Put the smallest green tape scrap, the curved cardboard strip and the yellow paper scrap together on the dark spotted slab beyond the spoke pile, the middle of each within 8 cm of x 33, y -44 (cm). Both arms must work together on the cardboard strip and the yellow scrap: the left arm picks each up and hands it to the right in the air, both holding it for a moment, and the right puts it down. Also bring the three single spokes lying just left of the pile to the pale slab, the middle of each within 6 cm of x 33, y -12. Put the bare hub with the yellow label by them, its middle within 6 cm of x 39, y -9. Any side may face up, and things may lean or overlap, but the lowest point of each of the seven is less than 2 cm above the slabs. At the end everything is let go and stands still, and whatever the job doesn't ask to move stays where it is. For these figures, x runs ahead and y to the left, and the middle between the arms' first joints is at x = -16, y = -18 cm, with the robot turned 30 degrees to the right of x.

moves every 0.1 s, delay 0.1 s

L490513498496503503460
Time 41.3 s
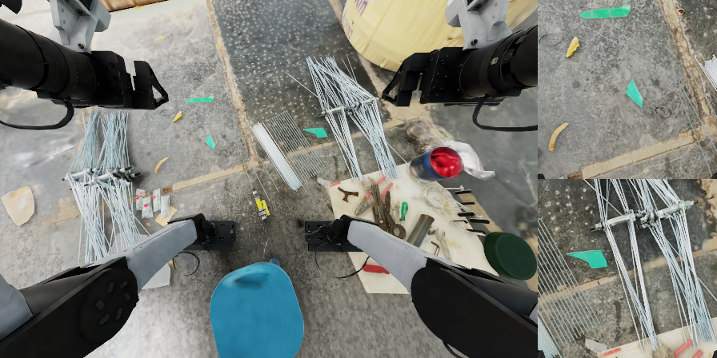C577 R564564310502588548600499498095 L435566310502588547600499497095

L480526495493505507460
L464547492487510511469
L453558490483514513489
L446564490481519513494
L444566491480523511500
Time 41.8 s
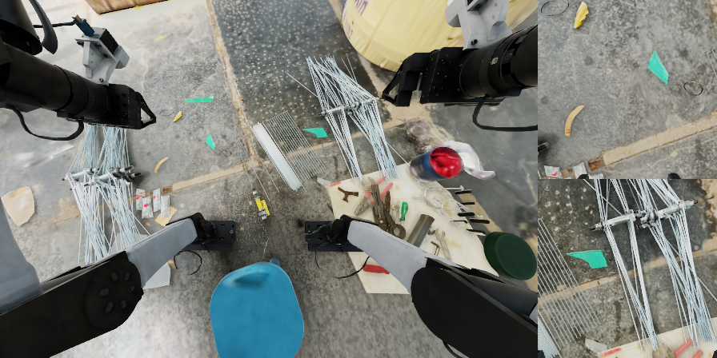C577 R564564310502588548600499498095 L422584306498596529599506489046

L444566491481526508500
L444565490482528505500
L450561490485528502500
L455558491487526499500
L469546494491521499500
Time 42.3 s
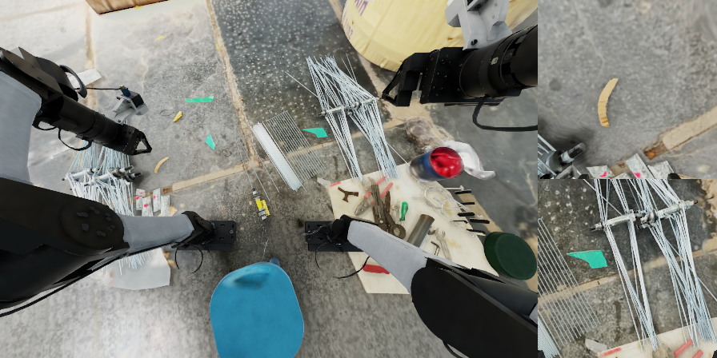C577 R564564310502588548600499498095 L401611302500600504592501462046

L480537496494516499500
L491520497497511500500
L496509497499507500500
L499503496499503499500
L501503494
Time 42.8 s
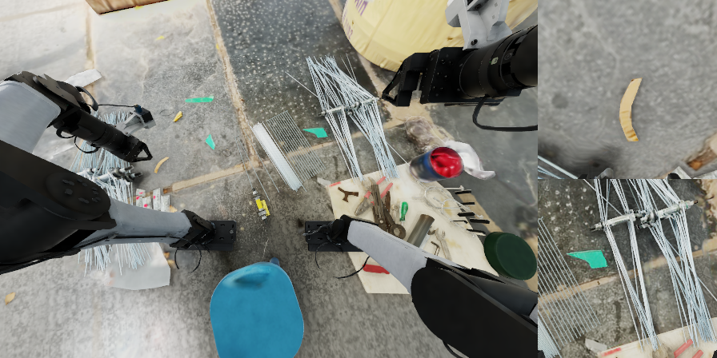C577 R564564310502588548600499498095 L395620303499600502586502450046

L502502493498501498500
L503502493497500498500
L503502494497500498500
L503501495
L503501495
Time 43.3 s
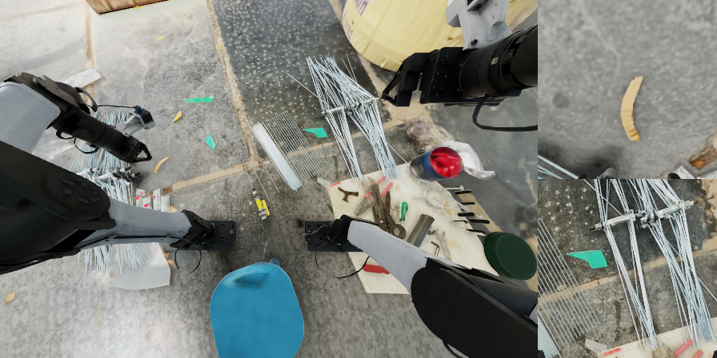C577 R564564310502588548600499498095 L395620302500600501586501449046

L502501497
L501501498
hold
hold
hold
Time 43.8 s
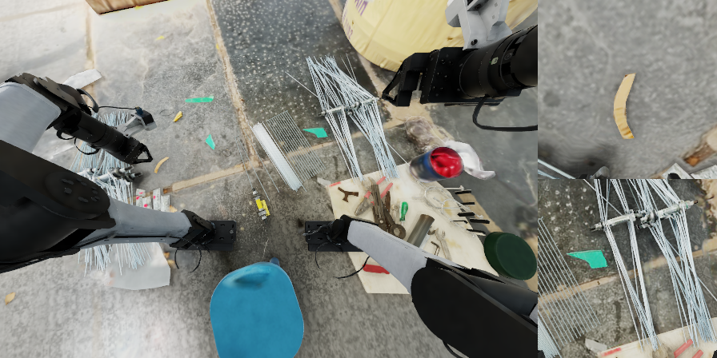C577 R564564310502588548600499498095 L396621302501600499586499449046

hold
L500512502
L500524504501501500500
L500535506
L498538510503501502500
L496532513505501503500
L494525513505501504500
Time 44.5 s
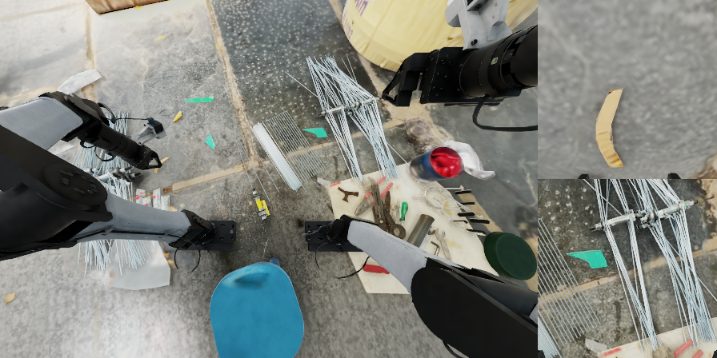C577 R564564310502588548600499498095 L397634300504600496586495449046

L494513513505500504500
L495506512505500503500
L496501510504500503500
L498500508503501502500
L499500506
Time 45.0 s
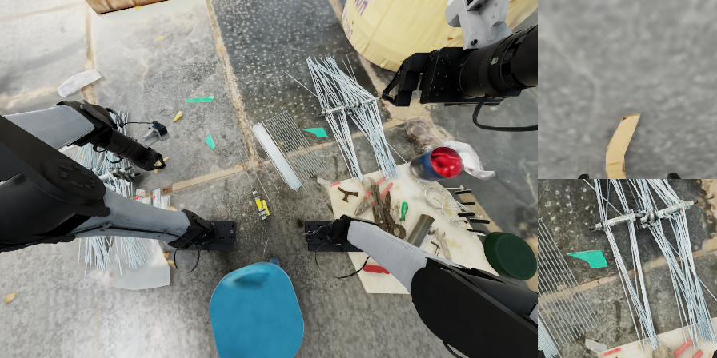C577 R564564310502588548600499498095 L396637302501600499586498449046

L500500505
L500500504
L501500503
L501499503
hold
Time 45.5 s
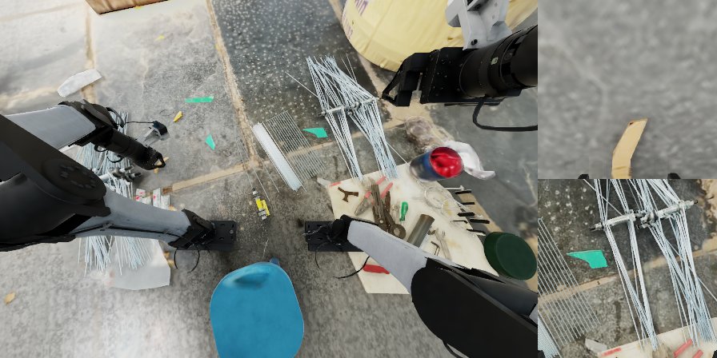C577 R564564310502588548600499498095 L396637303500600500586500448046

hold
L500503500
L500507500
L500511500
L500513500
L500514501
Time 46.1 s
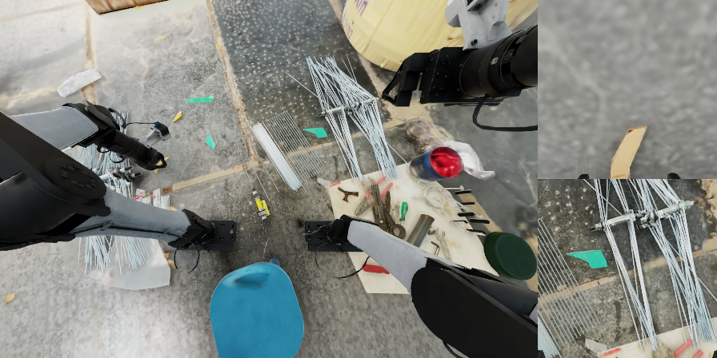C577 R564564310502588548600499498095 L396639303500600500586500448046

L500514501
L500510501
L501510500
L501510500
L501510500
L501510500
L501510500
L501510500
L501510500
L501510500
L501510500
L501510500
L501510500
L501510500
L501510500500499499460
L501510500500499499460
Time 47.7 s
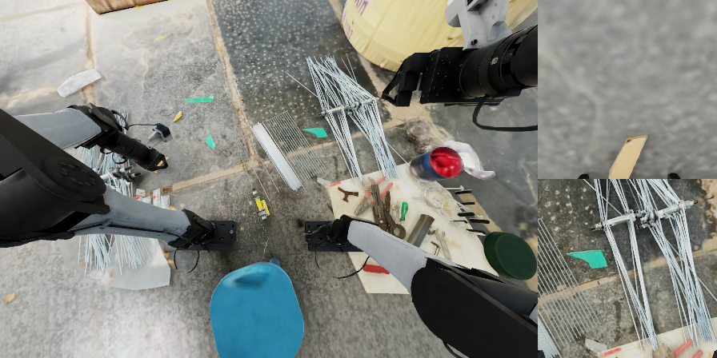C577 R564564310502588548600499498095 L396640303500600500586500448024

L500510500499499499476
L501510499499499499482
L501510499499499499482
L501510499499499499482
R485509504505495499460 L501493499
R471517507510490499460 L501476499
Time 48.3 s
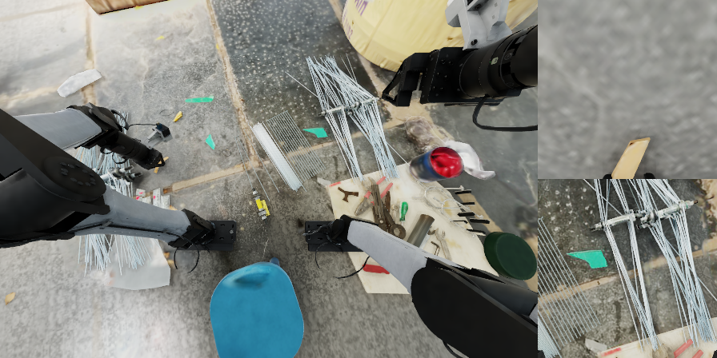C577 R563565311501588548600499499076 L396640303500600501586501448019

R448528513519483500466 L505450501
R436526520528480501486 L507426505500497500490
R428525528534480504493 L528422516501491501490
R427520536538481507500 L549431521500484500490
R426517541539484511500 L572457525498477497490
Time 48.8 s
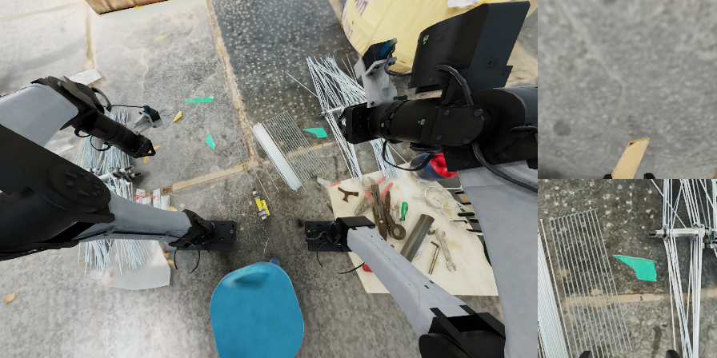C577 R537588310483578560595498530042 L402621310498600504587504450019

R425513542540485514500 L579475527496470496490
R422508542540487518500 L579482531498464497490
R421503542540488522500 L576484536499461499490
R424498541538490524500 L574487539499457499490
R427492538537492526500 L573489540499455499490
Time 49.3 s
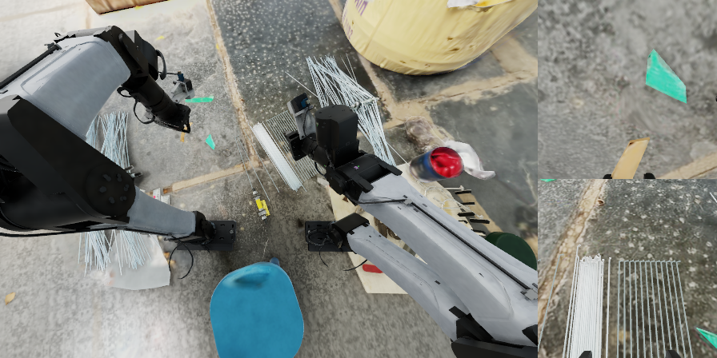C577 R509611318459556572586498551042 L436615326500600501597500476019

R437483532534493525500 L572489540499452499490
R446477526531495524500 L572488540499450499490
R465466519526498520500 L567488536499451500490
R482456514521500517500 L562488531498452500490
R493455511517502513500 L545490520497459501490
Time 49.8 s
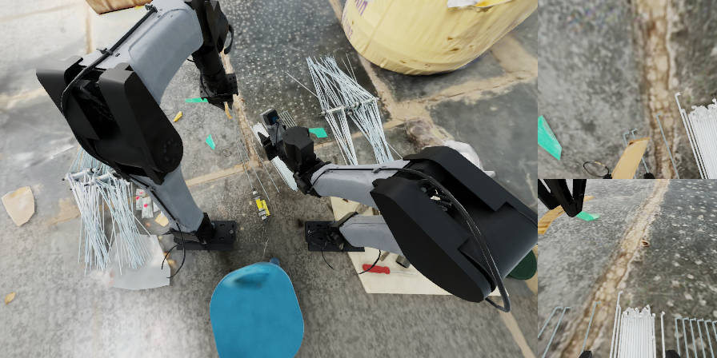C577 R492616325445532578582500558042 L468614345502600503597498525019

R497468507511502509500 L531491512497465501490
R499479504507501506500 L512492500496476501490
R499485503505501505500 L500492496497484502490
R499489502503501503500 L494493494497490502490
R500493501 L494493496498494502490
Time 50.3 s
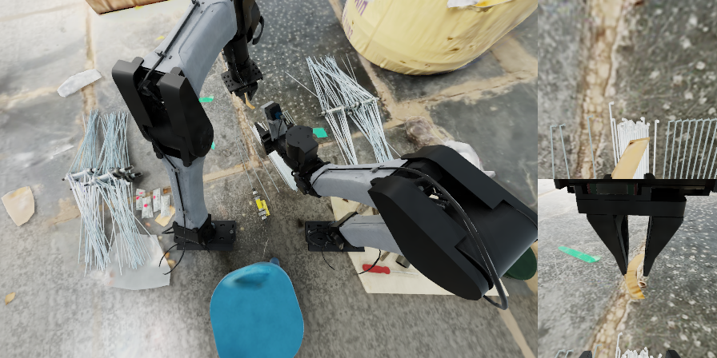C577 R491609326445521581582500557042 L478613348502600501587498549019

R500497500 L494493498499496501490
R499497500 L495494499
R499497500 L495495499
R499498500 L495497500
L496499500
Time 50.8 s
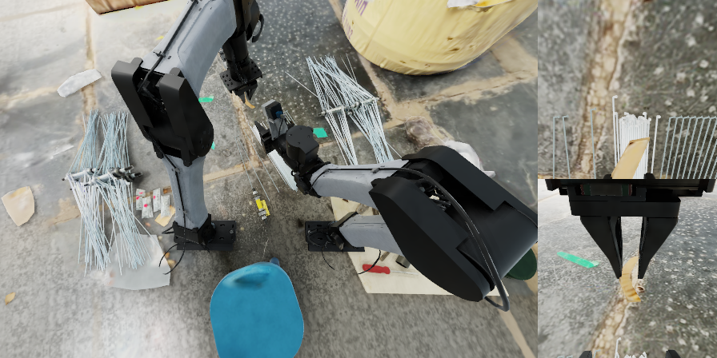C577 R491608326445520581583501556042 L478612347502600500586499552019

L497500501
L498500501
hold
hold
hold
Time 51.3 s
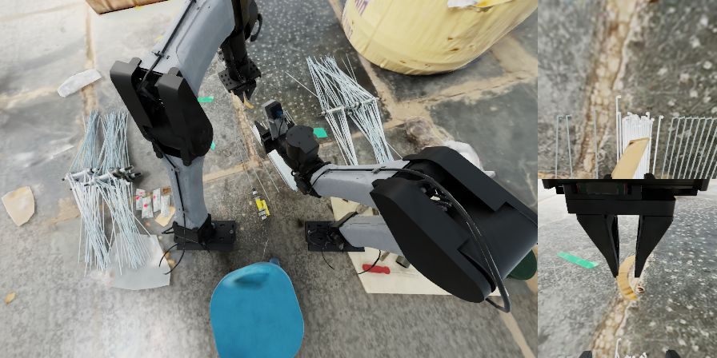C577 R491609326445520581583501556042 L477612347502600499585499552019

hold
R491502513500498500500
R482504526500497501500
R475510536500496500500
R474518538499496499500
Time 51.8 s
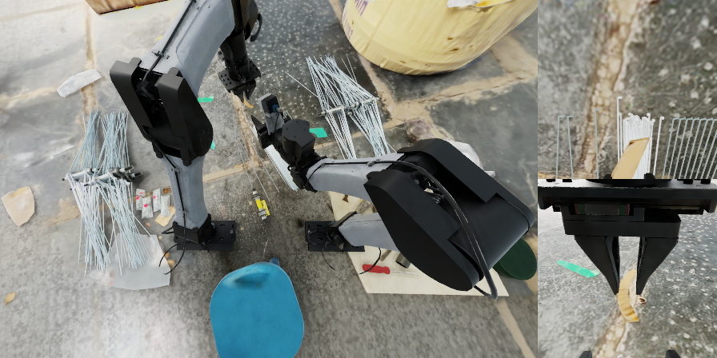C577 R486608333444519581582501557042 L477612347501600500585499552019

R480517531499497499500
R483513526
R490511514
R496512507
R501514501498498498500
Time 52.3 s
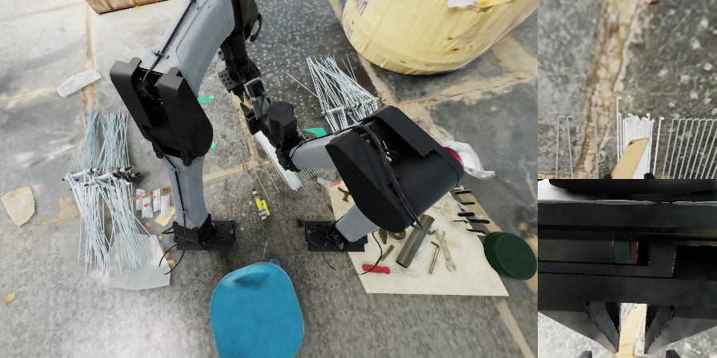C577 R479609343442517580581501558042 L477612347501600500585499552019

R501514501498498498500
R501514501498499498500
R502512501
R501506500
hold
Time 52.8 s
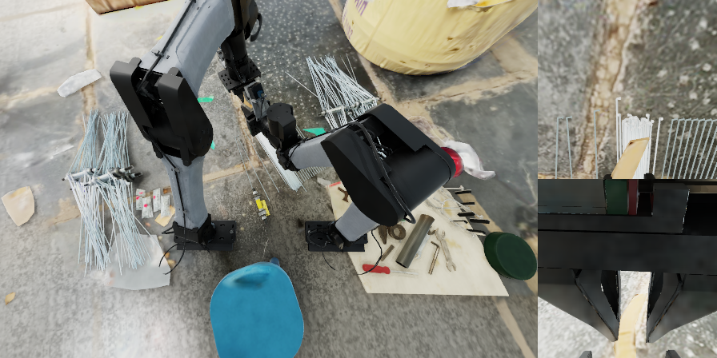C577 R479613343442520579581502559042 L477612348501600500585499552019

hold
R500500500500500500460
R501500500500500500460
R501501500500500500480
R500500499500500500482
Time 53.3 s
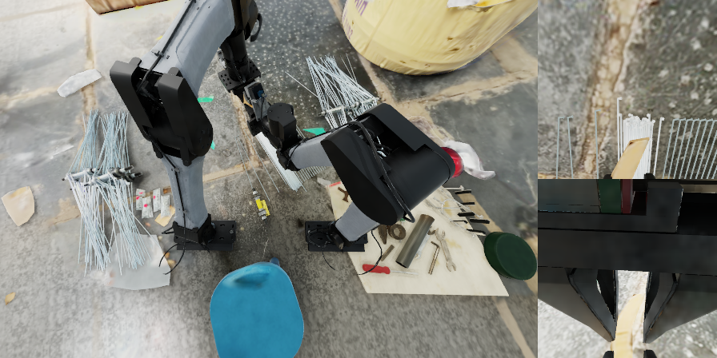C577 R479612343442520579581501559018 L477612347501600500585499552019

R500500499500500500482
R500500499500500500482
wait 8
L500499500500500500520
L500499500500500500520
L500499500500500500517
hold
hold
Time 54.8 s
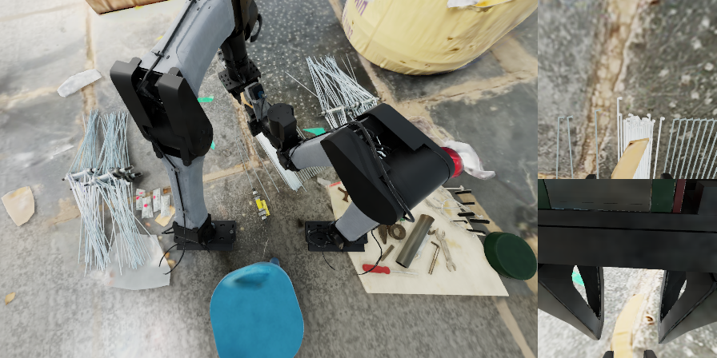C577 R479613343442520579581501559018 L477612347501600499585499552038

hold
L499485504505500499500
L497470507509499498500
L478462501509495498500
L459456493509491498500
R511502511499503500490 L436468486504499500507
R522504522499506499490 L424484484500508502507
R537509541494512496490 L424503495498527503500
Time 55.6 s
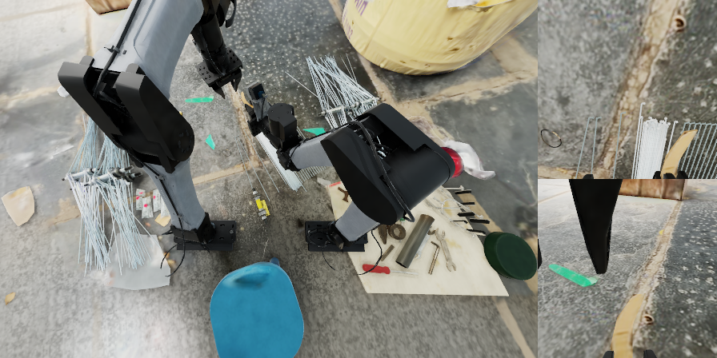C577 R482613344444520580582501557018 L459602345502600505582496557044

R545514554488515493490 L428514504498543503500
R545522562479515489490 L432516511501555503500
R543533562470514485490 L434521514501562503500
R532549553468511485490 L433525517502565504500
R524564543468508486490 L433525518502567505500
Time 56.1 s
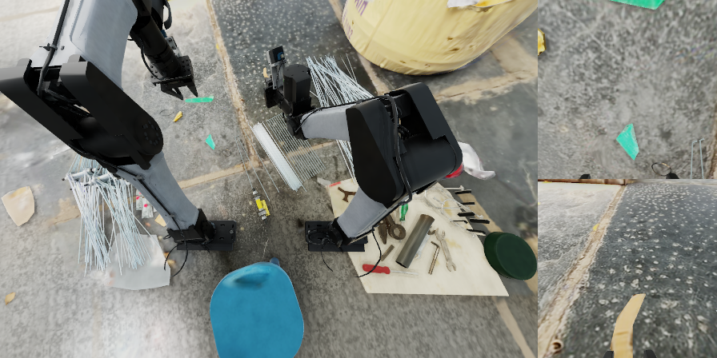C577 R499610373463535586592502539018 L428609347501600501600498508044

R514573523473505489490 L437522520504564505500
R507570511479503491490 L442521521505561505500
R504554501487501494490 L461522517504548504500
R502536501493501497490 L476524514503536503500
R501518502498501498490 L492516511503523502500
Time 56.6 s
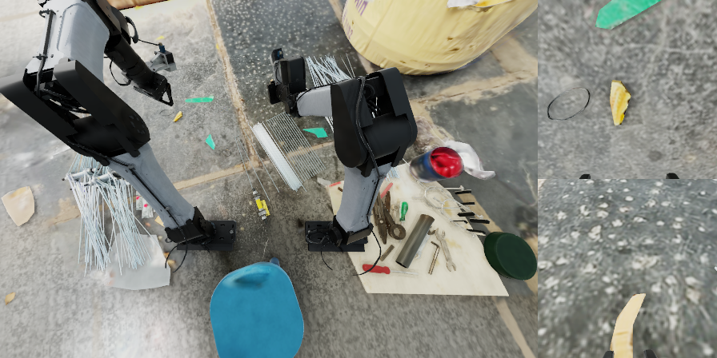C577 R502633378470558576594502535018 L406619351498600504586503449044

R501508503 L499510508502513500500
R501503504 L503507506501508500500
R501503504 L503505504501504499500
R501503504 L504505504501503499500
R501504503 L504505503
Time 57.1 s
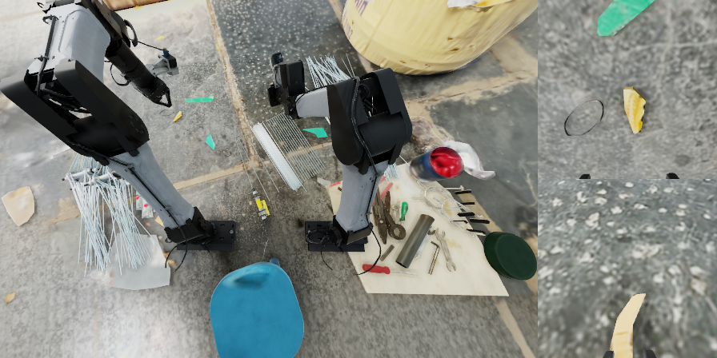C577 R502634379470558576594502535018 L405620353497600505580505440044

R501503503 L504505502
R500501503 L504503501
R500499503 L503502501
R500498502 L502502500
L502501500
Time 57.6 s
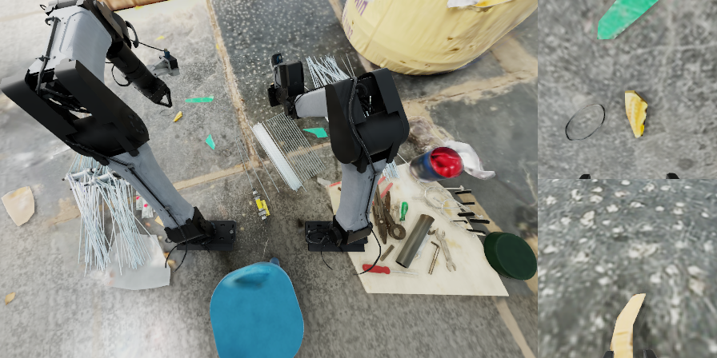C577 R502635379472558577594501534018 L405621353498600506579505439044

hold
hold
hold
hold
R500501499499500500522 L501511500497499499500
R500501499499500500522 L503521501496499499500
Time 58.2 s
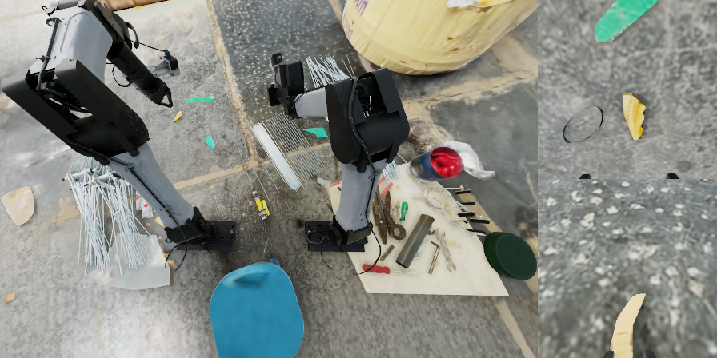C577 R502635379472558577594501534020 L405622353499600506579504439044

R501490495499500500519 L503531502495499499500
R503479490 L504533504496499499500
R505467485 L503528503
R507453481 L502523503
R507449482 L500513503
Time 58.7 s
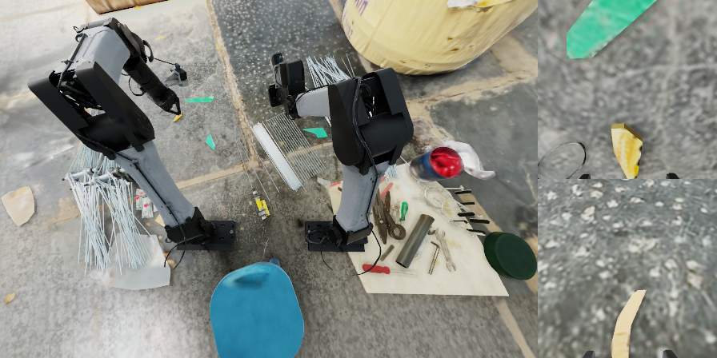C577 R503631377472559575594501534039 L407635353501600499579498439044

R506456483 L499505504
R505476485 L500501504
R504493487
R503500489
R503498491
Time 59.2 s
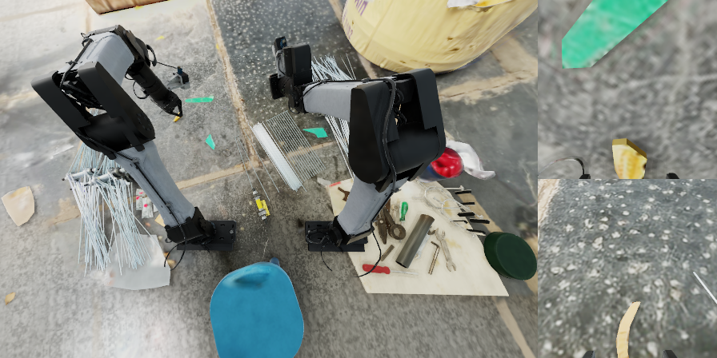C577 R504620375471557577594501534039 L406636354501600500579500439044

R502496492
R503495492
R501493494
R501491497
R500492500 L499498500
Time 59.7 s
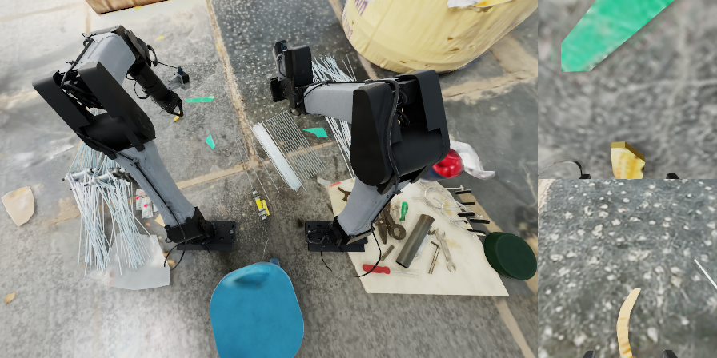C577 R504620373472559576594501534039 L407636354501600500580500440044

R500497500 L499498500
hold
R500502499 L499498500
R500502500
hold
hold
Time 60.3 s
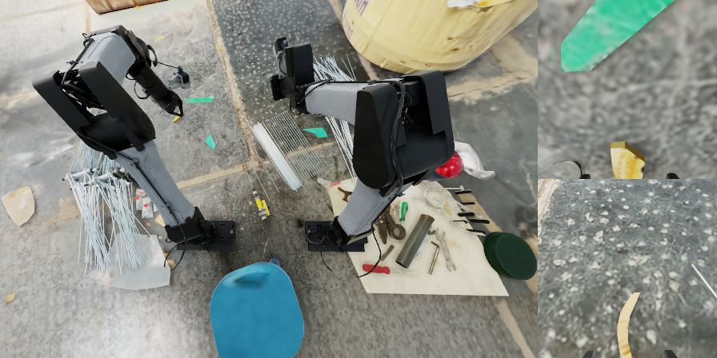C577 R504619373472558576594501534039 L407636354501600500580500440044

hold
L499502500
L499506500
L499510500
L499514500
L499515500
L498516501
L498513501
L498510501
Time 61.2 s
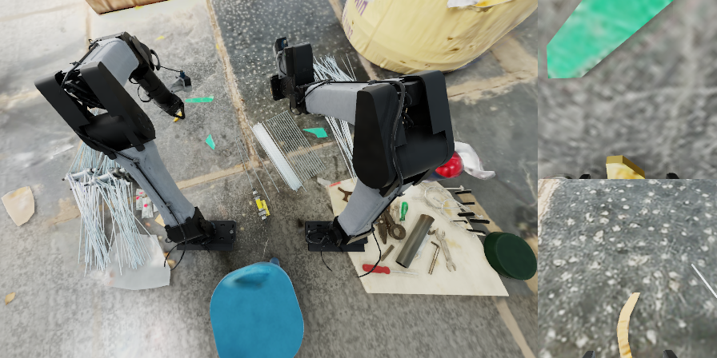C577 R504619373472558576594501534039 L407640354500600501580500440044

L499508501
L499508500
L499508499
L499507499
L500507498
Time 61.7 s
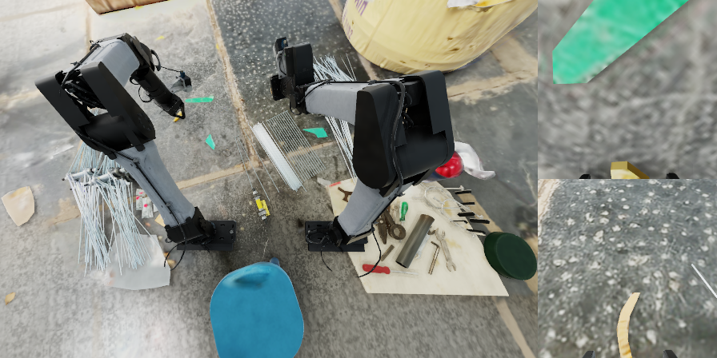C577 R504619373472558576594501534039 L406640354500600501580501440044

L500506498
L500506498
L501506497
L501506497
L501506497
L501506497
L501506497
L501506497
L501506497498500499460
L501506497498500499460
L499506499499500500478
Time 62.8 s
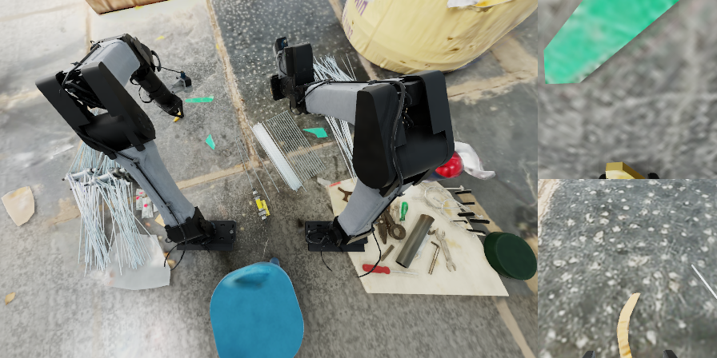C577 R504619373472558576594501534039 L407640354501600501580500440019

L500505499499500500482
L500505499499500500483
L500505499499500500483
R495498485504498501500 L500490499
R491495472507497503500 L500475499
R485489448512494505500 L503451500500498500490
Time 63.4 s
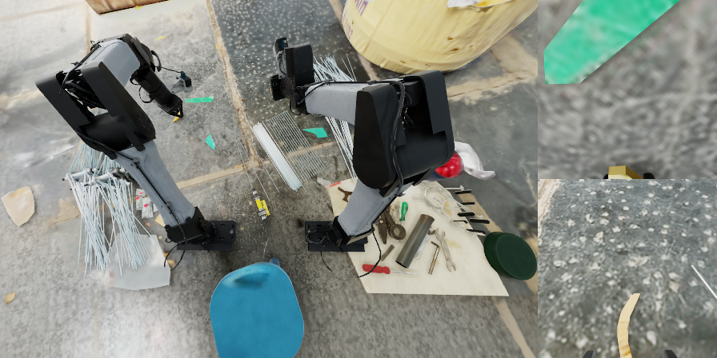C577 R505622369471559576594501535039 L407640354501600500580499440019

R476473435519491508500 L507428501502496501490
R471457432526489512500 L528422499503484501490
R471450433529489514500 L550427493502474500490
R475452441527490515500 L574443486500463499490
R479456446525491515500 L584450488502455499490
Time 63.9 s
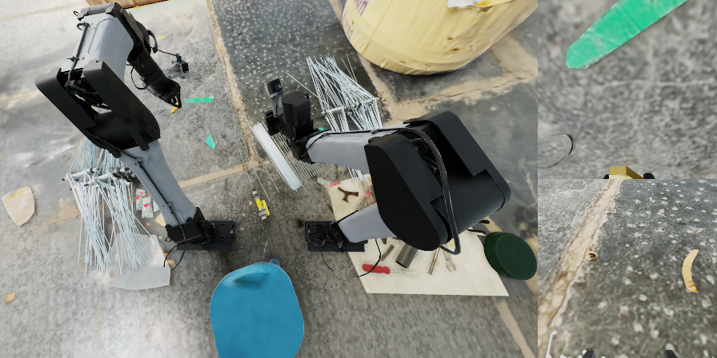C577 R495619339454543578586500550039 L419625354500600497589498454019

R485460460521494514500 L585458487503449500490
R489466468517495512500 L582464489504445500490
R495470484513498510500 L579468491505444500490
R500476492509500507500 L579468492505443500490
R502482497506502505500 L573467493506446500490
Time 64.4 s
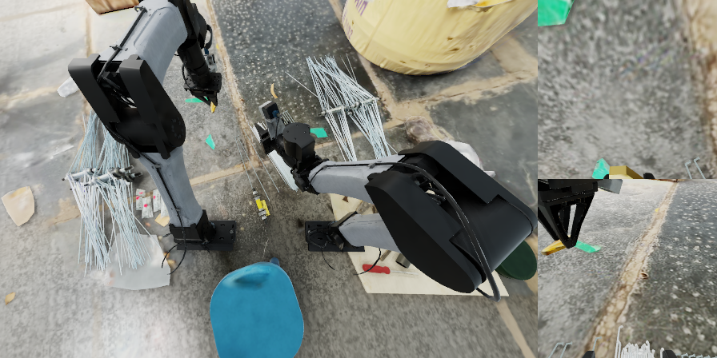C577 R490612327444525579582500558039 L454621350499600495600501507019

R503488497504502504500 L567465493506449500490
R503491496503502503500 L550467497507457499490
R503492496503501503500 L536472498505464499490
R502494497502501502500 L517480498502475499490
R501495499 L505483499502483499490
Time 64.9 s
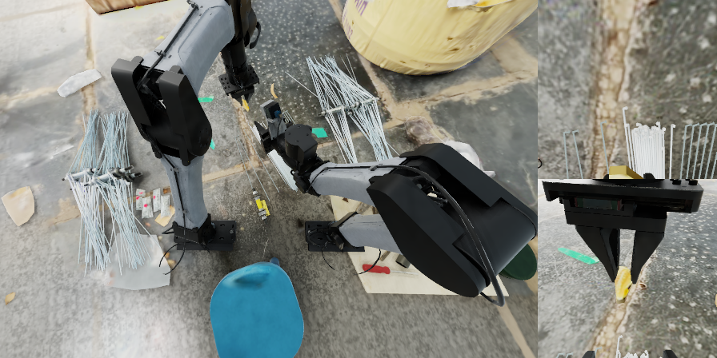C577 R491609327444521580582501557039 L477616348500600499587501549019

R501497499 L500485498502490499490
L500484498502494499490
L500484498502497499490
L500484498502498499490
R500502500 L500484499
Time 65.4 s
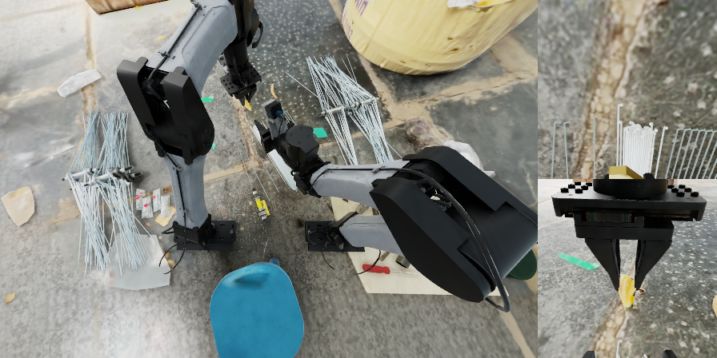C577 R491608326445519581583501556039 L477616347500600497583502555019

R500502500 L500485501503499499490
L501487501503500499490
L500489501
R500502500 L500491500
L500493501
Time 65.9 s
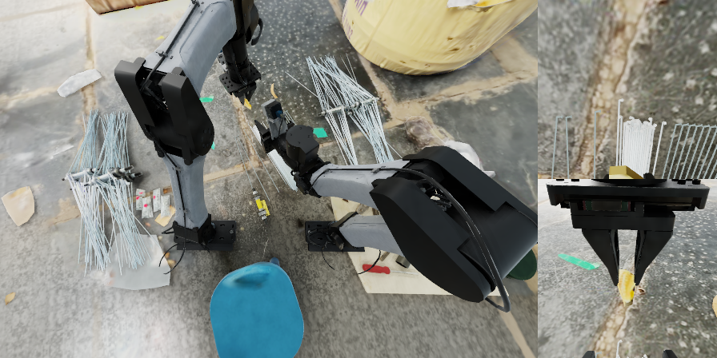C577 R491608326445519581583501556039 L477613347500600498583501556019

L500496501
hold
hold
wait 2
R491504512
R482508524
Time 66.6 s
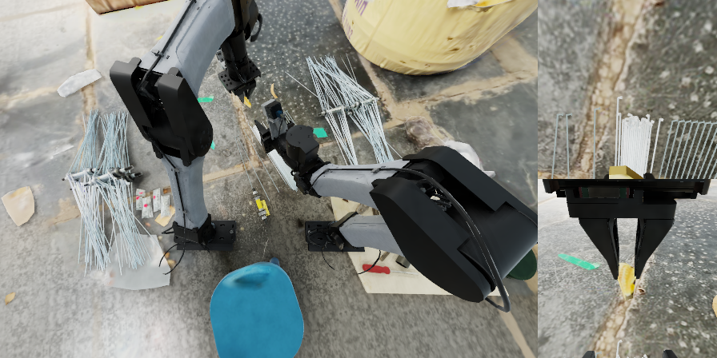C577 R491608327445520581583501556039 L477612347501600500583500556019

R474509536
R471506540
R476501534
R480501528
R488502517
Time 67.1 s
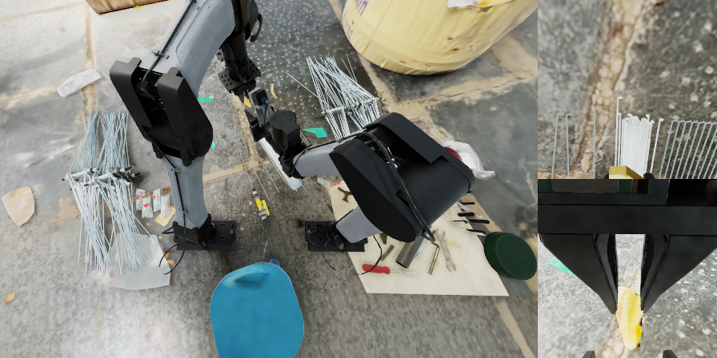C577 R481612340445520581583501556039 L477612347501600500583499556019

R493503509
R497503504
R498502504
R498502504
R498502504
R498502503
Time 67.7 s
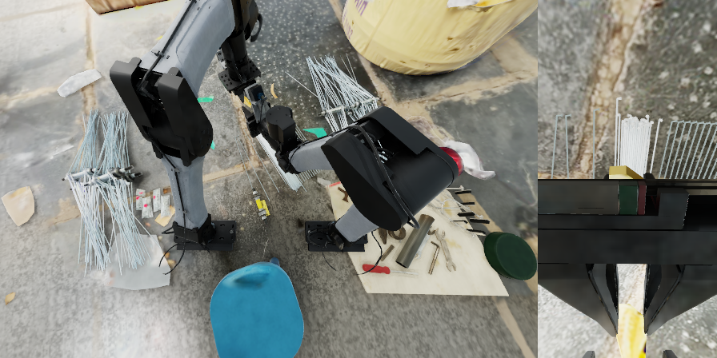C577 R480612342445519581583501556039 L477612347501600500583499556019

R499503502
R499502500
hold
hold
hold
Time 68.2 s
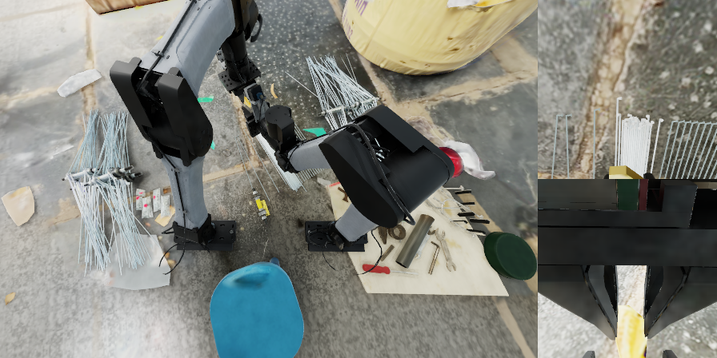C577 R479613342445520581583501556039 L477612347501600500583499556019

R500500500500499500460
R500500500500499500460
R500500500500499500484
R498499499500499500487
R499499499500499500487
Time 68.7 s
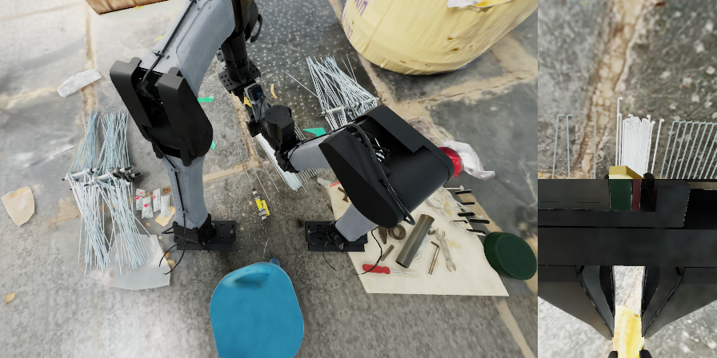C577 R480613342445520581583501556013 L477612347501600500583500556018

R499500499500499500488
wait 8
L501500501500500500520
L501500500500500500520
L500500501500500500517
R502500502
R503500502
R503500502
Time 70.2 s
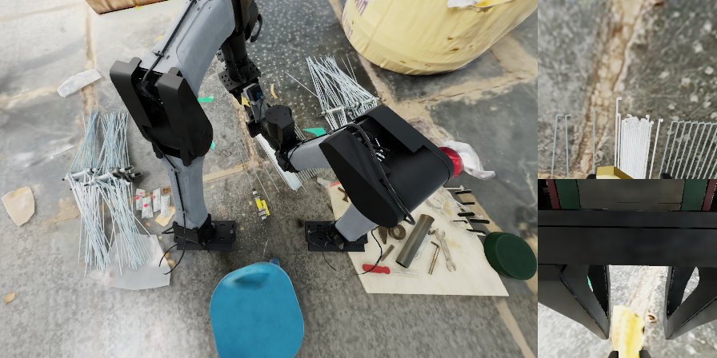C577 R479613342443520580581501558013 L477612347501600500583499556037

R503499502 L498485503504499499500
R502500502 L497471507509498498500
R502500502 L478464499508494498500
R502499501 L459460490507490499500
R512502512500504500490 L440477475500493500516
R522504522499507500490 L433500463493497502516
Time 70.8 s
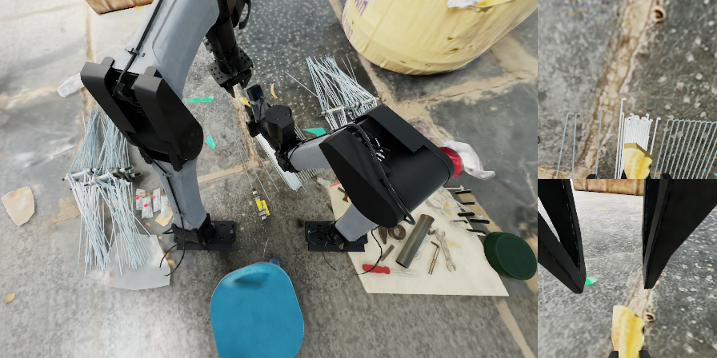C577 R479613342444520580582501557013 L467601346503600507579494562044

R532509543493511496490 L438526456492509503509
R538515557486513492490 L445540456495519502500
R531522566476512487490 L455540463500524500500
R524534565467510483490 L461535475506524499500
R513553553464506483490 L474529491508519500500
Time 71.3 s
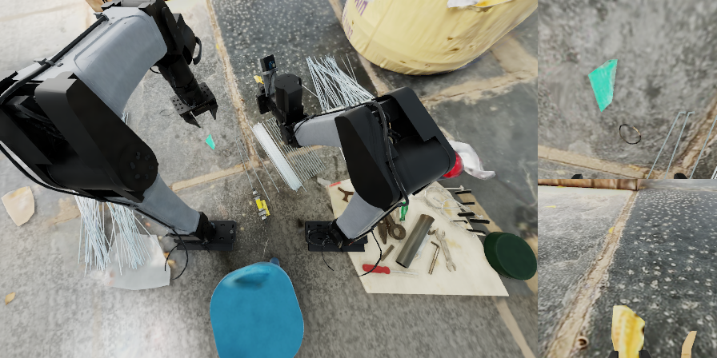C577 R491610369460532586591501542013 L444615325501600494586502551053

R509570538464504485490 L484527498507515500500
R506579516470502488490 L493516506506510500500
R503573504478500491490 L496508506505506501500
R502555495486499495490 L497501505504503501500
R501536497493499498490 L498501502
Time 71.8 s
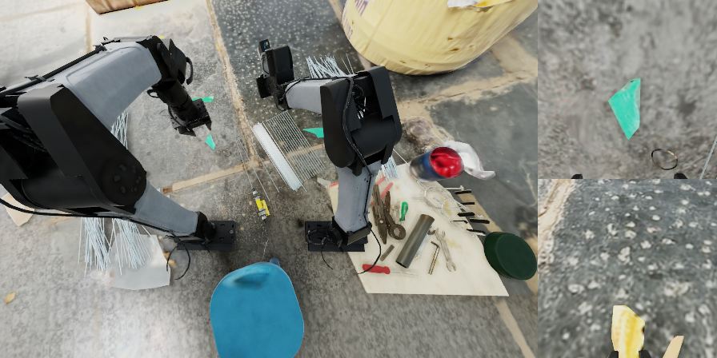C577 R492631381470561573593500538012 L440622325501600499592499540053

R500517500 L498501499
R499507501 L498501498
R499502502 L498500498
R499501502 L498499499
R499502502 L498499499
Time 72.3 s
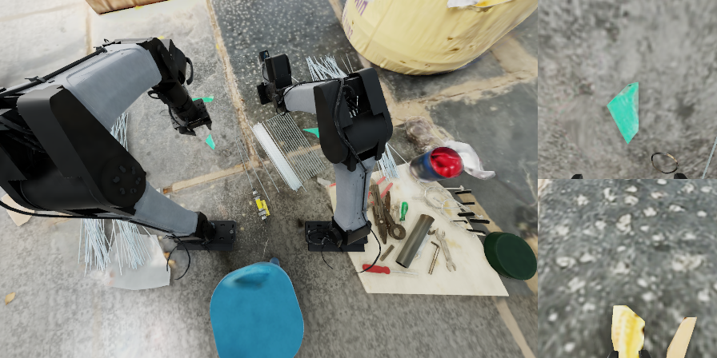C577 R493635380471563572593500538012 L440622325501600500592499539053

R499502502
R499501502
R499501501
R498500501
R498499501
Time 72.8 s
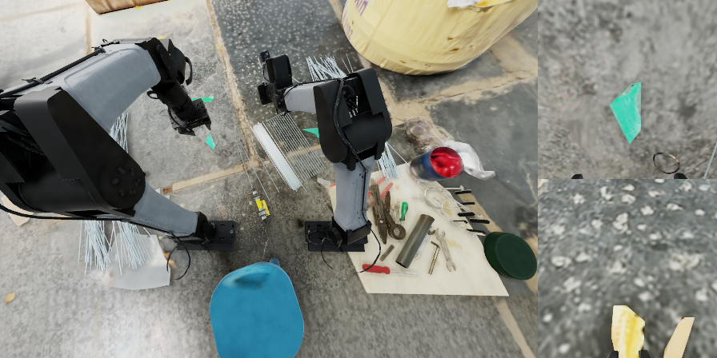C577 R493636381471563572593501537012 L439622325501600500592499539053

R498499500
hold
hold
hold
R500500499500500500522 L499514500500499500500
R500500499500500500522 L498528500501497500500
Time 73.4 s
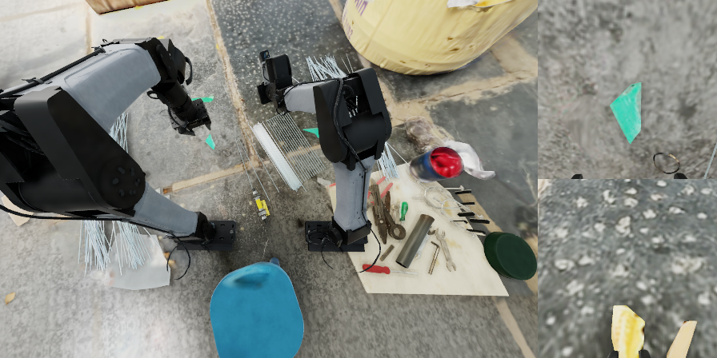C577 R493635381470563572593501538016 L439622324501600500592499539053

R502489495500500500518 L498540500501497499500
R504479490 L498545505502497500500
R506467485 L499540509503497500500
R508455481 L500536510502498500500
R507449483 L500529510
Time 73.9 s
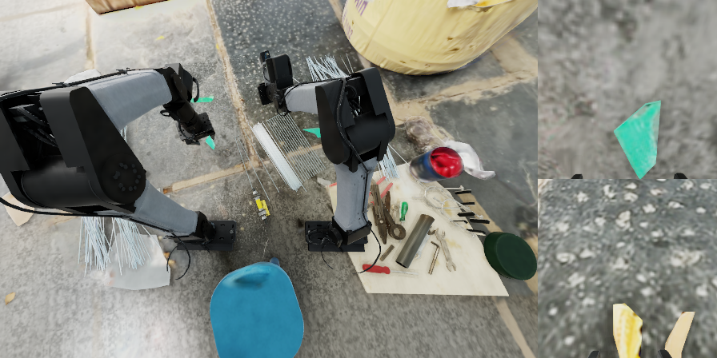C577 R494632378470564571593501538033 L439636322501600500591499541053

R506453484 L500525508
R505472486 L500519505
R505490487 L501514503
R505499489497500498500 L501510502
R504499490497500498500 L501509500
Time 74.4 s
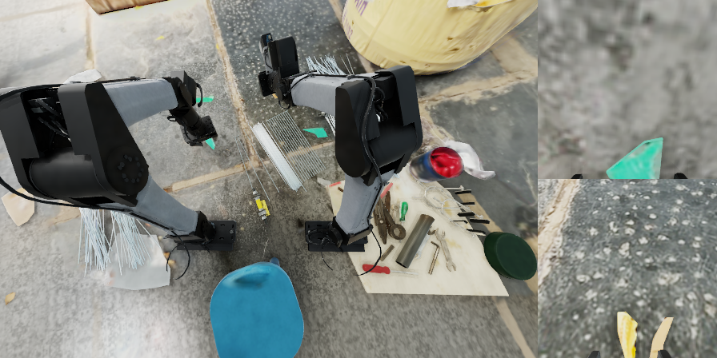C577 R495621377469561573593501538033 L439640324500600502591499541053

R503496492 L501509500
R503494493 L501509499498498499500
R503493494 L501509499498498499500
R502491497 L501508499
R501493499 L501508499
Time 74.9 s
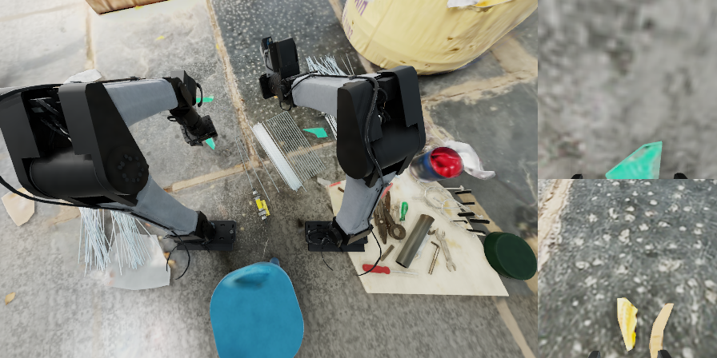C577 R495621375470563571593501538033 L439640324500600503591499542053

R500497500 L501508499
L501508499
R500502500 L501508499
L501508498
L501508498
L501508498
L501508498
L501508498
L501508498
L501508498
L501508498498500499460
L501508498498500499460
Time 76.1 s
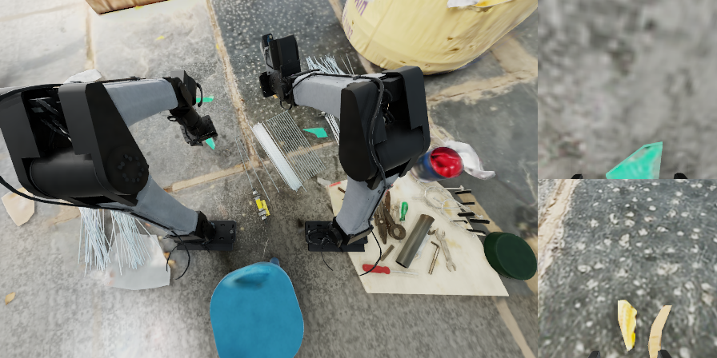C577 R495619375470563572593501538033 L438640324499600502591500542035

L502506498498500498466
L503506498497500498474
L503506498497500498474
L503506498498500499474
R509496491 L502490497
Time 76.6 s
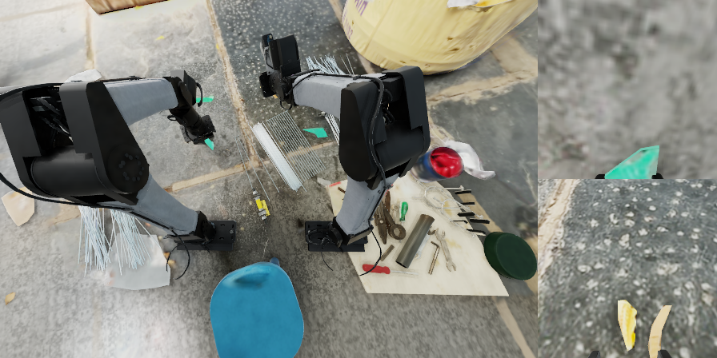C577 R495619375470563572593501538033 L438640324499600502591500542027

R518490481499502500500 L503474498
R532478466498503499500 L512453508500502498490
R542460460500504500500 L520434520503504498490
R549452454500505500500 L539442538506506498490
R550456451499505499500 L556460544506509498490
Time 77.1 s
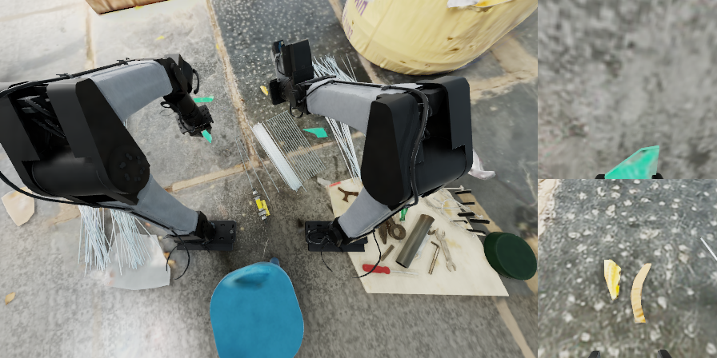C577 R508612361474565571594501533033 L441626332499600506592498540027

R549465447496505499500 L566483548505508498490
R549474444493505498500 L566500549503506497490
R549478442491505498500 L563501553504503497490
R549478441491506498500 L563496557507501496490
R543482445491506499500 L563494558510500495490
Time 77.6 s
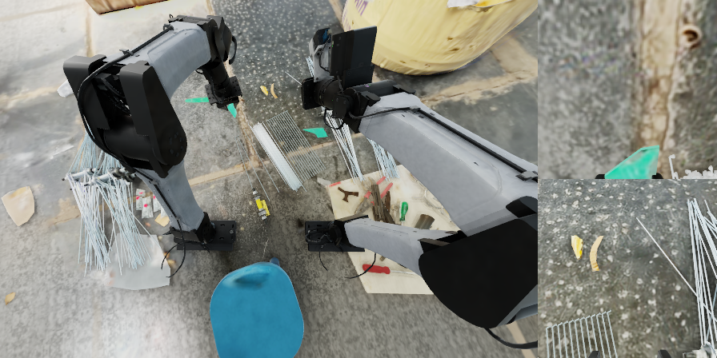C577 R530595342483566573597500523033 L467625355503599513595494530027

R538487448490506499500 L563496556511500494490
R528495458490504499500 L551507543509499494490
R521501466490503499500 L540517533507499495490
R510505478492501500500 L524522516501499497490
R503504487494500500500 L515519511499499498490
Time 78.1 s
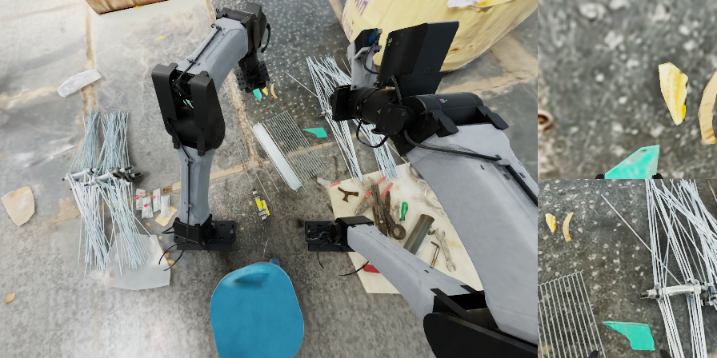C577 R542589328490570570599500515033 L486631372507597522595487528027

R499502493497499501500 L509514507
R498500496 L506512503499500499490
R498498498 L506505502
R498498498 L506503502
R499498499 L506499503
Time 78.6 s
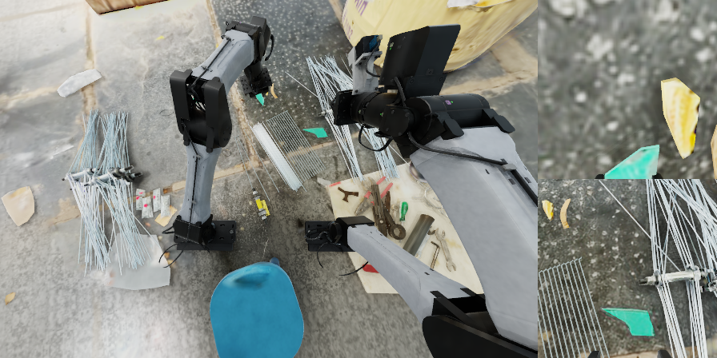C577 R542590326489572568599500515033 L487638373506598520595488529027

R499498500 L507495503
R500498500 L507495503
R500498501 L507495503
R500498501 L506495504
R500498501 L504495504
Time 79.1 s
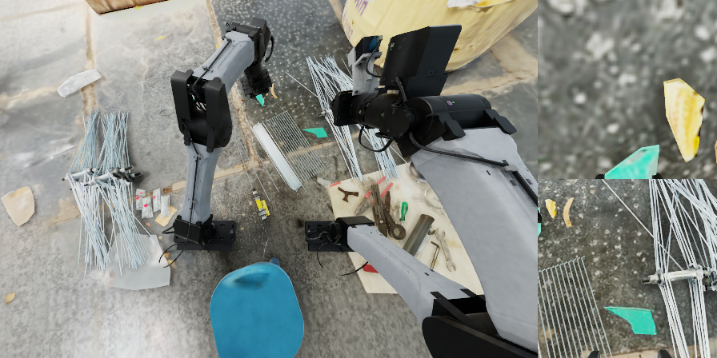C577 R542590326489572568599501516033 L487637373507598520595487529027

R500498501 L502498502
hold
R500498501 L501502499
L500502498
L499502498
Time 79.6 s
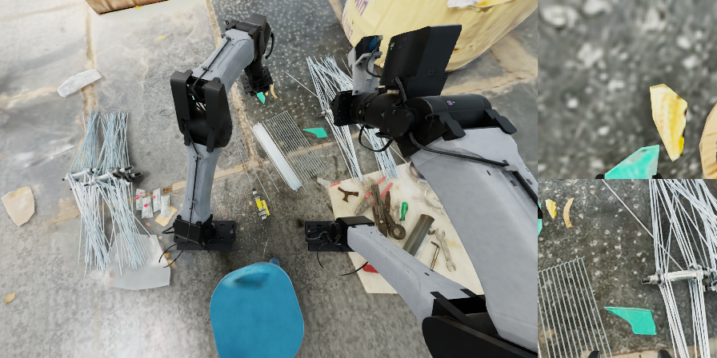C577 R542590326489572568599501516033 L488636374508597522595486529027

L499502498
L499502498
L499502498
L500502499
L500500499
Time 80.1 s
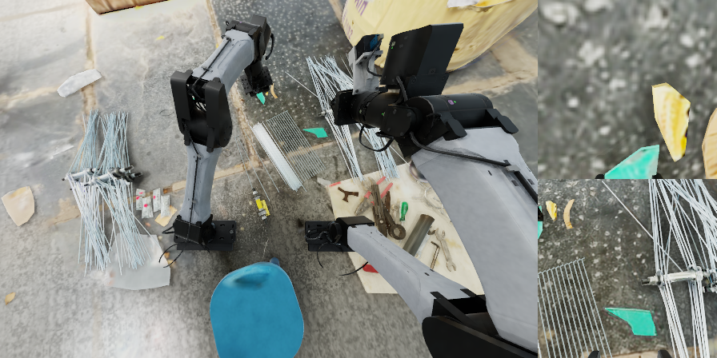C577 R542589326488572568599501516033 L488637374508597521595486529027

L500500500500500500518
L500500500500500500518
L500500500500500500516
hold
hold
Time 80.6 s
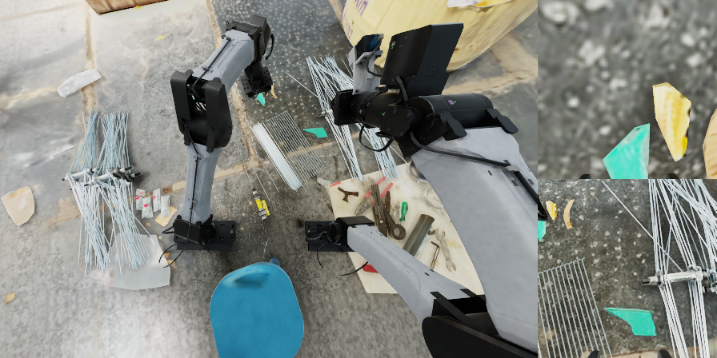C577 R542589326488572568599501516033 L488637374508597521595486529044

hold
L500484499503500499500
L500468498506499498500
L500451479502496498500
L502428465500494498500
L504433442498491498500
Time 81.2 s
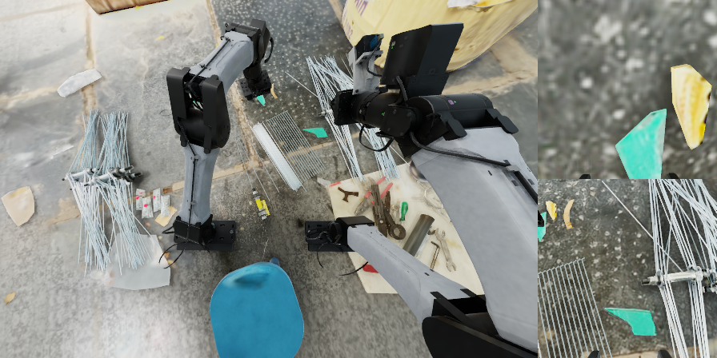C577 R542589326488572568599501516033 L487632368507598519594487532044

L504451423496489498500
L502471411494487498500
L502479416496486498500
L503480424499487497500
L503479425500487497500
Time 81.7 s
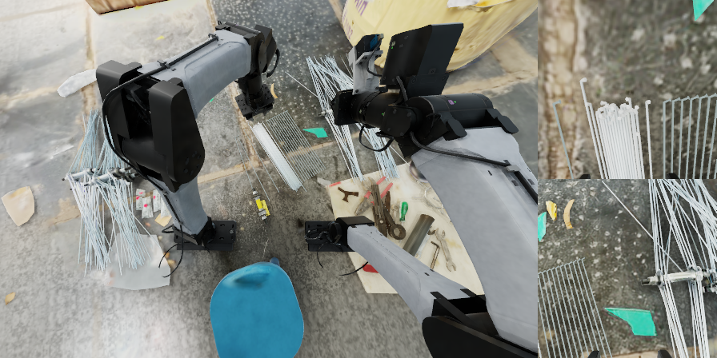C577 R542589326488572568599501516033 L487622332504600508589493544044

L503478424500489497500
L503479422499490498500
L502482420498493499500
L501485418497495500500
L498487415496498502500
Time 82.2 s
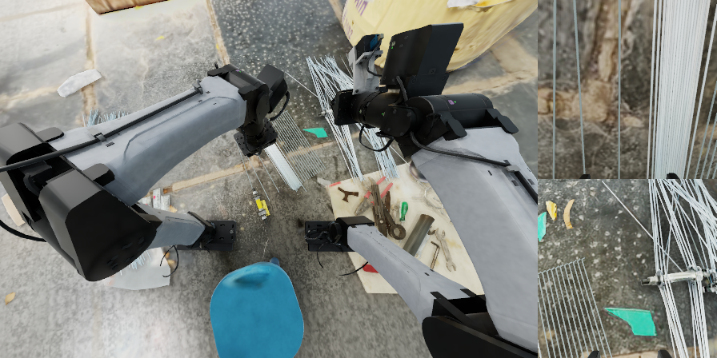C577 R542589326488572568599501516033 L490617300505600506587492549044

L495487413495501503500
L493492419496504504500
L491496426496506505500
L490506447497504505500
L490513465498502504500
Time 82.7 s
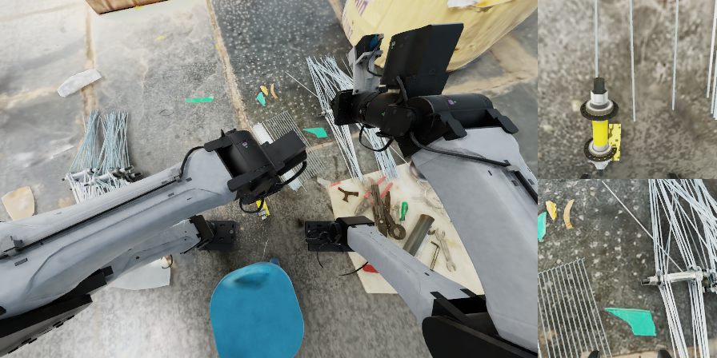C577 R542589326488572568599501516033 L491616268503600501593497537044

L490510484499499503500
L495503494
L499496499
L499495499
L497495499
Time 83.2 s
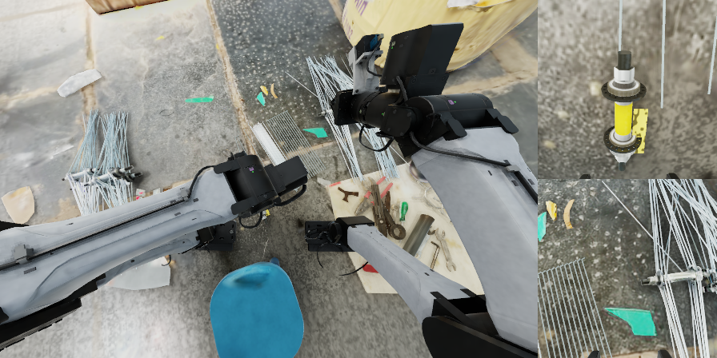C577 R542589326488572568599501516033 L490620264500600499592500539044

L497495499
L497496499
L497497499
L496499499
L497499500
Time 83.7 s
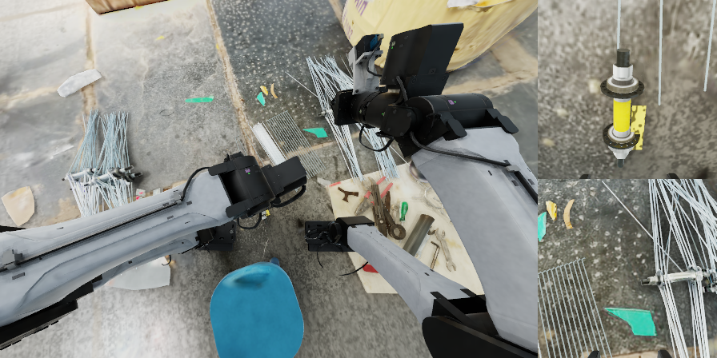C577 R542589326488572568599501516033 L489619264501600500592499539044

hold
hold
hold
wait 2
L501514500500501499500
L501529499500503499500
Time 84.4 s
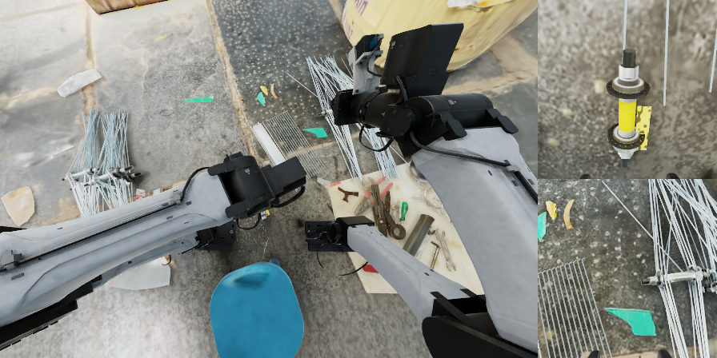C577 R542589326488572568599501516033 L489619264500600500592500539044

L501543499500504499500
L505547500500504498500
L509542503501504497500
L511537504501503496500
L512523504502502496500
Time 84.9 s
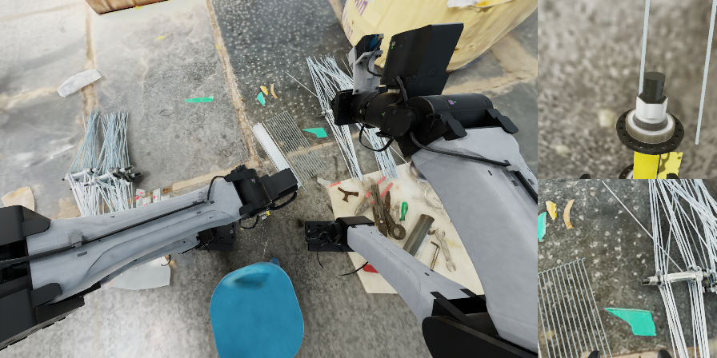C577 R542589326488572568599501516033 L486635262498600499593503537044

L510513503501502496500
L508507502501502497500
L504506501
L501506499
L500506499
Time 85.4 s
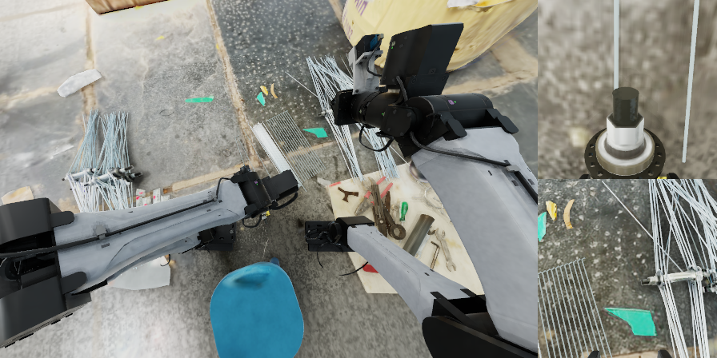C577 R542589326488572568599501516033 L489637264502600501593498537044

L499505499
L500503499
hold
hold
hold
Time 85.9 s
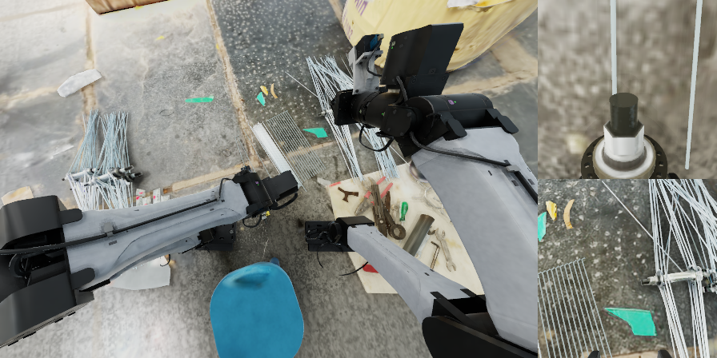C577 R542589326488572568599501516033 L489638264501600500593499536044

hold
L500500499499500500460
L500500499500500500460
L500500499500500500477
L500500499500500500486
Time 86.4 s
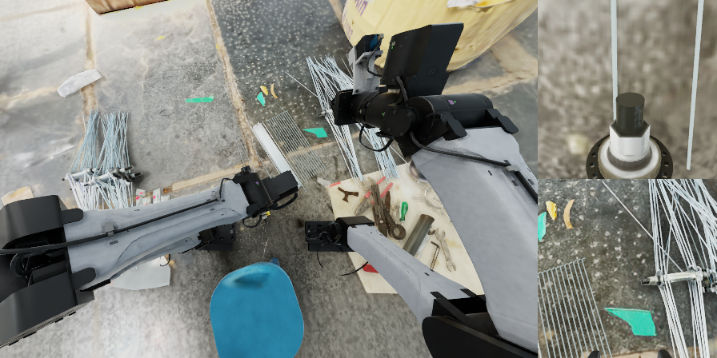C577 R542589326488572568599501516033 L489638263501600500593499536016

L500500499500500500486
L500500499500500500486
L500483500
L500466500
L487449513500494500490
L477437528501489498490
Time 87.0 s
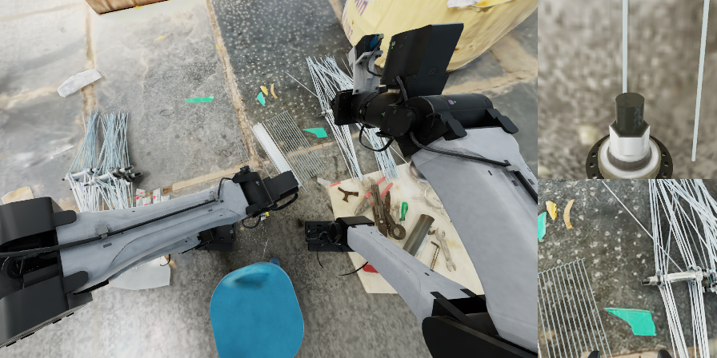C577 R542589326488572568599501516033 L488632263500600500594500535016

L455452545500481499490
L439472552499478502490
L431489553497479503490
L435493556498483502490
L440492561501489500490
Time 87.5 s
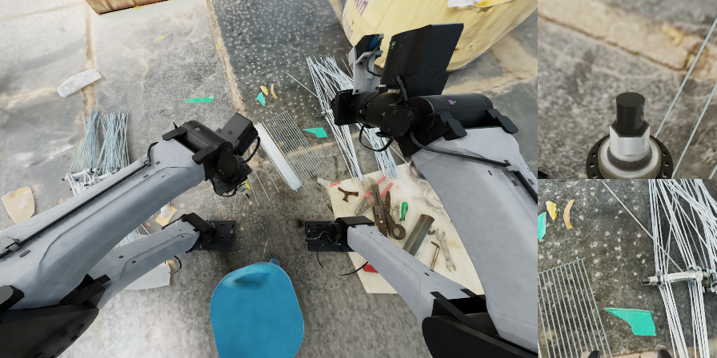C577 R542589326488572568599501516033 L466623284500600498573502568016

L442491566503493499490
L441491570505499499490
L440492572505503499490
L439492573506508499490
L438492572506510500490
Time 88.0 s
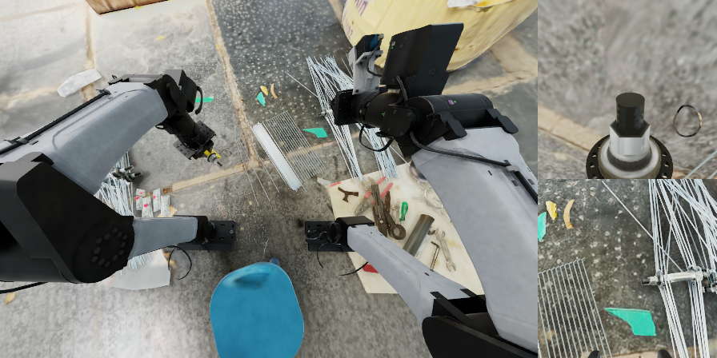C577 R542589326488572568599501516033 L441623310501600496565502576016

L437491570505514500490
L436491568504516500490
L435493564503518501490
L436495560502519501490
L449507545501517500490
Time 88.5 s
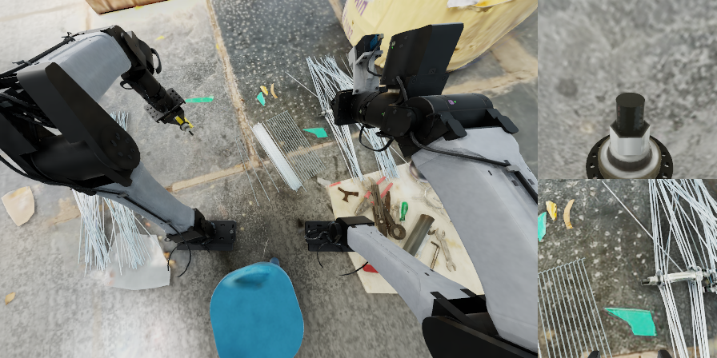C577 R542589326488572568599501516033 L415624339501600501575499566016

L461518532500515500490
L479522511498511500490
L489520504499507500490
L492514504502503501490
L492514505503501501490
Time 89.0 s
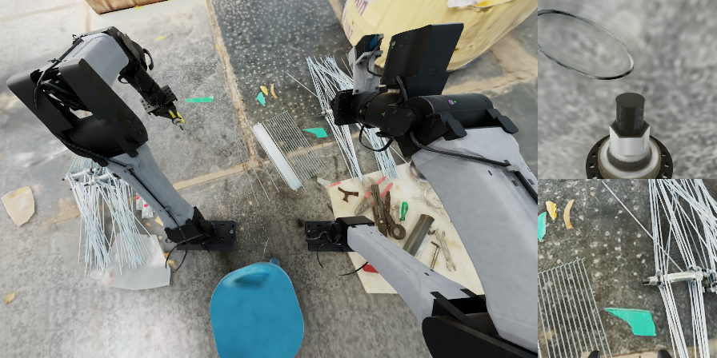C577 R542589326488572568599501516033 L407634346502600498583499556016

L491509505503500501490
L491504506503500501490
L492500505503500501490
L492498504503500501490
L492498503
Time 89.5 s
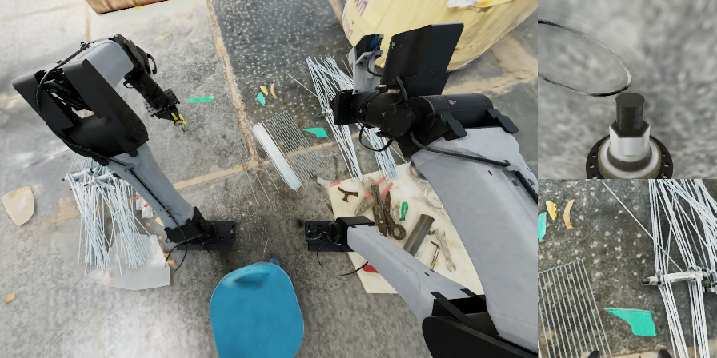C577 R542589326488572568599501516033 L407637346502600499584499555016

L493498502
L493497502
L495497502
L497497501
L499498502
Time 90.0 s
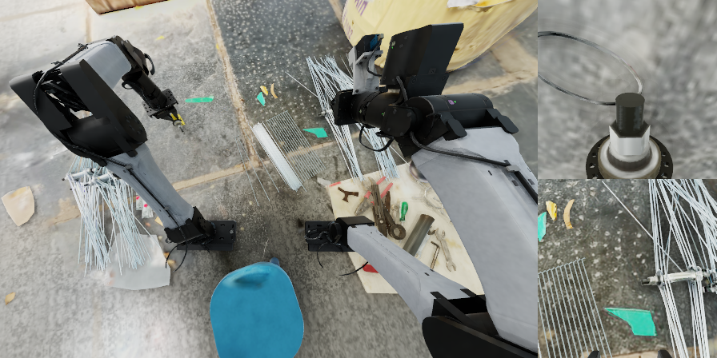C577 R542589326488572568599501516033 L405637347501600500583499555016

L500497502
L500498502
L500498501
L500498501
L500498501
L500498501
L500498501
L500498501
L500498501
L500498501500500500525
L500498501500500500525
L500498501500500500520
hold
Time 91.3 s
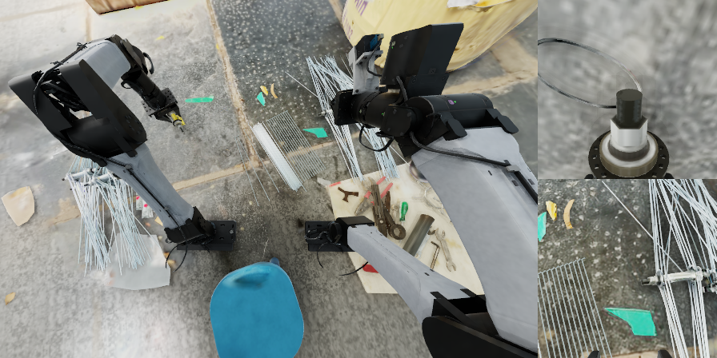C577 R542589326488572568599501516033 L405637347501600501583499555039

L501501498
L501501498
L502484498
L504466497
L522454484500498500500
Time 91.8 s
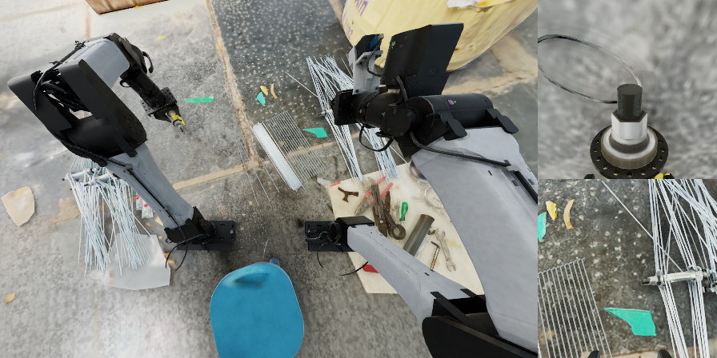C577 R542589326488572568599501516033 L405634347501600500583499555039

L541450469500496500500
L561462451499496500493
L574477446499496500493
L576494444498496500495
L572501448499496500500
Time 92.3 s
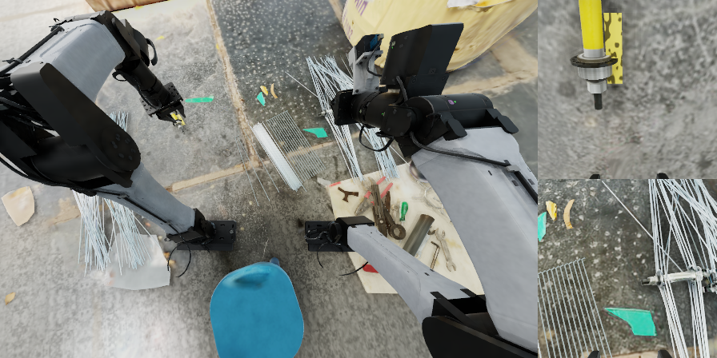C577 R542589326488572568599501516033 L428618329501600499584499555033

L569501451501498500500
L568499452502500500500
L569498451502504500500
L570499449501506500500
L565504451500508500500
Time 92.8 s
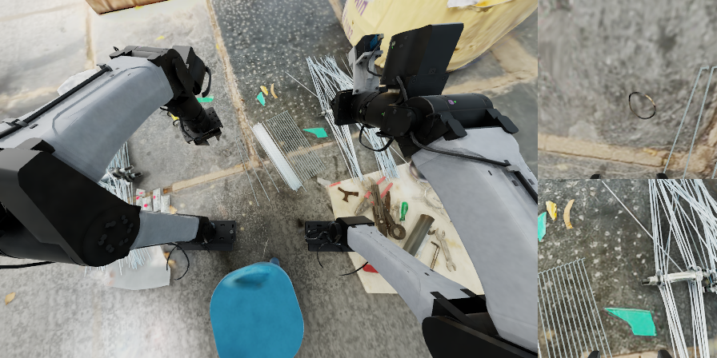C577 R542589326488572568599501516033 L458616308501600501590498544033

L559507453499508500500
L539517465498504501500
L525524476498501501500
L510521488
L503514496500497500500
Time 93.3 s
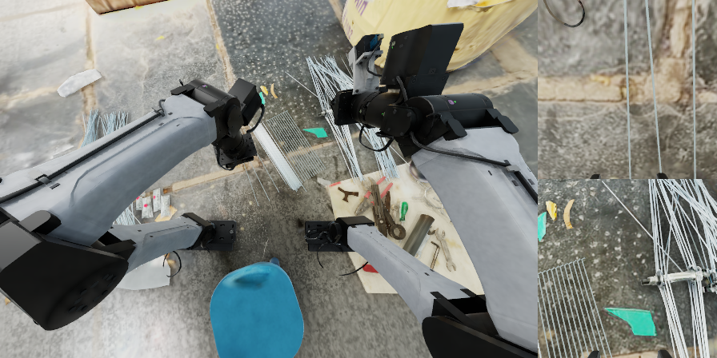C577 R542589326488572568599501516033 L476619295501600499595499532033

L501508499501497500500
L500507498
L499507497
L499507496
L499505497
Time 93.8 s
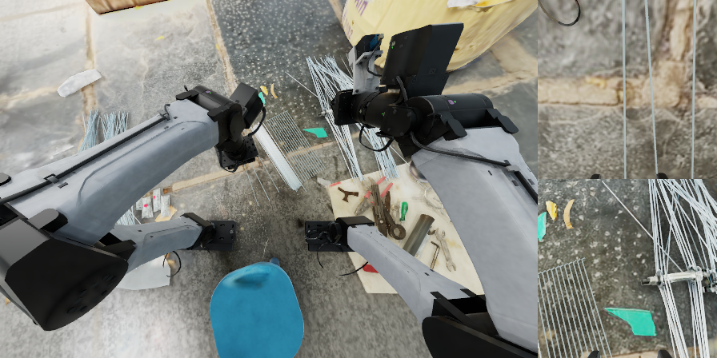C577 R542589326488572568599501516033 L476621295502600500594498534033

L500502498
hold
hold
hold
hold
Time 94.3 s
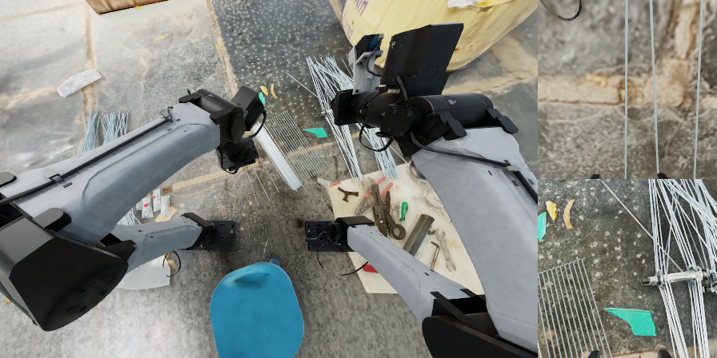C577 R542589326488572568599501516033 L476621295502600500594499535033

hold
L500514498500501501492
L501527495500501500492
L502540495
L504544499
L506538505
L506532508
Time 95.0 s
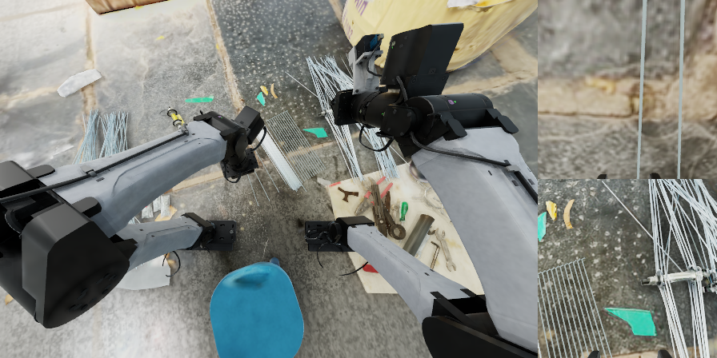C577 R542589326488572568599501516033 L475635290500600498594501534025

L506524509503500498500
L505520508
L503514506
L503509504
L501508502
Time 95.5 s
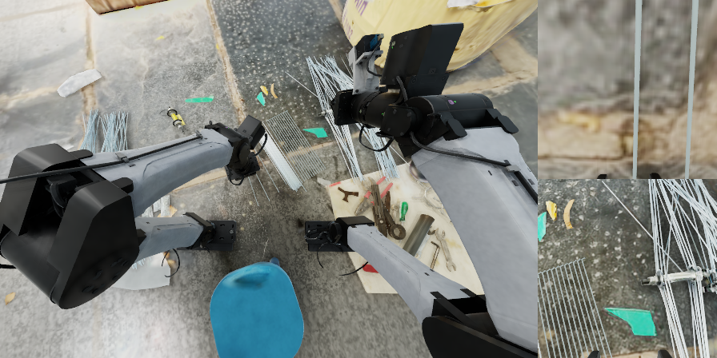C577 R542589326488572568599501516033 L476640292501600500594499534025

L501508502
L501508502
L501508502
L501508502
L501508502
L501508502
L501508502
L501508502
L501508502
L501508502
L501508502499500501475
L501508502499500501475
L503507502499500500492
L503507502
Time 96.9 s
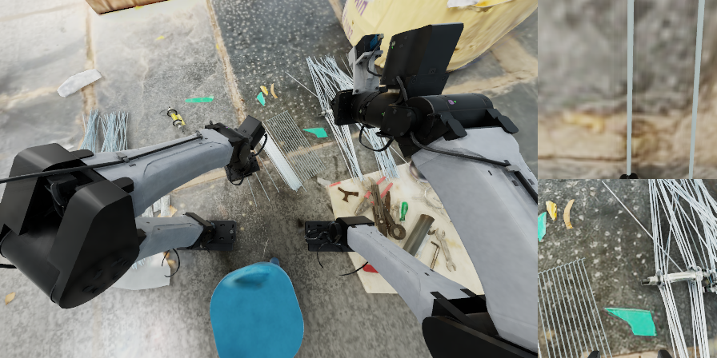C577 R542589326488572568599501516033 L475640292500600500594500534001

L503507502
L503507502
L503491502
L503476502
L494455511500497499500
L483439519500494499500
L461452532499489500500
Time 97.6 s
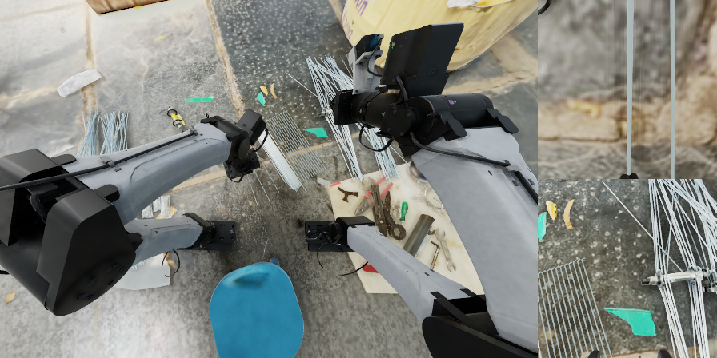C577 R542589326488572568599501516033 L475630296502600504593497537001

L442473538496487501500
L433494540494489502500
L434503543493492501500
L437503549496497500500
L437501554498500500500
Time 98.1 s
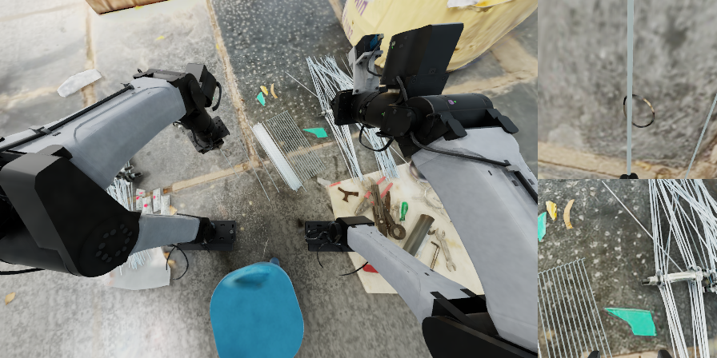C577 R542589326488572568599501516033 L449624315500600502581499558001

L439503553499503500500
L440507551499505499500
L453519538498506499500
L465530527497507499500
L483533513497507499500
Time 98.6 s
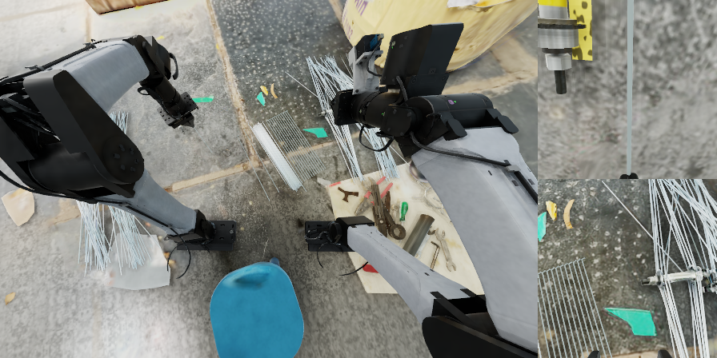C577 R542589326488572568599501516033 L427628333500600501580499560001

L492530510499506499500
L495525509501504500500
L496526505
L497523502
L497518501
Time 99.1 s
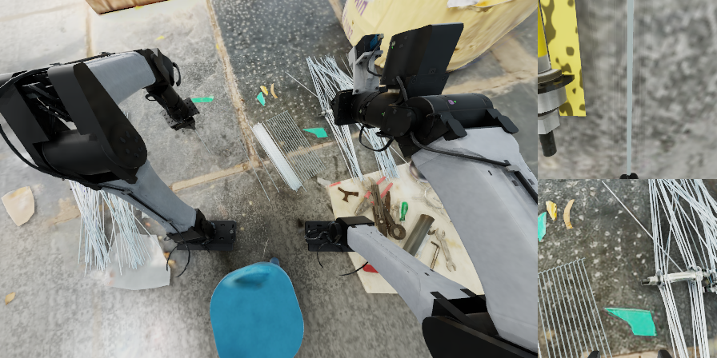C577 R542589326488572568599501516033 L426636335500600501583499556001

L497511502
L497509501
L497509500
L497509500
L497508499
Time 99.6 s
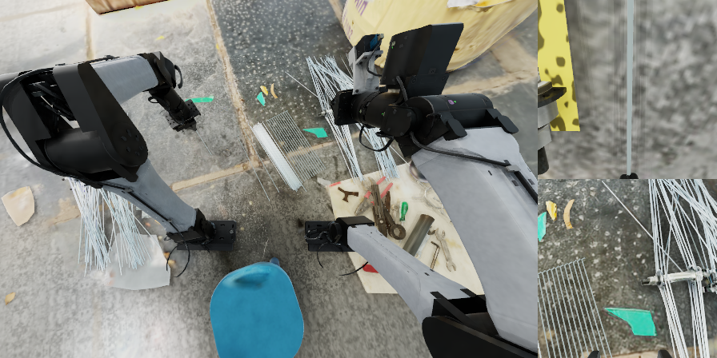C577 R542589326488572568599501516033 L426637335500600501583499556001

L498505500
L498501501
hold
hold
hold
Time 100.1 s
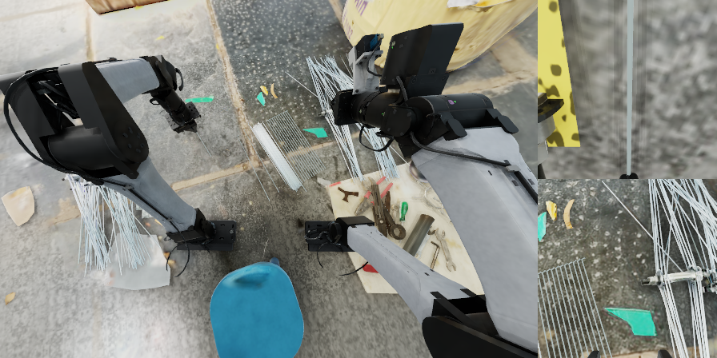C577 R542589326489572568599501516033 L425639335500600500583500555001

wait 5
L500499501501500500514
L500499501501500500510
L500500500501500499507
hold
hold
hold
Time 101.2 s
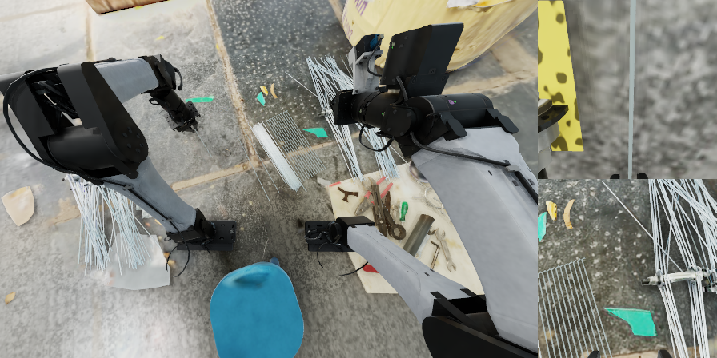C577 R542589326489572568599501516033 L424639336500600501583499556011

L502484498
L502469498
L516452489500499500500
L530438481501498500500
L551449465501497500513
L567467455500497500513
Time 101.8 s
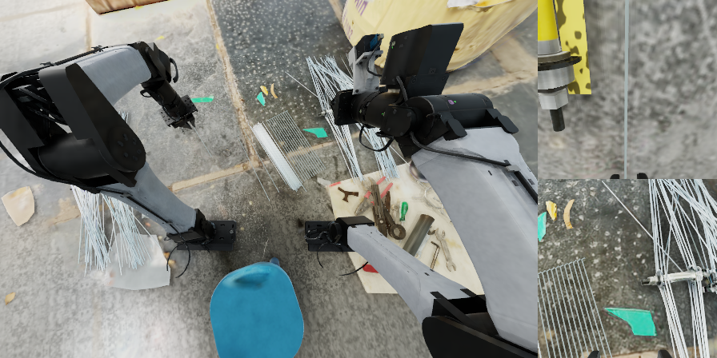C577 R542589326489572568599501516033 L431625333500600504583498555017

L574490444497498499507
L572500444496497499500
L569500448498498500500
L569497452501500500500
L567500455502501500500
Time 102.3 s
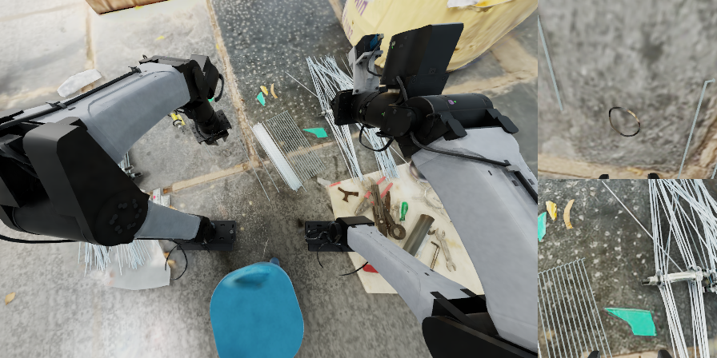C577 R542589326489572568599501516033 L462623311501600499588500548024

L564504457502502499500
L547517467501500499500
L532527477501498499500
L515528489501495500500
L507526497502495500500
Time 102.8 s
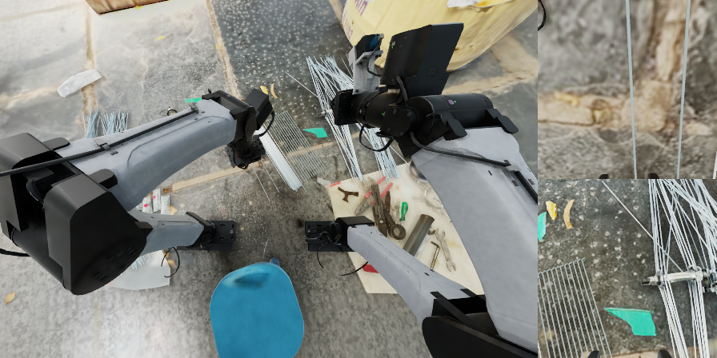C577 R542589326489572568599501516033 L481629298501600499591499541024

L504524501502496500500
L502523500
L502516500
L501510499
L501505499
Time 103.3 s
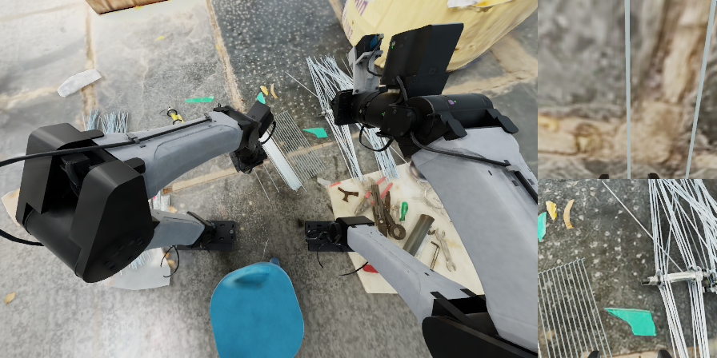C577 R542589326489572568599501516033 L482636299502600501590498544024

L500504497
L499504495
L498504494
L497503495
L497502497
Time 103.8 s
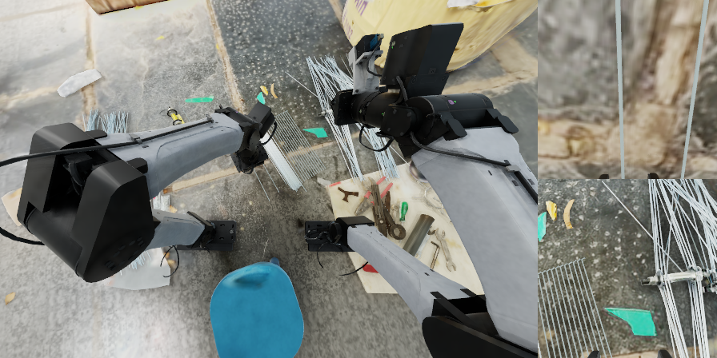C577 R542589326489572568599501516033 L482637298502600501590497544024

L498501499
hold
hold
hold
hold
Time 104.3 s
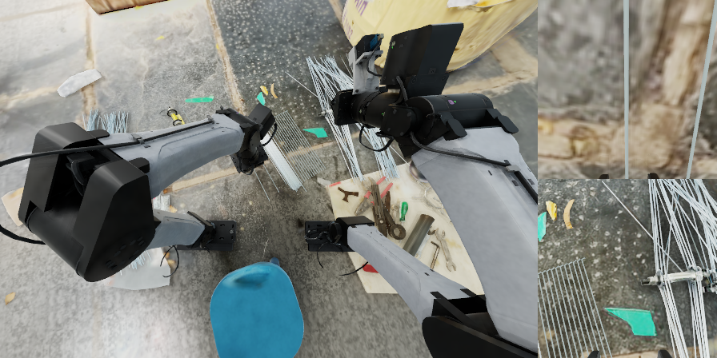C577 R542589326489572568599501516033 L482637298501600501589498545024

L499503499
L499506499
L500509500
L501510502
L502510503
L502510504
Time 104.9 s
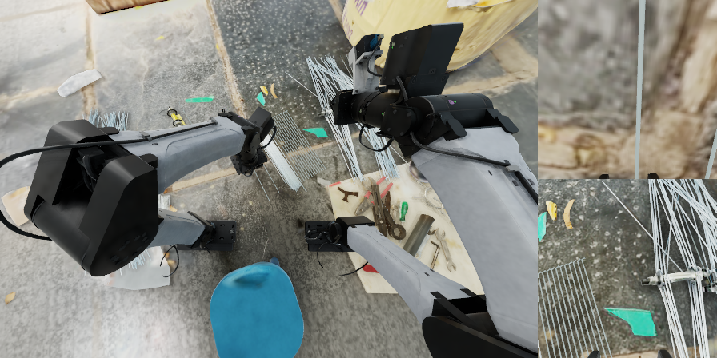C577 R542589326489572568599501516033 L481640297500600499589500545024

L502507503
L501507502
L502507502
L502507502
L501507502
L501507502
L501507502
L502507502
L501507502
L501507502
L502507502
L502507502
L501507502
L501507502501500499477
L501507502501500499477
L501506502500500499492
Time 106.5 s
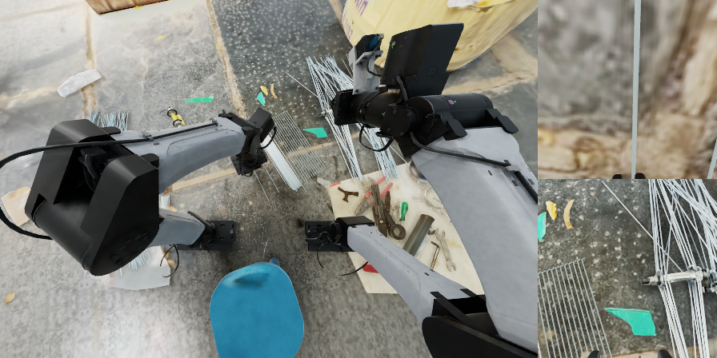C577 R542589326489572568599501516033 L481640297500600500589500545001

L501506502
L501506502
L502506501
L502490501
L502474501
L491454511501498499500
L482436521502496498500
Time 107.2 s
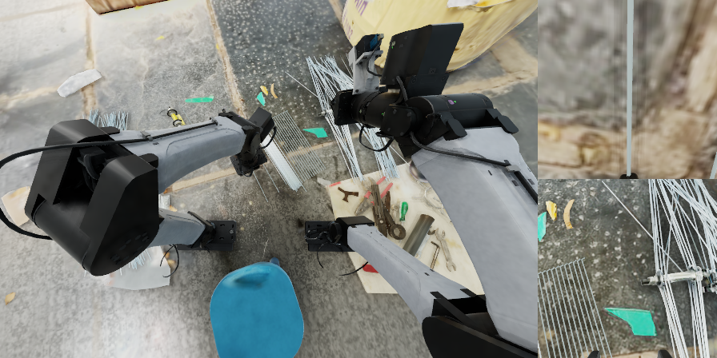C577 R542589326489572568599501516033 L481637297499600498589502545001

L460445536503493498500
L441465541501492499500
L429486542498494500500
L430494544497497500500
L433496550
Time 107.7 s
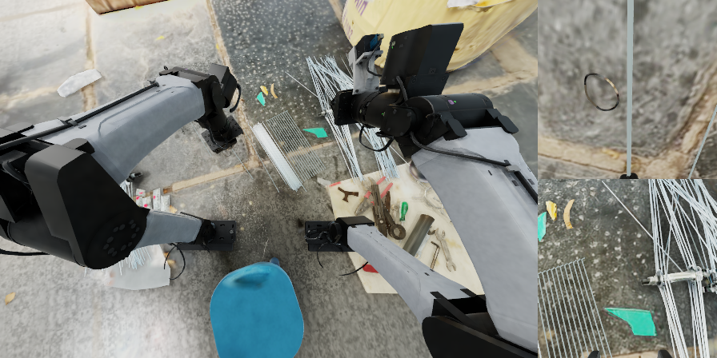C577 R542589326489572568599501516033 L458624314500600500580500560001

L435495553501504499500
L436497553502507499500
L436499551502508499500
L450511540501509499500
L462522529501509499500
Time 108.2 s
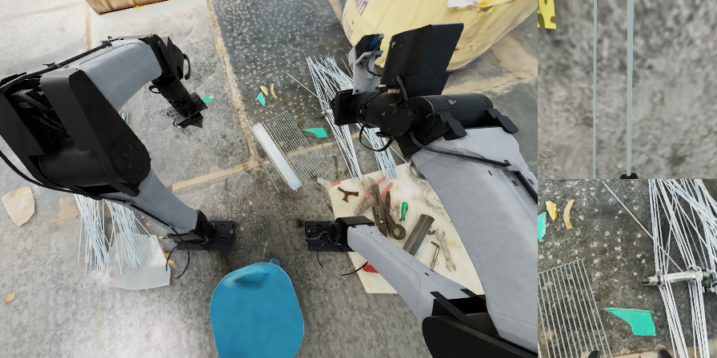C577 R542589326489572568599501516033 L431627335500600500579500562001

L481524515501508499500
L491521512503507500500
L496516512505505500500
L497518509504503500500
L497514508503502500500
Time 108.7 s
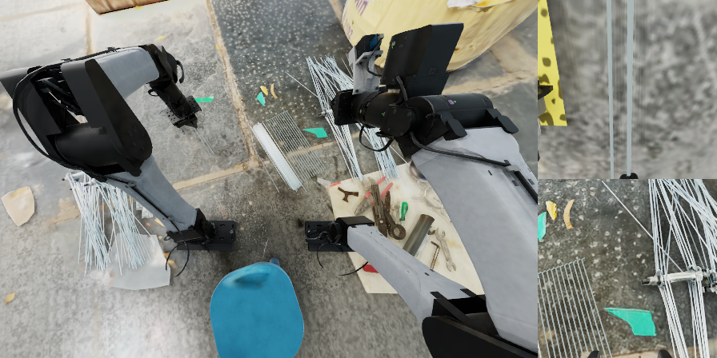C577 R542589326489572568599501516033 L427636337501600498582500557001

L497509507503502500500
L497502507503502500500
L497500506503502500500
L498499505
L498499504
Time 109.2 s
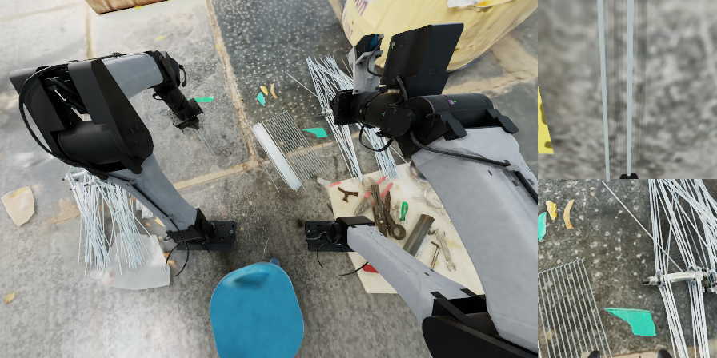C577 R542589326489572568599501516033 L427639338500600499583500556001

L498499503
L498499502
L498499501
hold
hold
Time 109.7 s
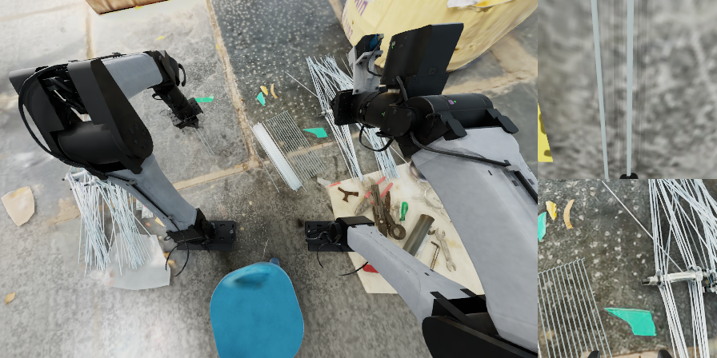C577 R542589326489572568599501516033 L426639339500600501583500555001

hold
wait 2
L501500500500500499514
L501500500500500499510
L501500500500500499506
hold
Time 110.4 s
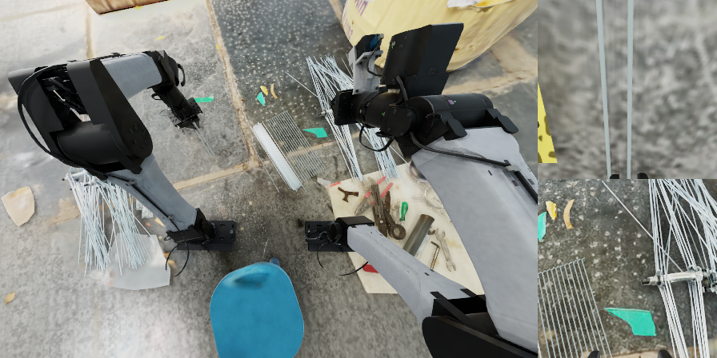C577 R542589326489572568599501516033 L426639339500600501583499555011

hold
hold
hold
L500483500
L501467500
L517451492500499501500
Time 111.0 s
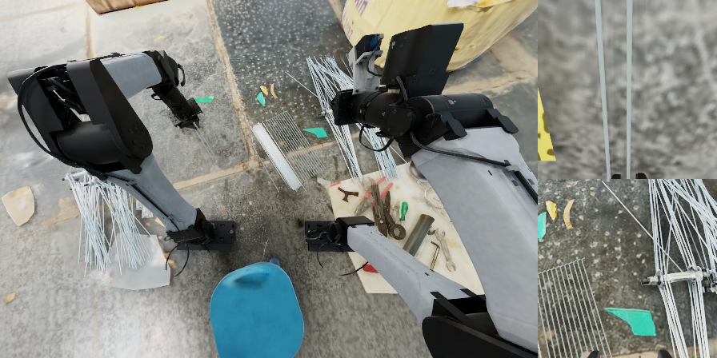C577 R542589326489572568599501516033 L426637338501600499583500555010

L532440484501498501500
L555451469501497500515
L573467461501498500515
L579488453499498500508
L577497453498497500500
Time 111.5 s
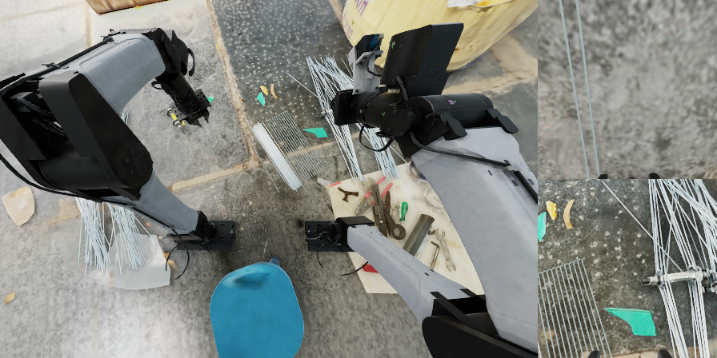C577 R542589326489572568599501516033 L447622328501600501585499552024

L574498458500497500500
L574496462503497499500
L573497464504498499500
L572500464504499499500
L555512472503497499500
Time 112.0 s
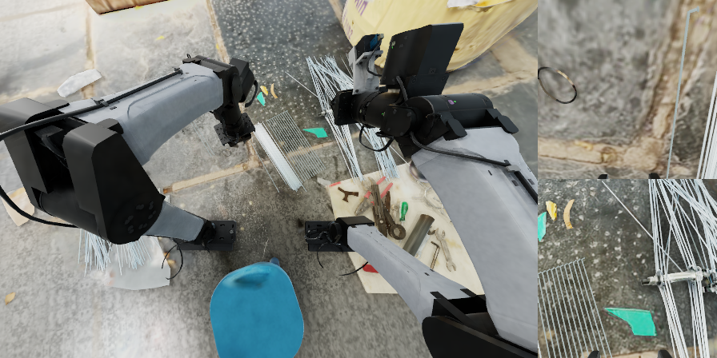C577 R542589326489572568599501516033 L479624310500600498590500545024

L540523480502496499500
L520526491502494499500
L509527500502494499500
L505526502502496499500
L505524503502497500500
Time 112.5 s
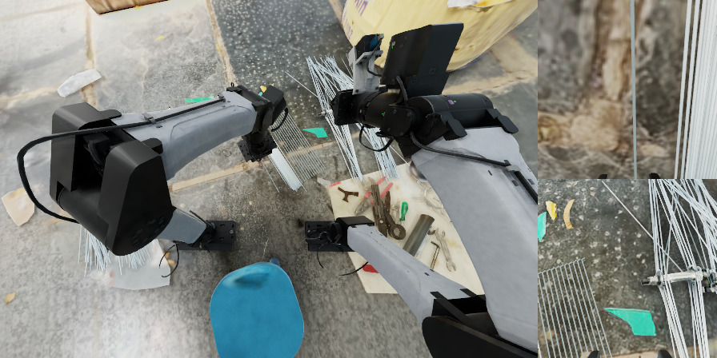C577 R542589326489572568599501516033 L488633304501600499589500546024

L505516502
L504509502
L502504501
L501503500
L500503499
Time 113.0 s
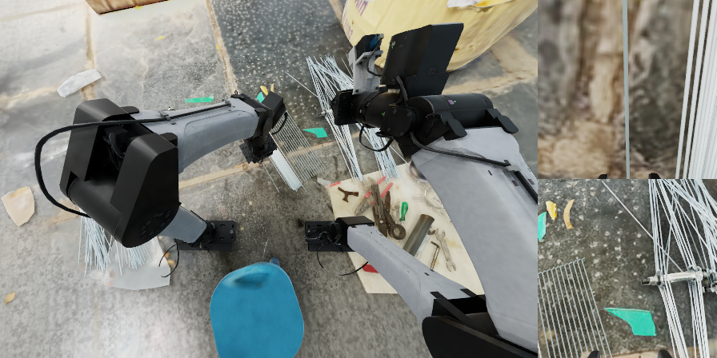C577 R542589326489572568599501516033 L489636306502600501588498547024

L499503498
L499503498
L499502498
hold
hold
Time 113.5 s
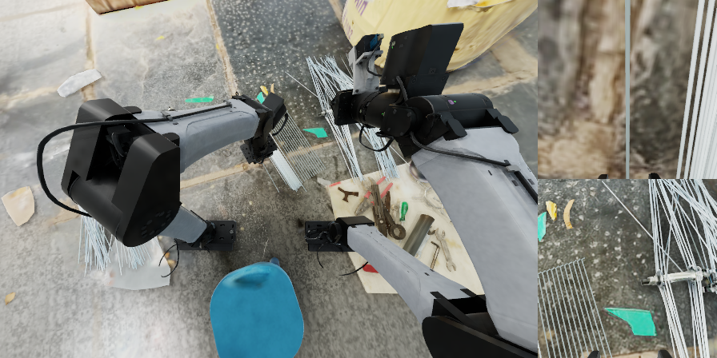C577 R542589326489572568599501516033 L489637305502600500588498548024

hold
hold
hold
L500503500
L500507499
L500510500
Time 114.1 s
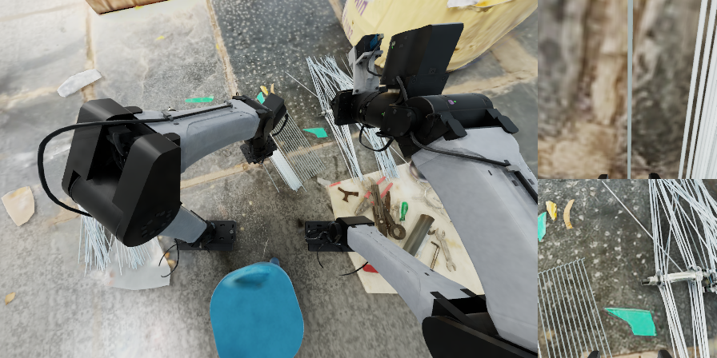C577 R542589326489572568599501516033 L489638305501600500588499548024

L501511500
L502510502
L502509503
L502507503
L501507501
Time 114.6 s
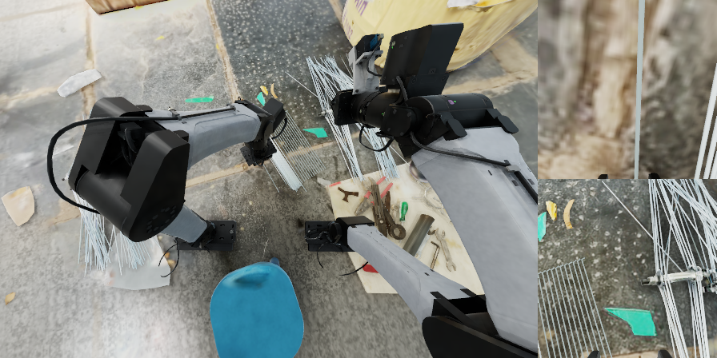C577 R542589326489572568599501516033 L488640304500600500588500548024

L501507501
L501507501
L501507502
L501507501
L501507502
L501507501
L501507501
L501507501
L501507501
L501507501
L501507502
L501507501500500499476
L501507501500500499476
L501507501500500499491
L503507502
L503507502
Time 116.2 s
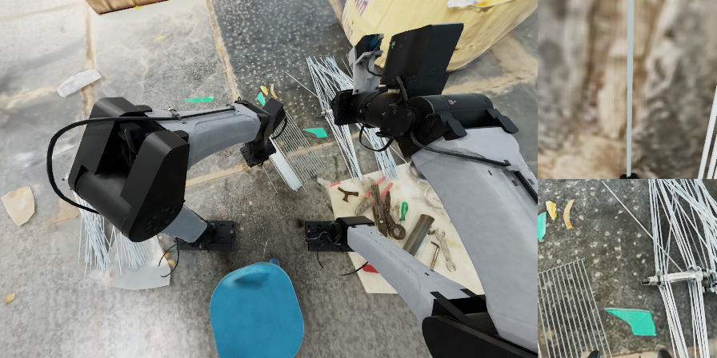C577 R542589326489572568599501516033 L488640304499600500588501548001

L503507502
L503490502
L503474502
L490454509501499498500
L479435519501498498500
L457442531502496497500
L437458537501495498500
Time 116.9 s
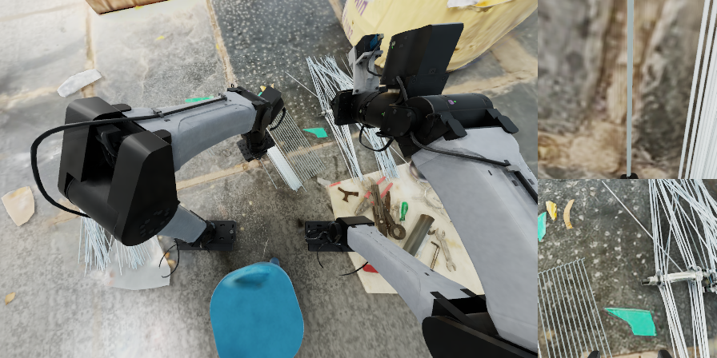C577 R542589326489572568599501516034 L484628311501600502586498552001

L424480535498496500500
L425488535498499500500
L428491541
L429492543500504499500
L430494544500507499500
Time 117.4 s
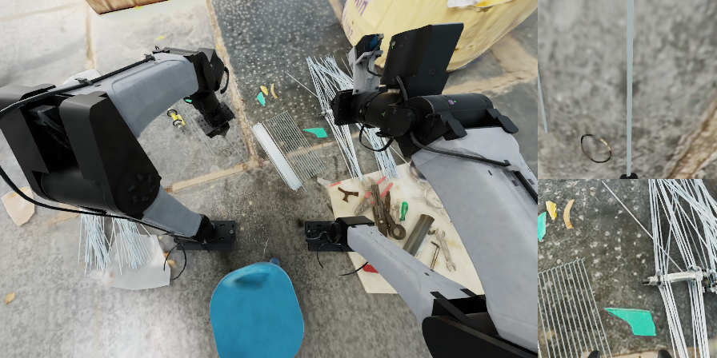C577 R542589326489572568599501516034 L451626327500600500579500562001

L432495543500508499500
L447507532500509499500
L460518523500509499500
L480521510500508499500
L491518510502507499500
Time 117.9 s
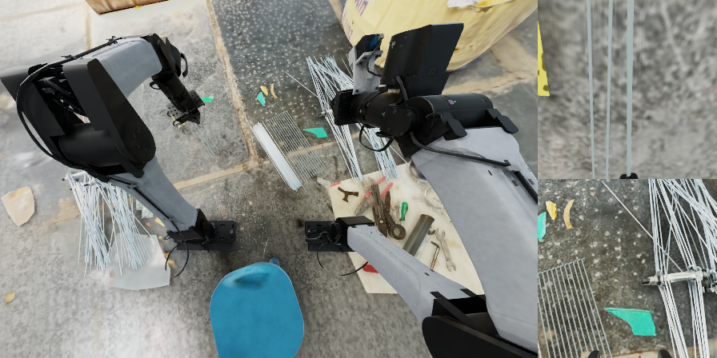C577 R542589326489572568599501516034 L430634338501600496581502559001

L497513510505505500500
L497514507504503500500
L498510505503502499500
L498503506503502499500
L498498506503502499500
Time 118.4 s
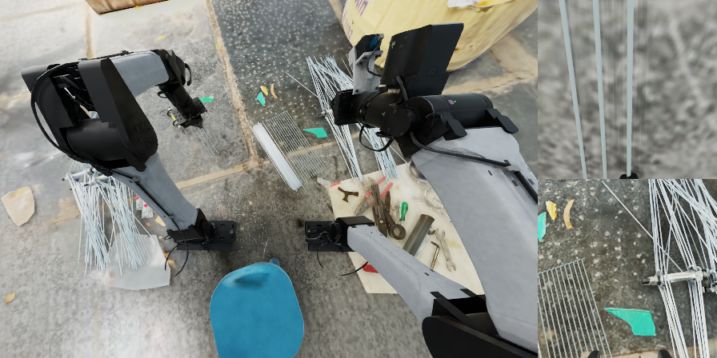C577 R542589326489572568599501516034 L430639340500600499582501557001

L498497505
L498497503
L498497502
L498497502
L499497502
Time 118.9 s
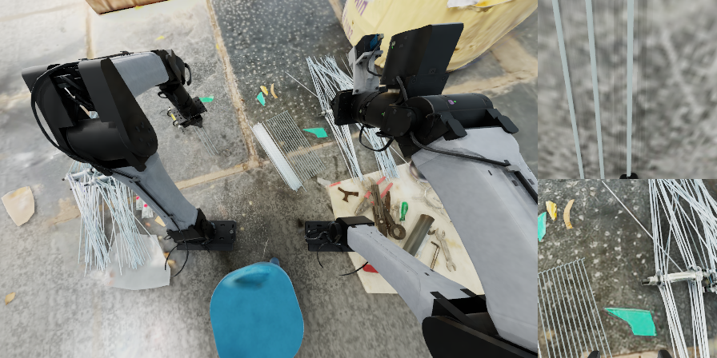C577 R542589326489572568599501516034 L429639340500600500583500555001

L500497502
L501497502
L500497502
L500497502
L500497502
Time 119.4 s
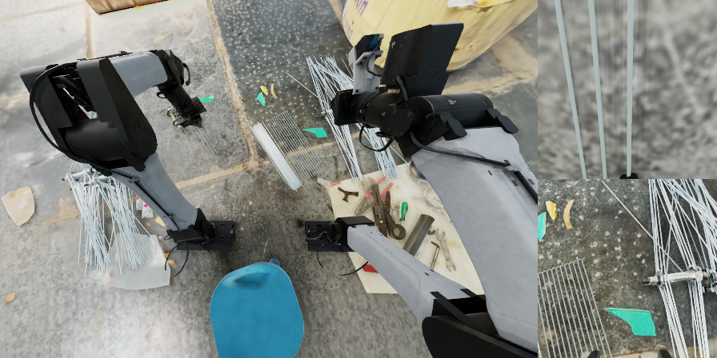C577 R542589326489572568599501516034 L429639340501600500583499555001

L499497502
L499497502
L500498501
hold
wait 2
L500499500500499500514
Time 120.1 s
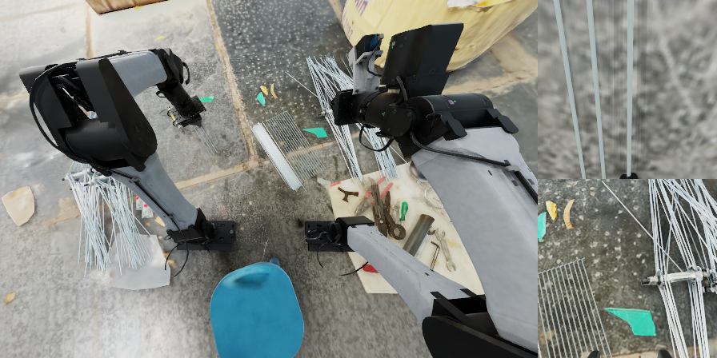C577 R542589326489572568599501516034 L429639341501600501583499555001

L500499500500499500510
L500499500500500500506
hold
hold
hold
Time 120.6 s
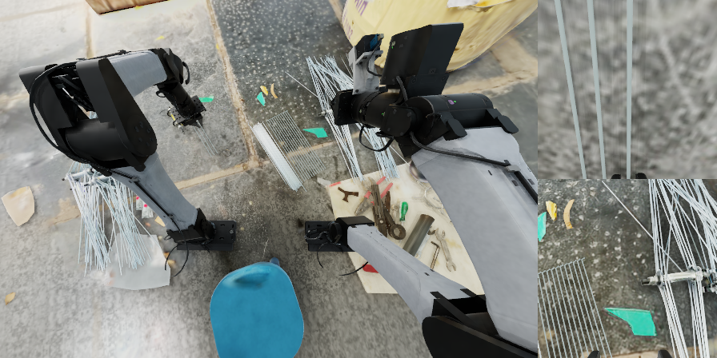C577 R542589326489572568599501516034 L429639341501600500583499555010

hold
L500485500
L500470500
L497450492502502501530
L494435482505504501530
L487430462509508502517
L480433449513512503500
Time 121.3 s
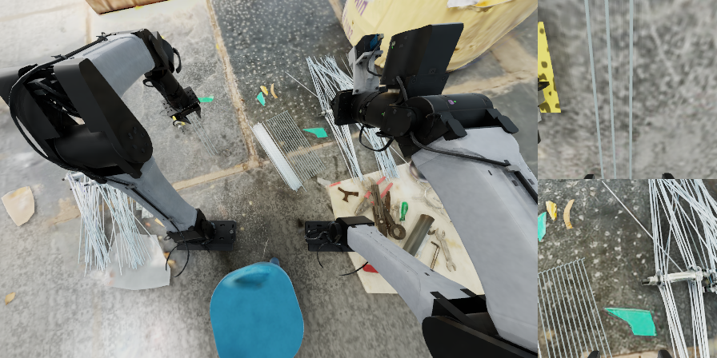C577 R542589326489572568599501516034 L427621339500600506584496553040

L477444436513515505500
L477453434513516507500
L480461443512516509500
L483466451511515509500
L487476464508513508500
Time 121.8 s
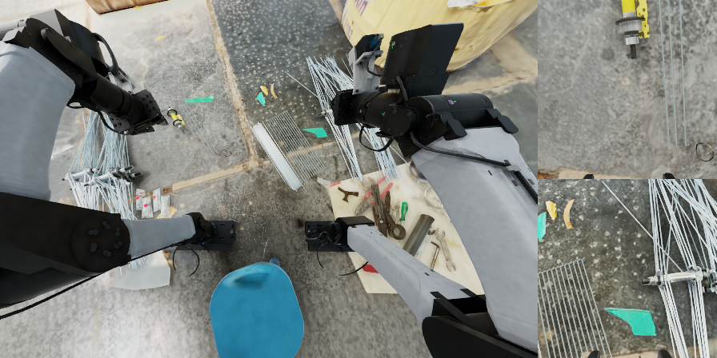C577 R542589326489572568599501516034 L416598313492596526590496542040

L491484472505511507500
L498496484502509504500
L501502493500506502500
L502505498500505500500
L502506500500503500500
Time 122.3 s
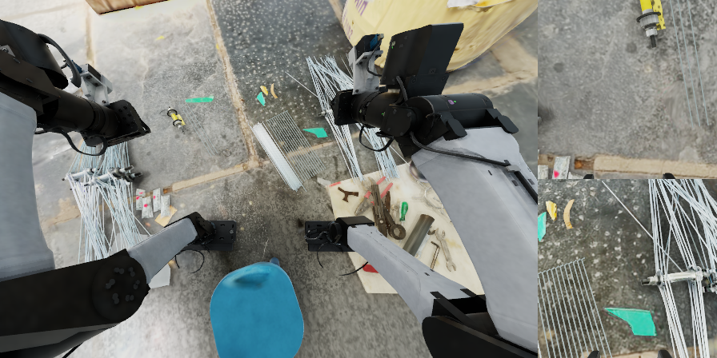C577 R542589326489572568599501516034 L414593306489594531593499536040

L502506500
L502505500
L501503501
L500499503
L500499503
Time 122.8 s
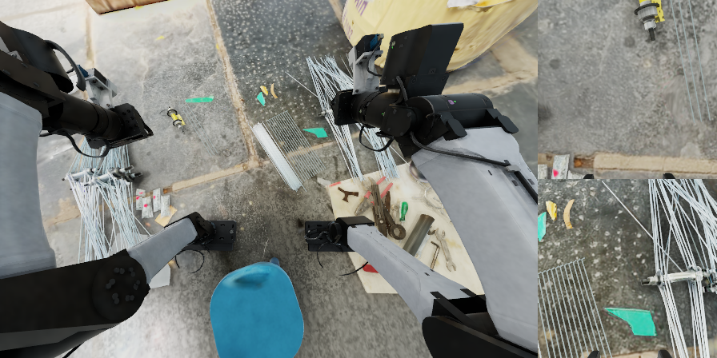C577 R542589326489572568599501516034 L414594306490595530594499534040

L499498503
hold
hold
hold
hold
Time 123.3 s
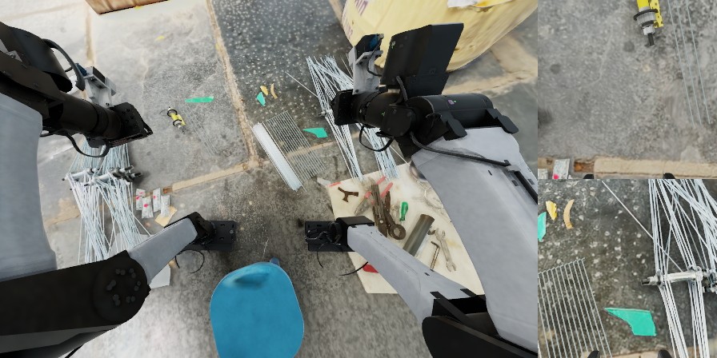C577 R542589326489572568599501516034 L414594306489594532594499534040

hold
hold
hold
hold
hold
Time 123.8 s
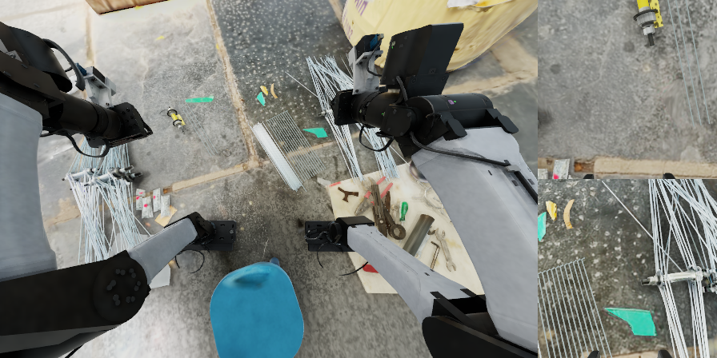C577 R542589326489572568599501516034 L414594306489594532594499534040

hold
hold
hold
hold
hold
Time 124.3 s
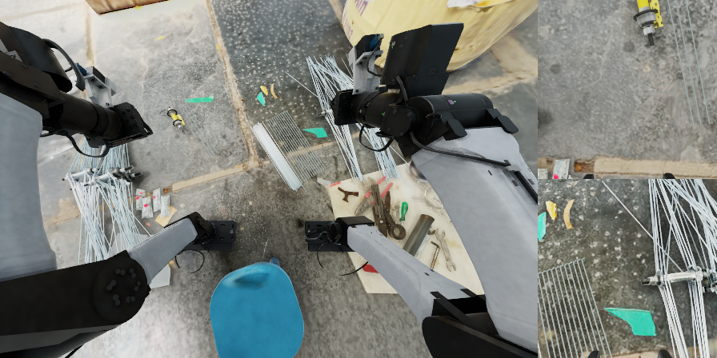C577 R542589326489572568599501516034 L414594306489594532594499534040

done
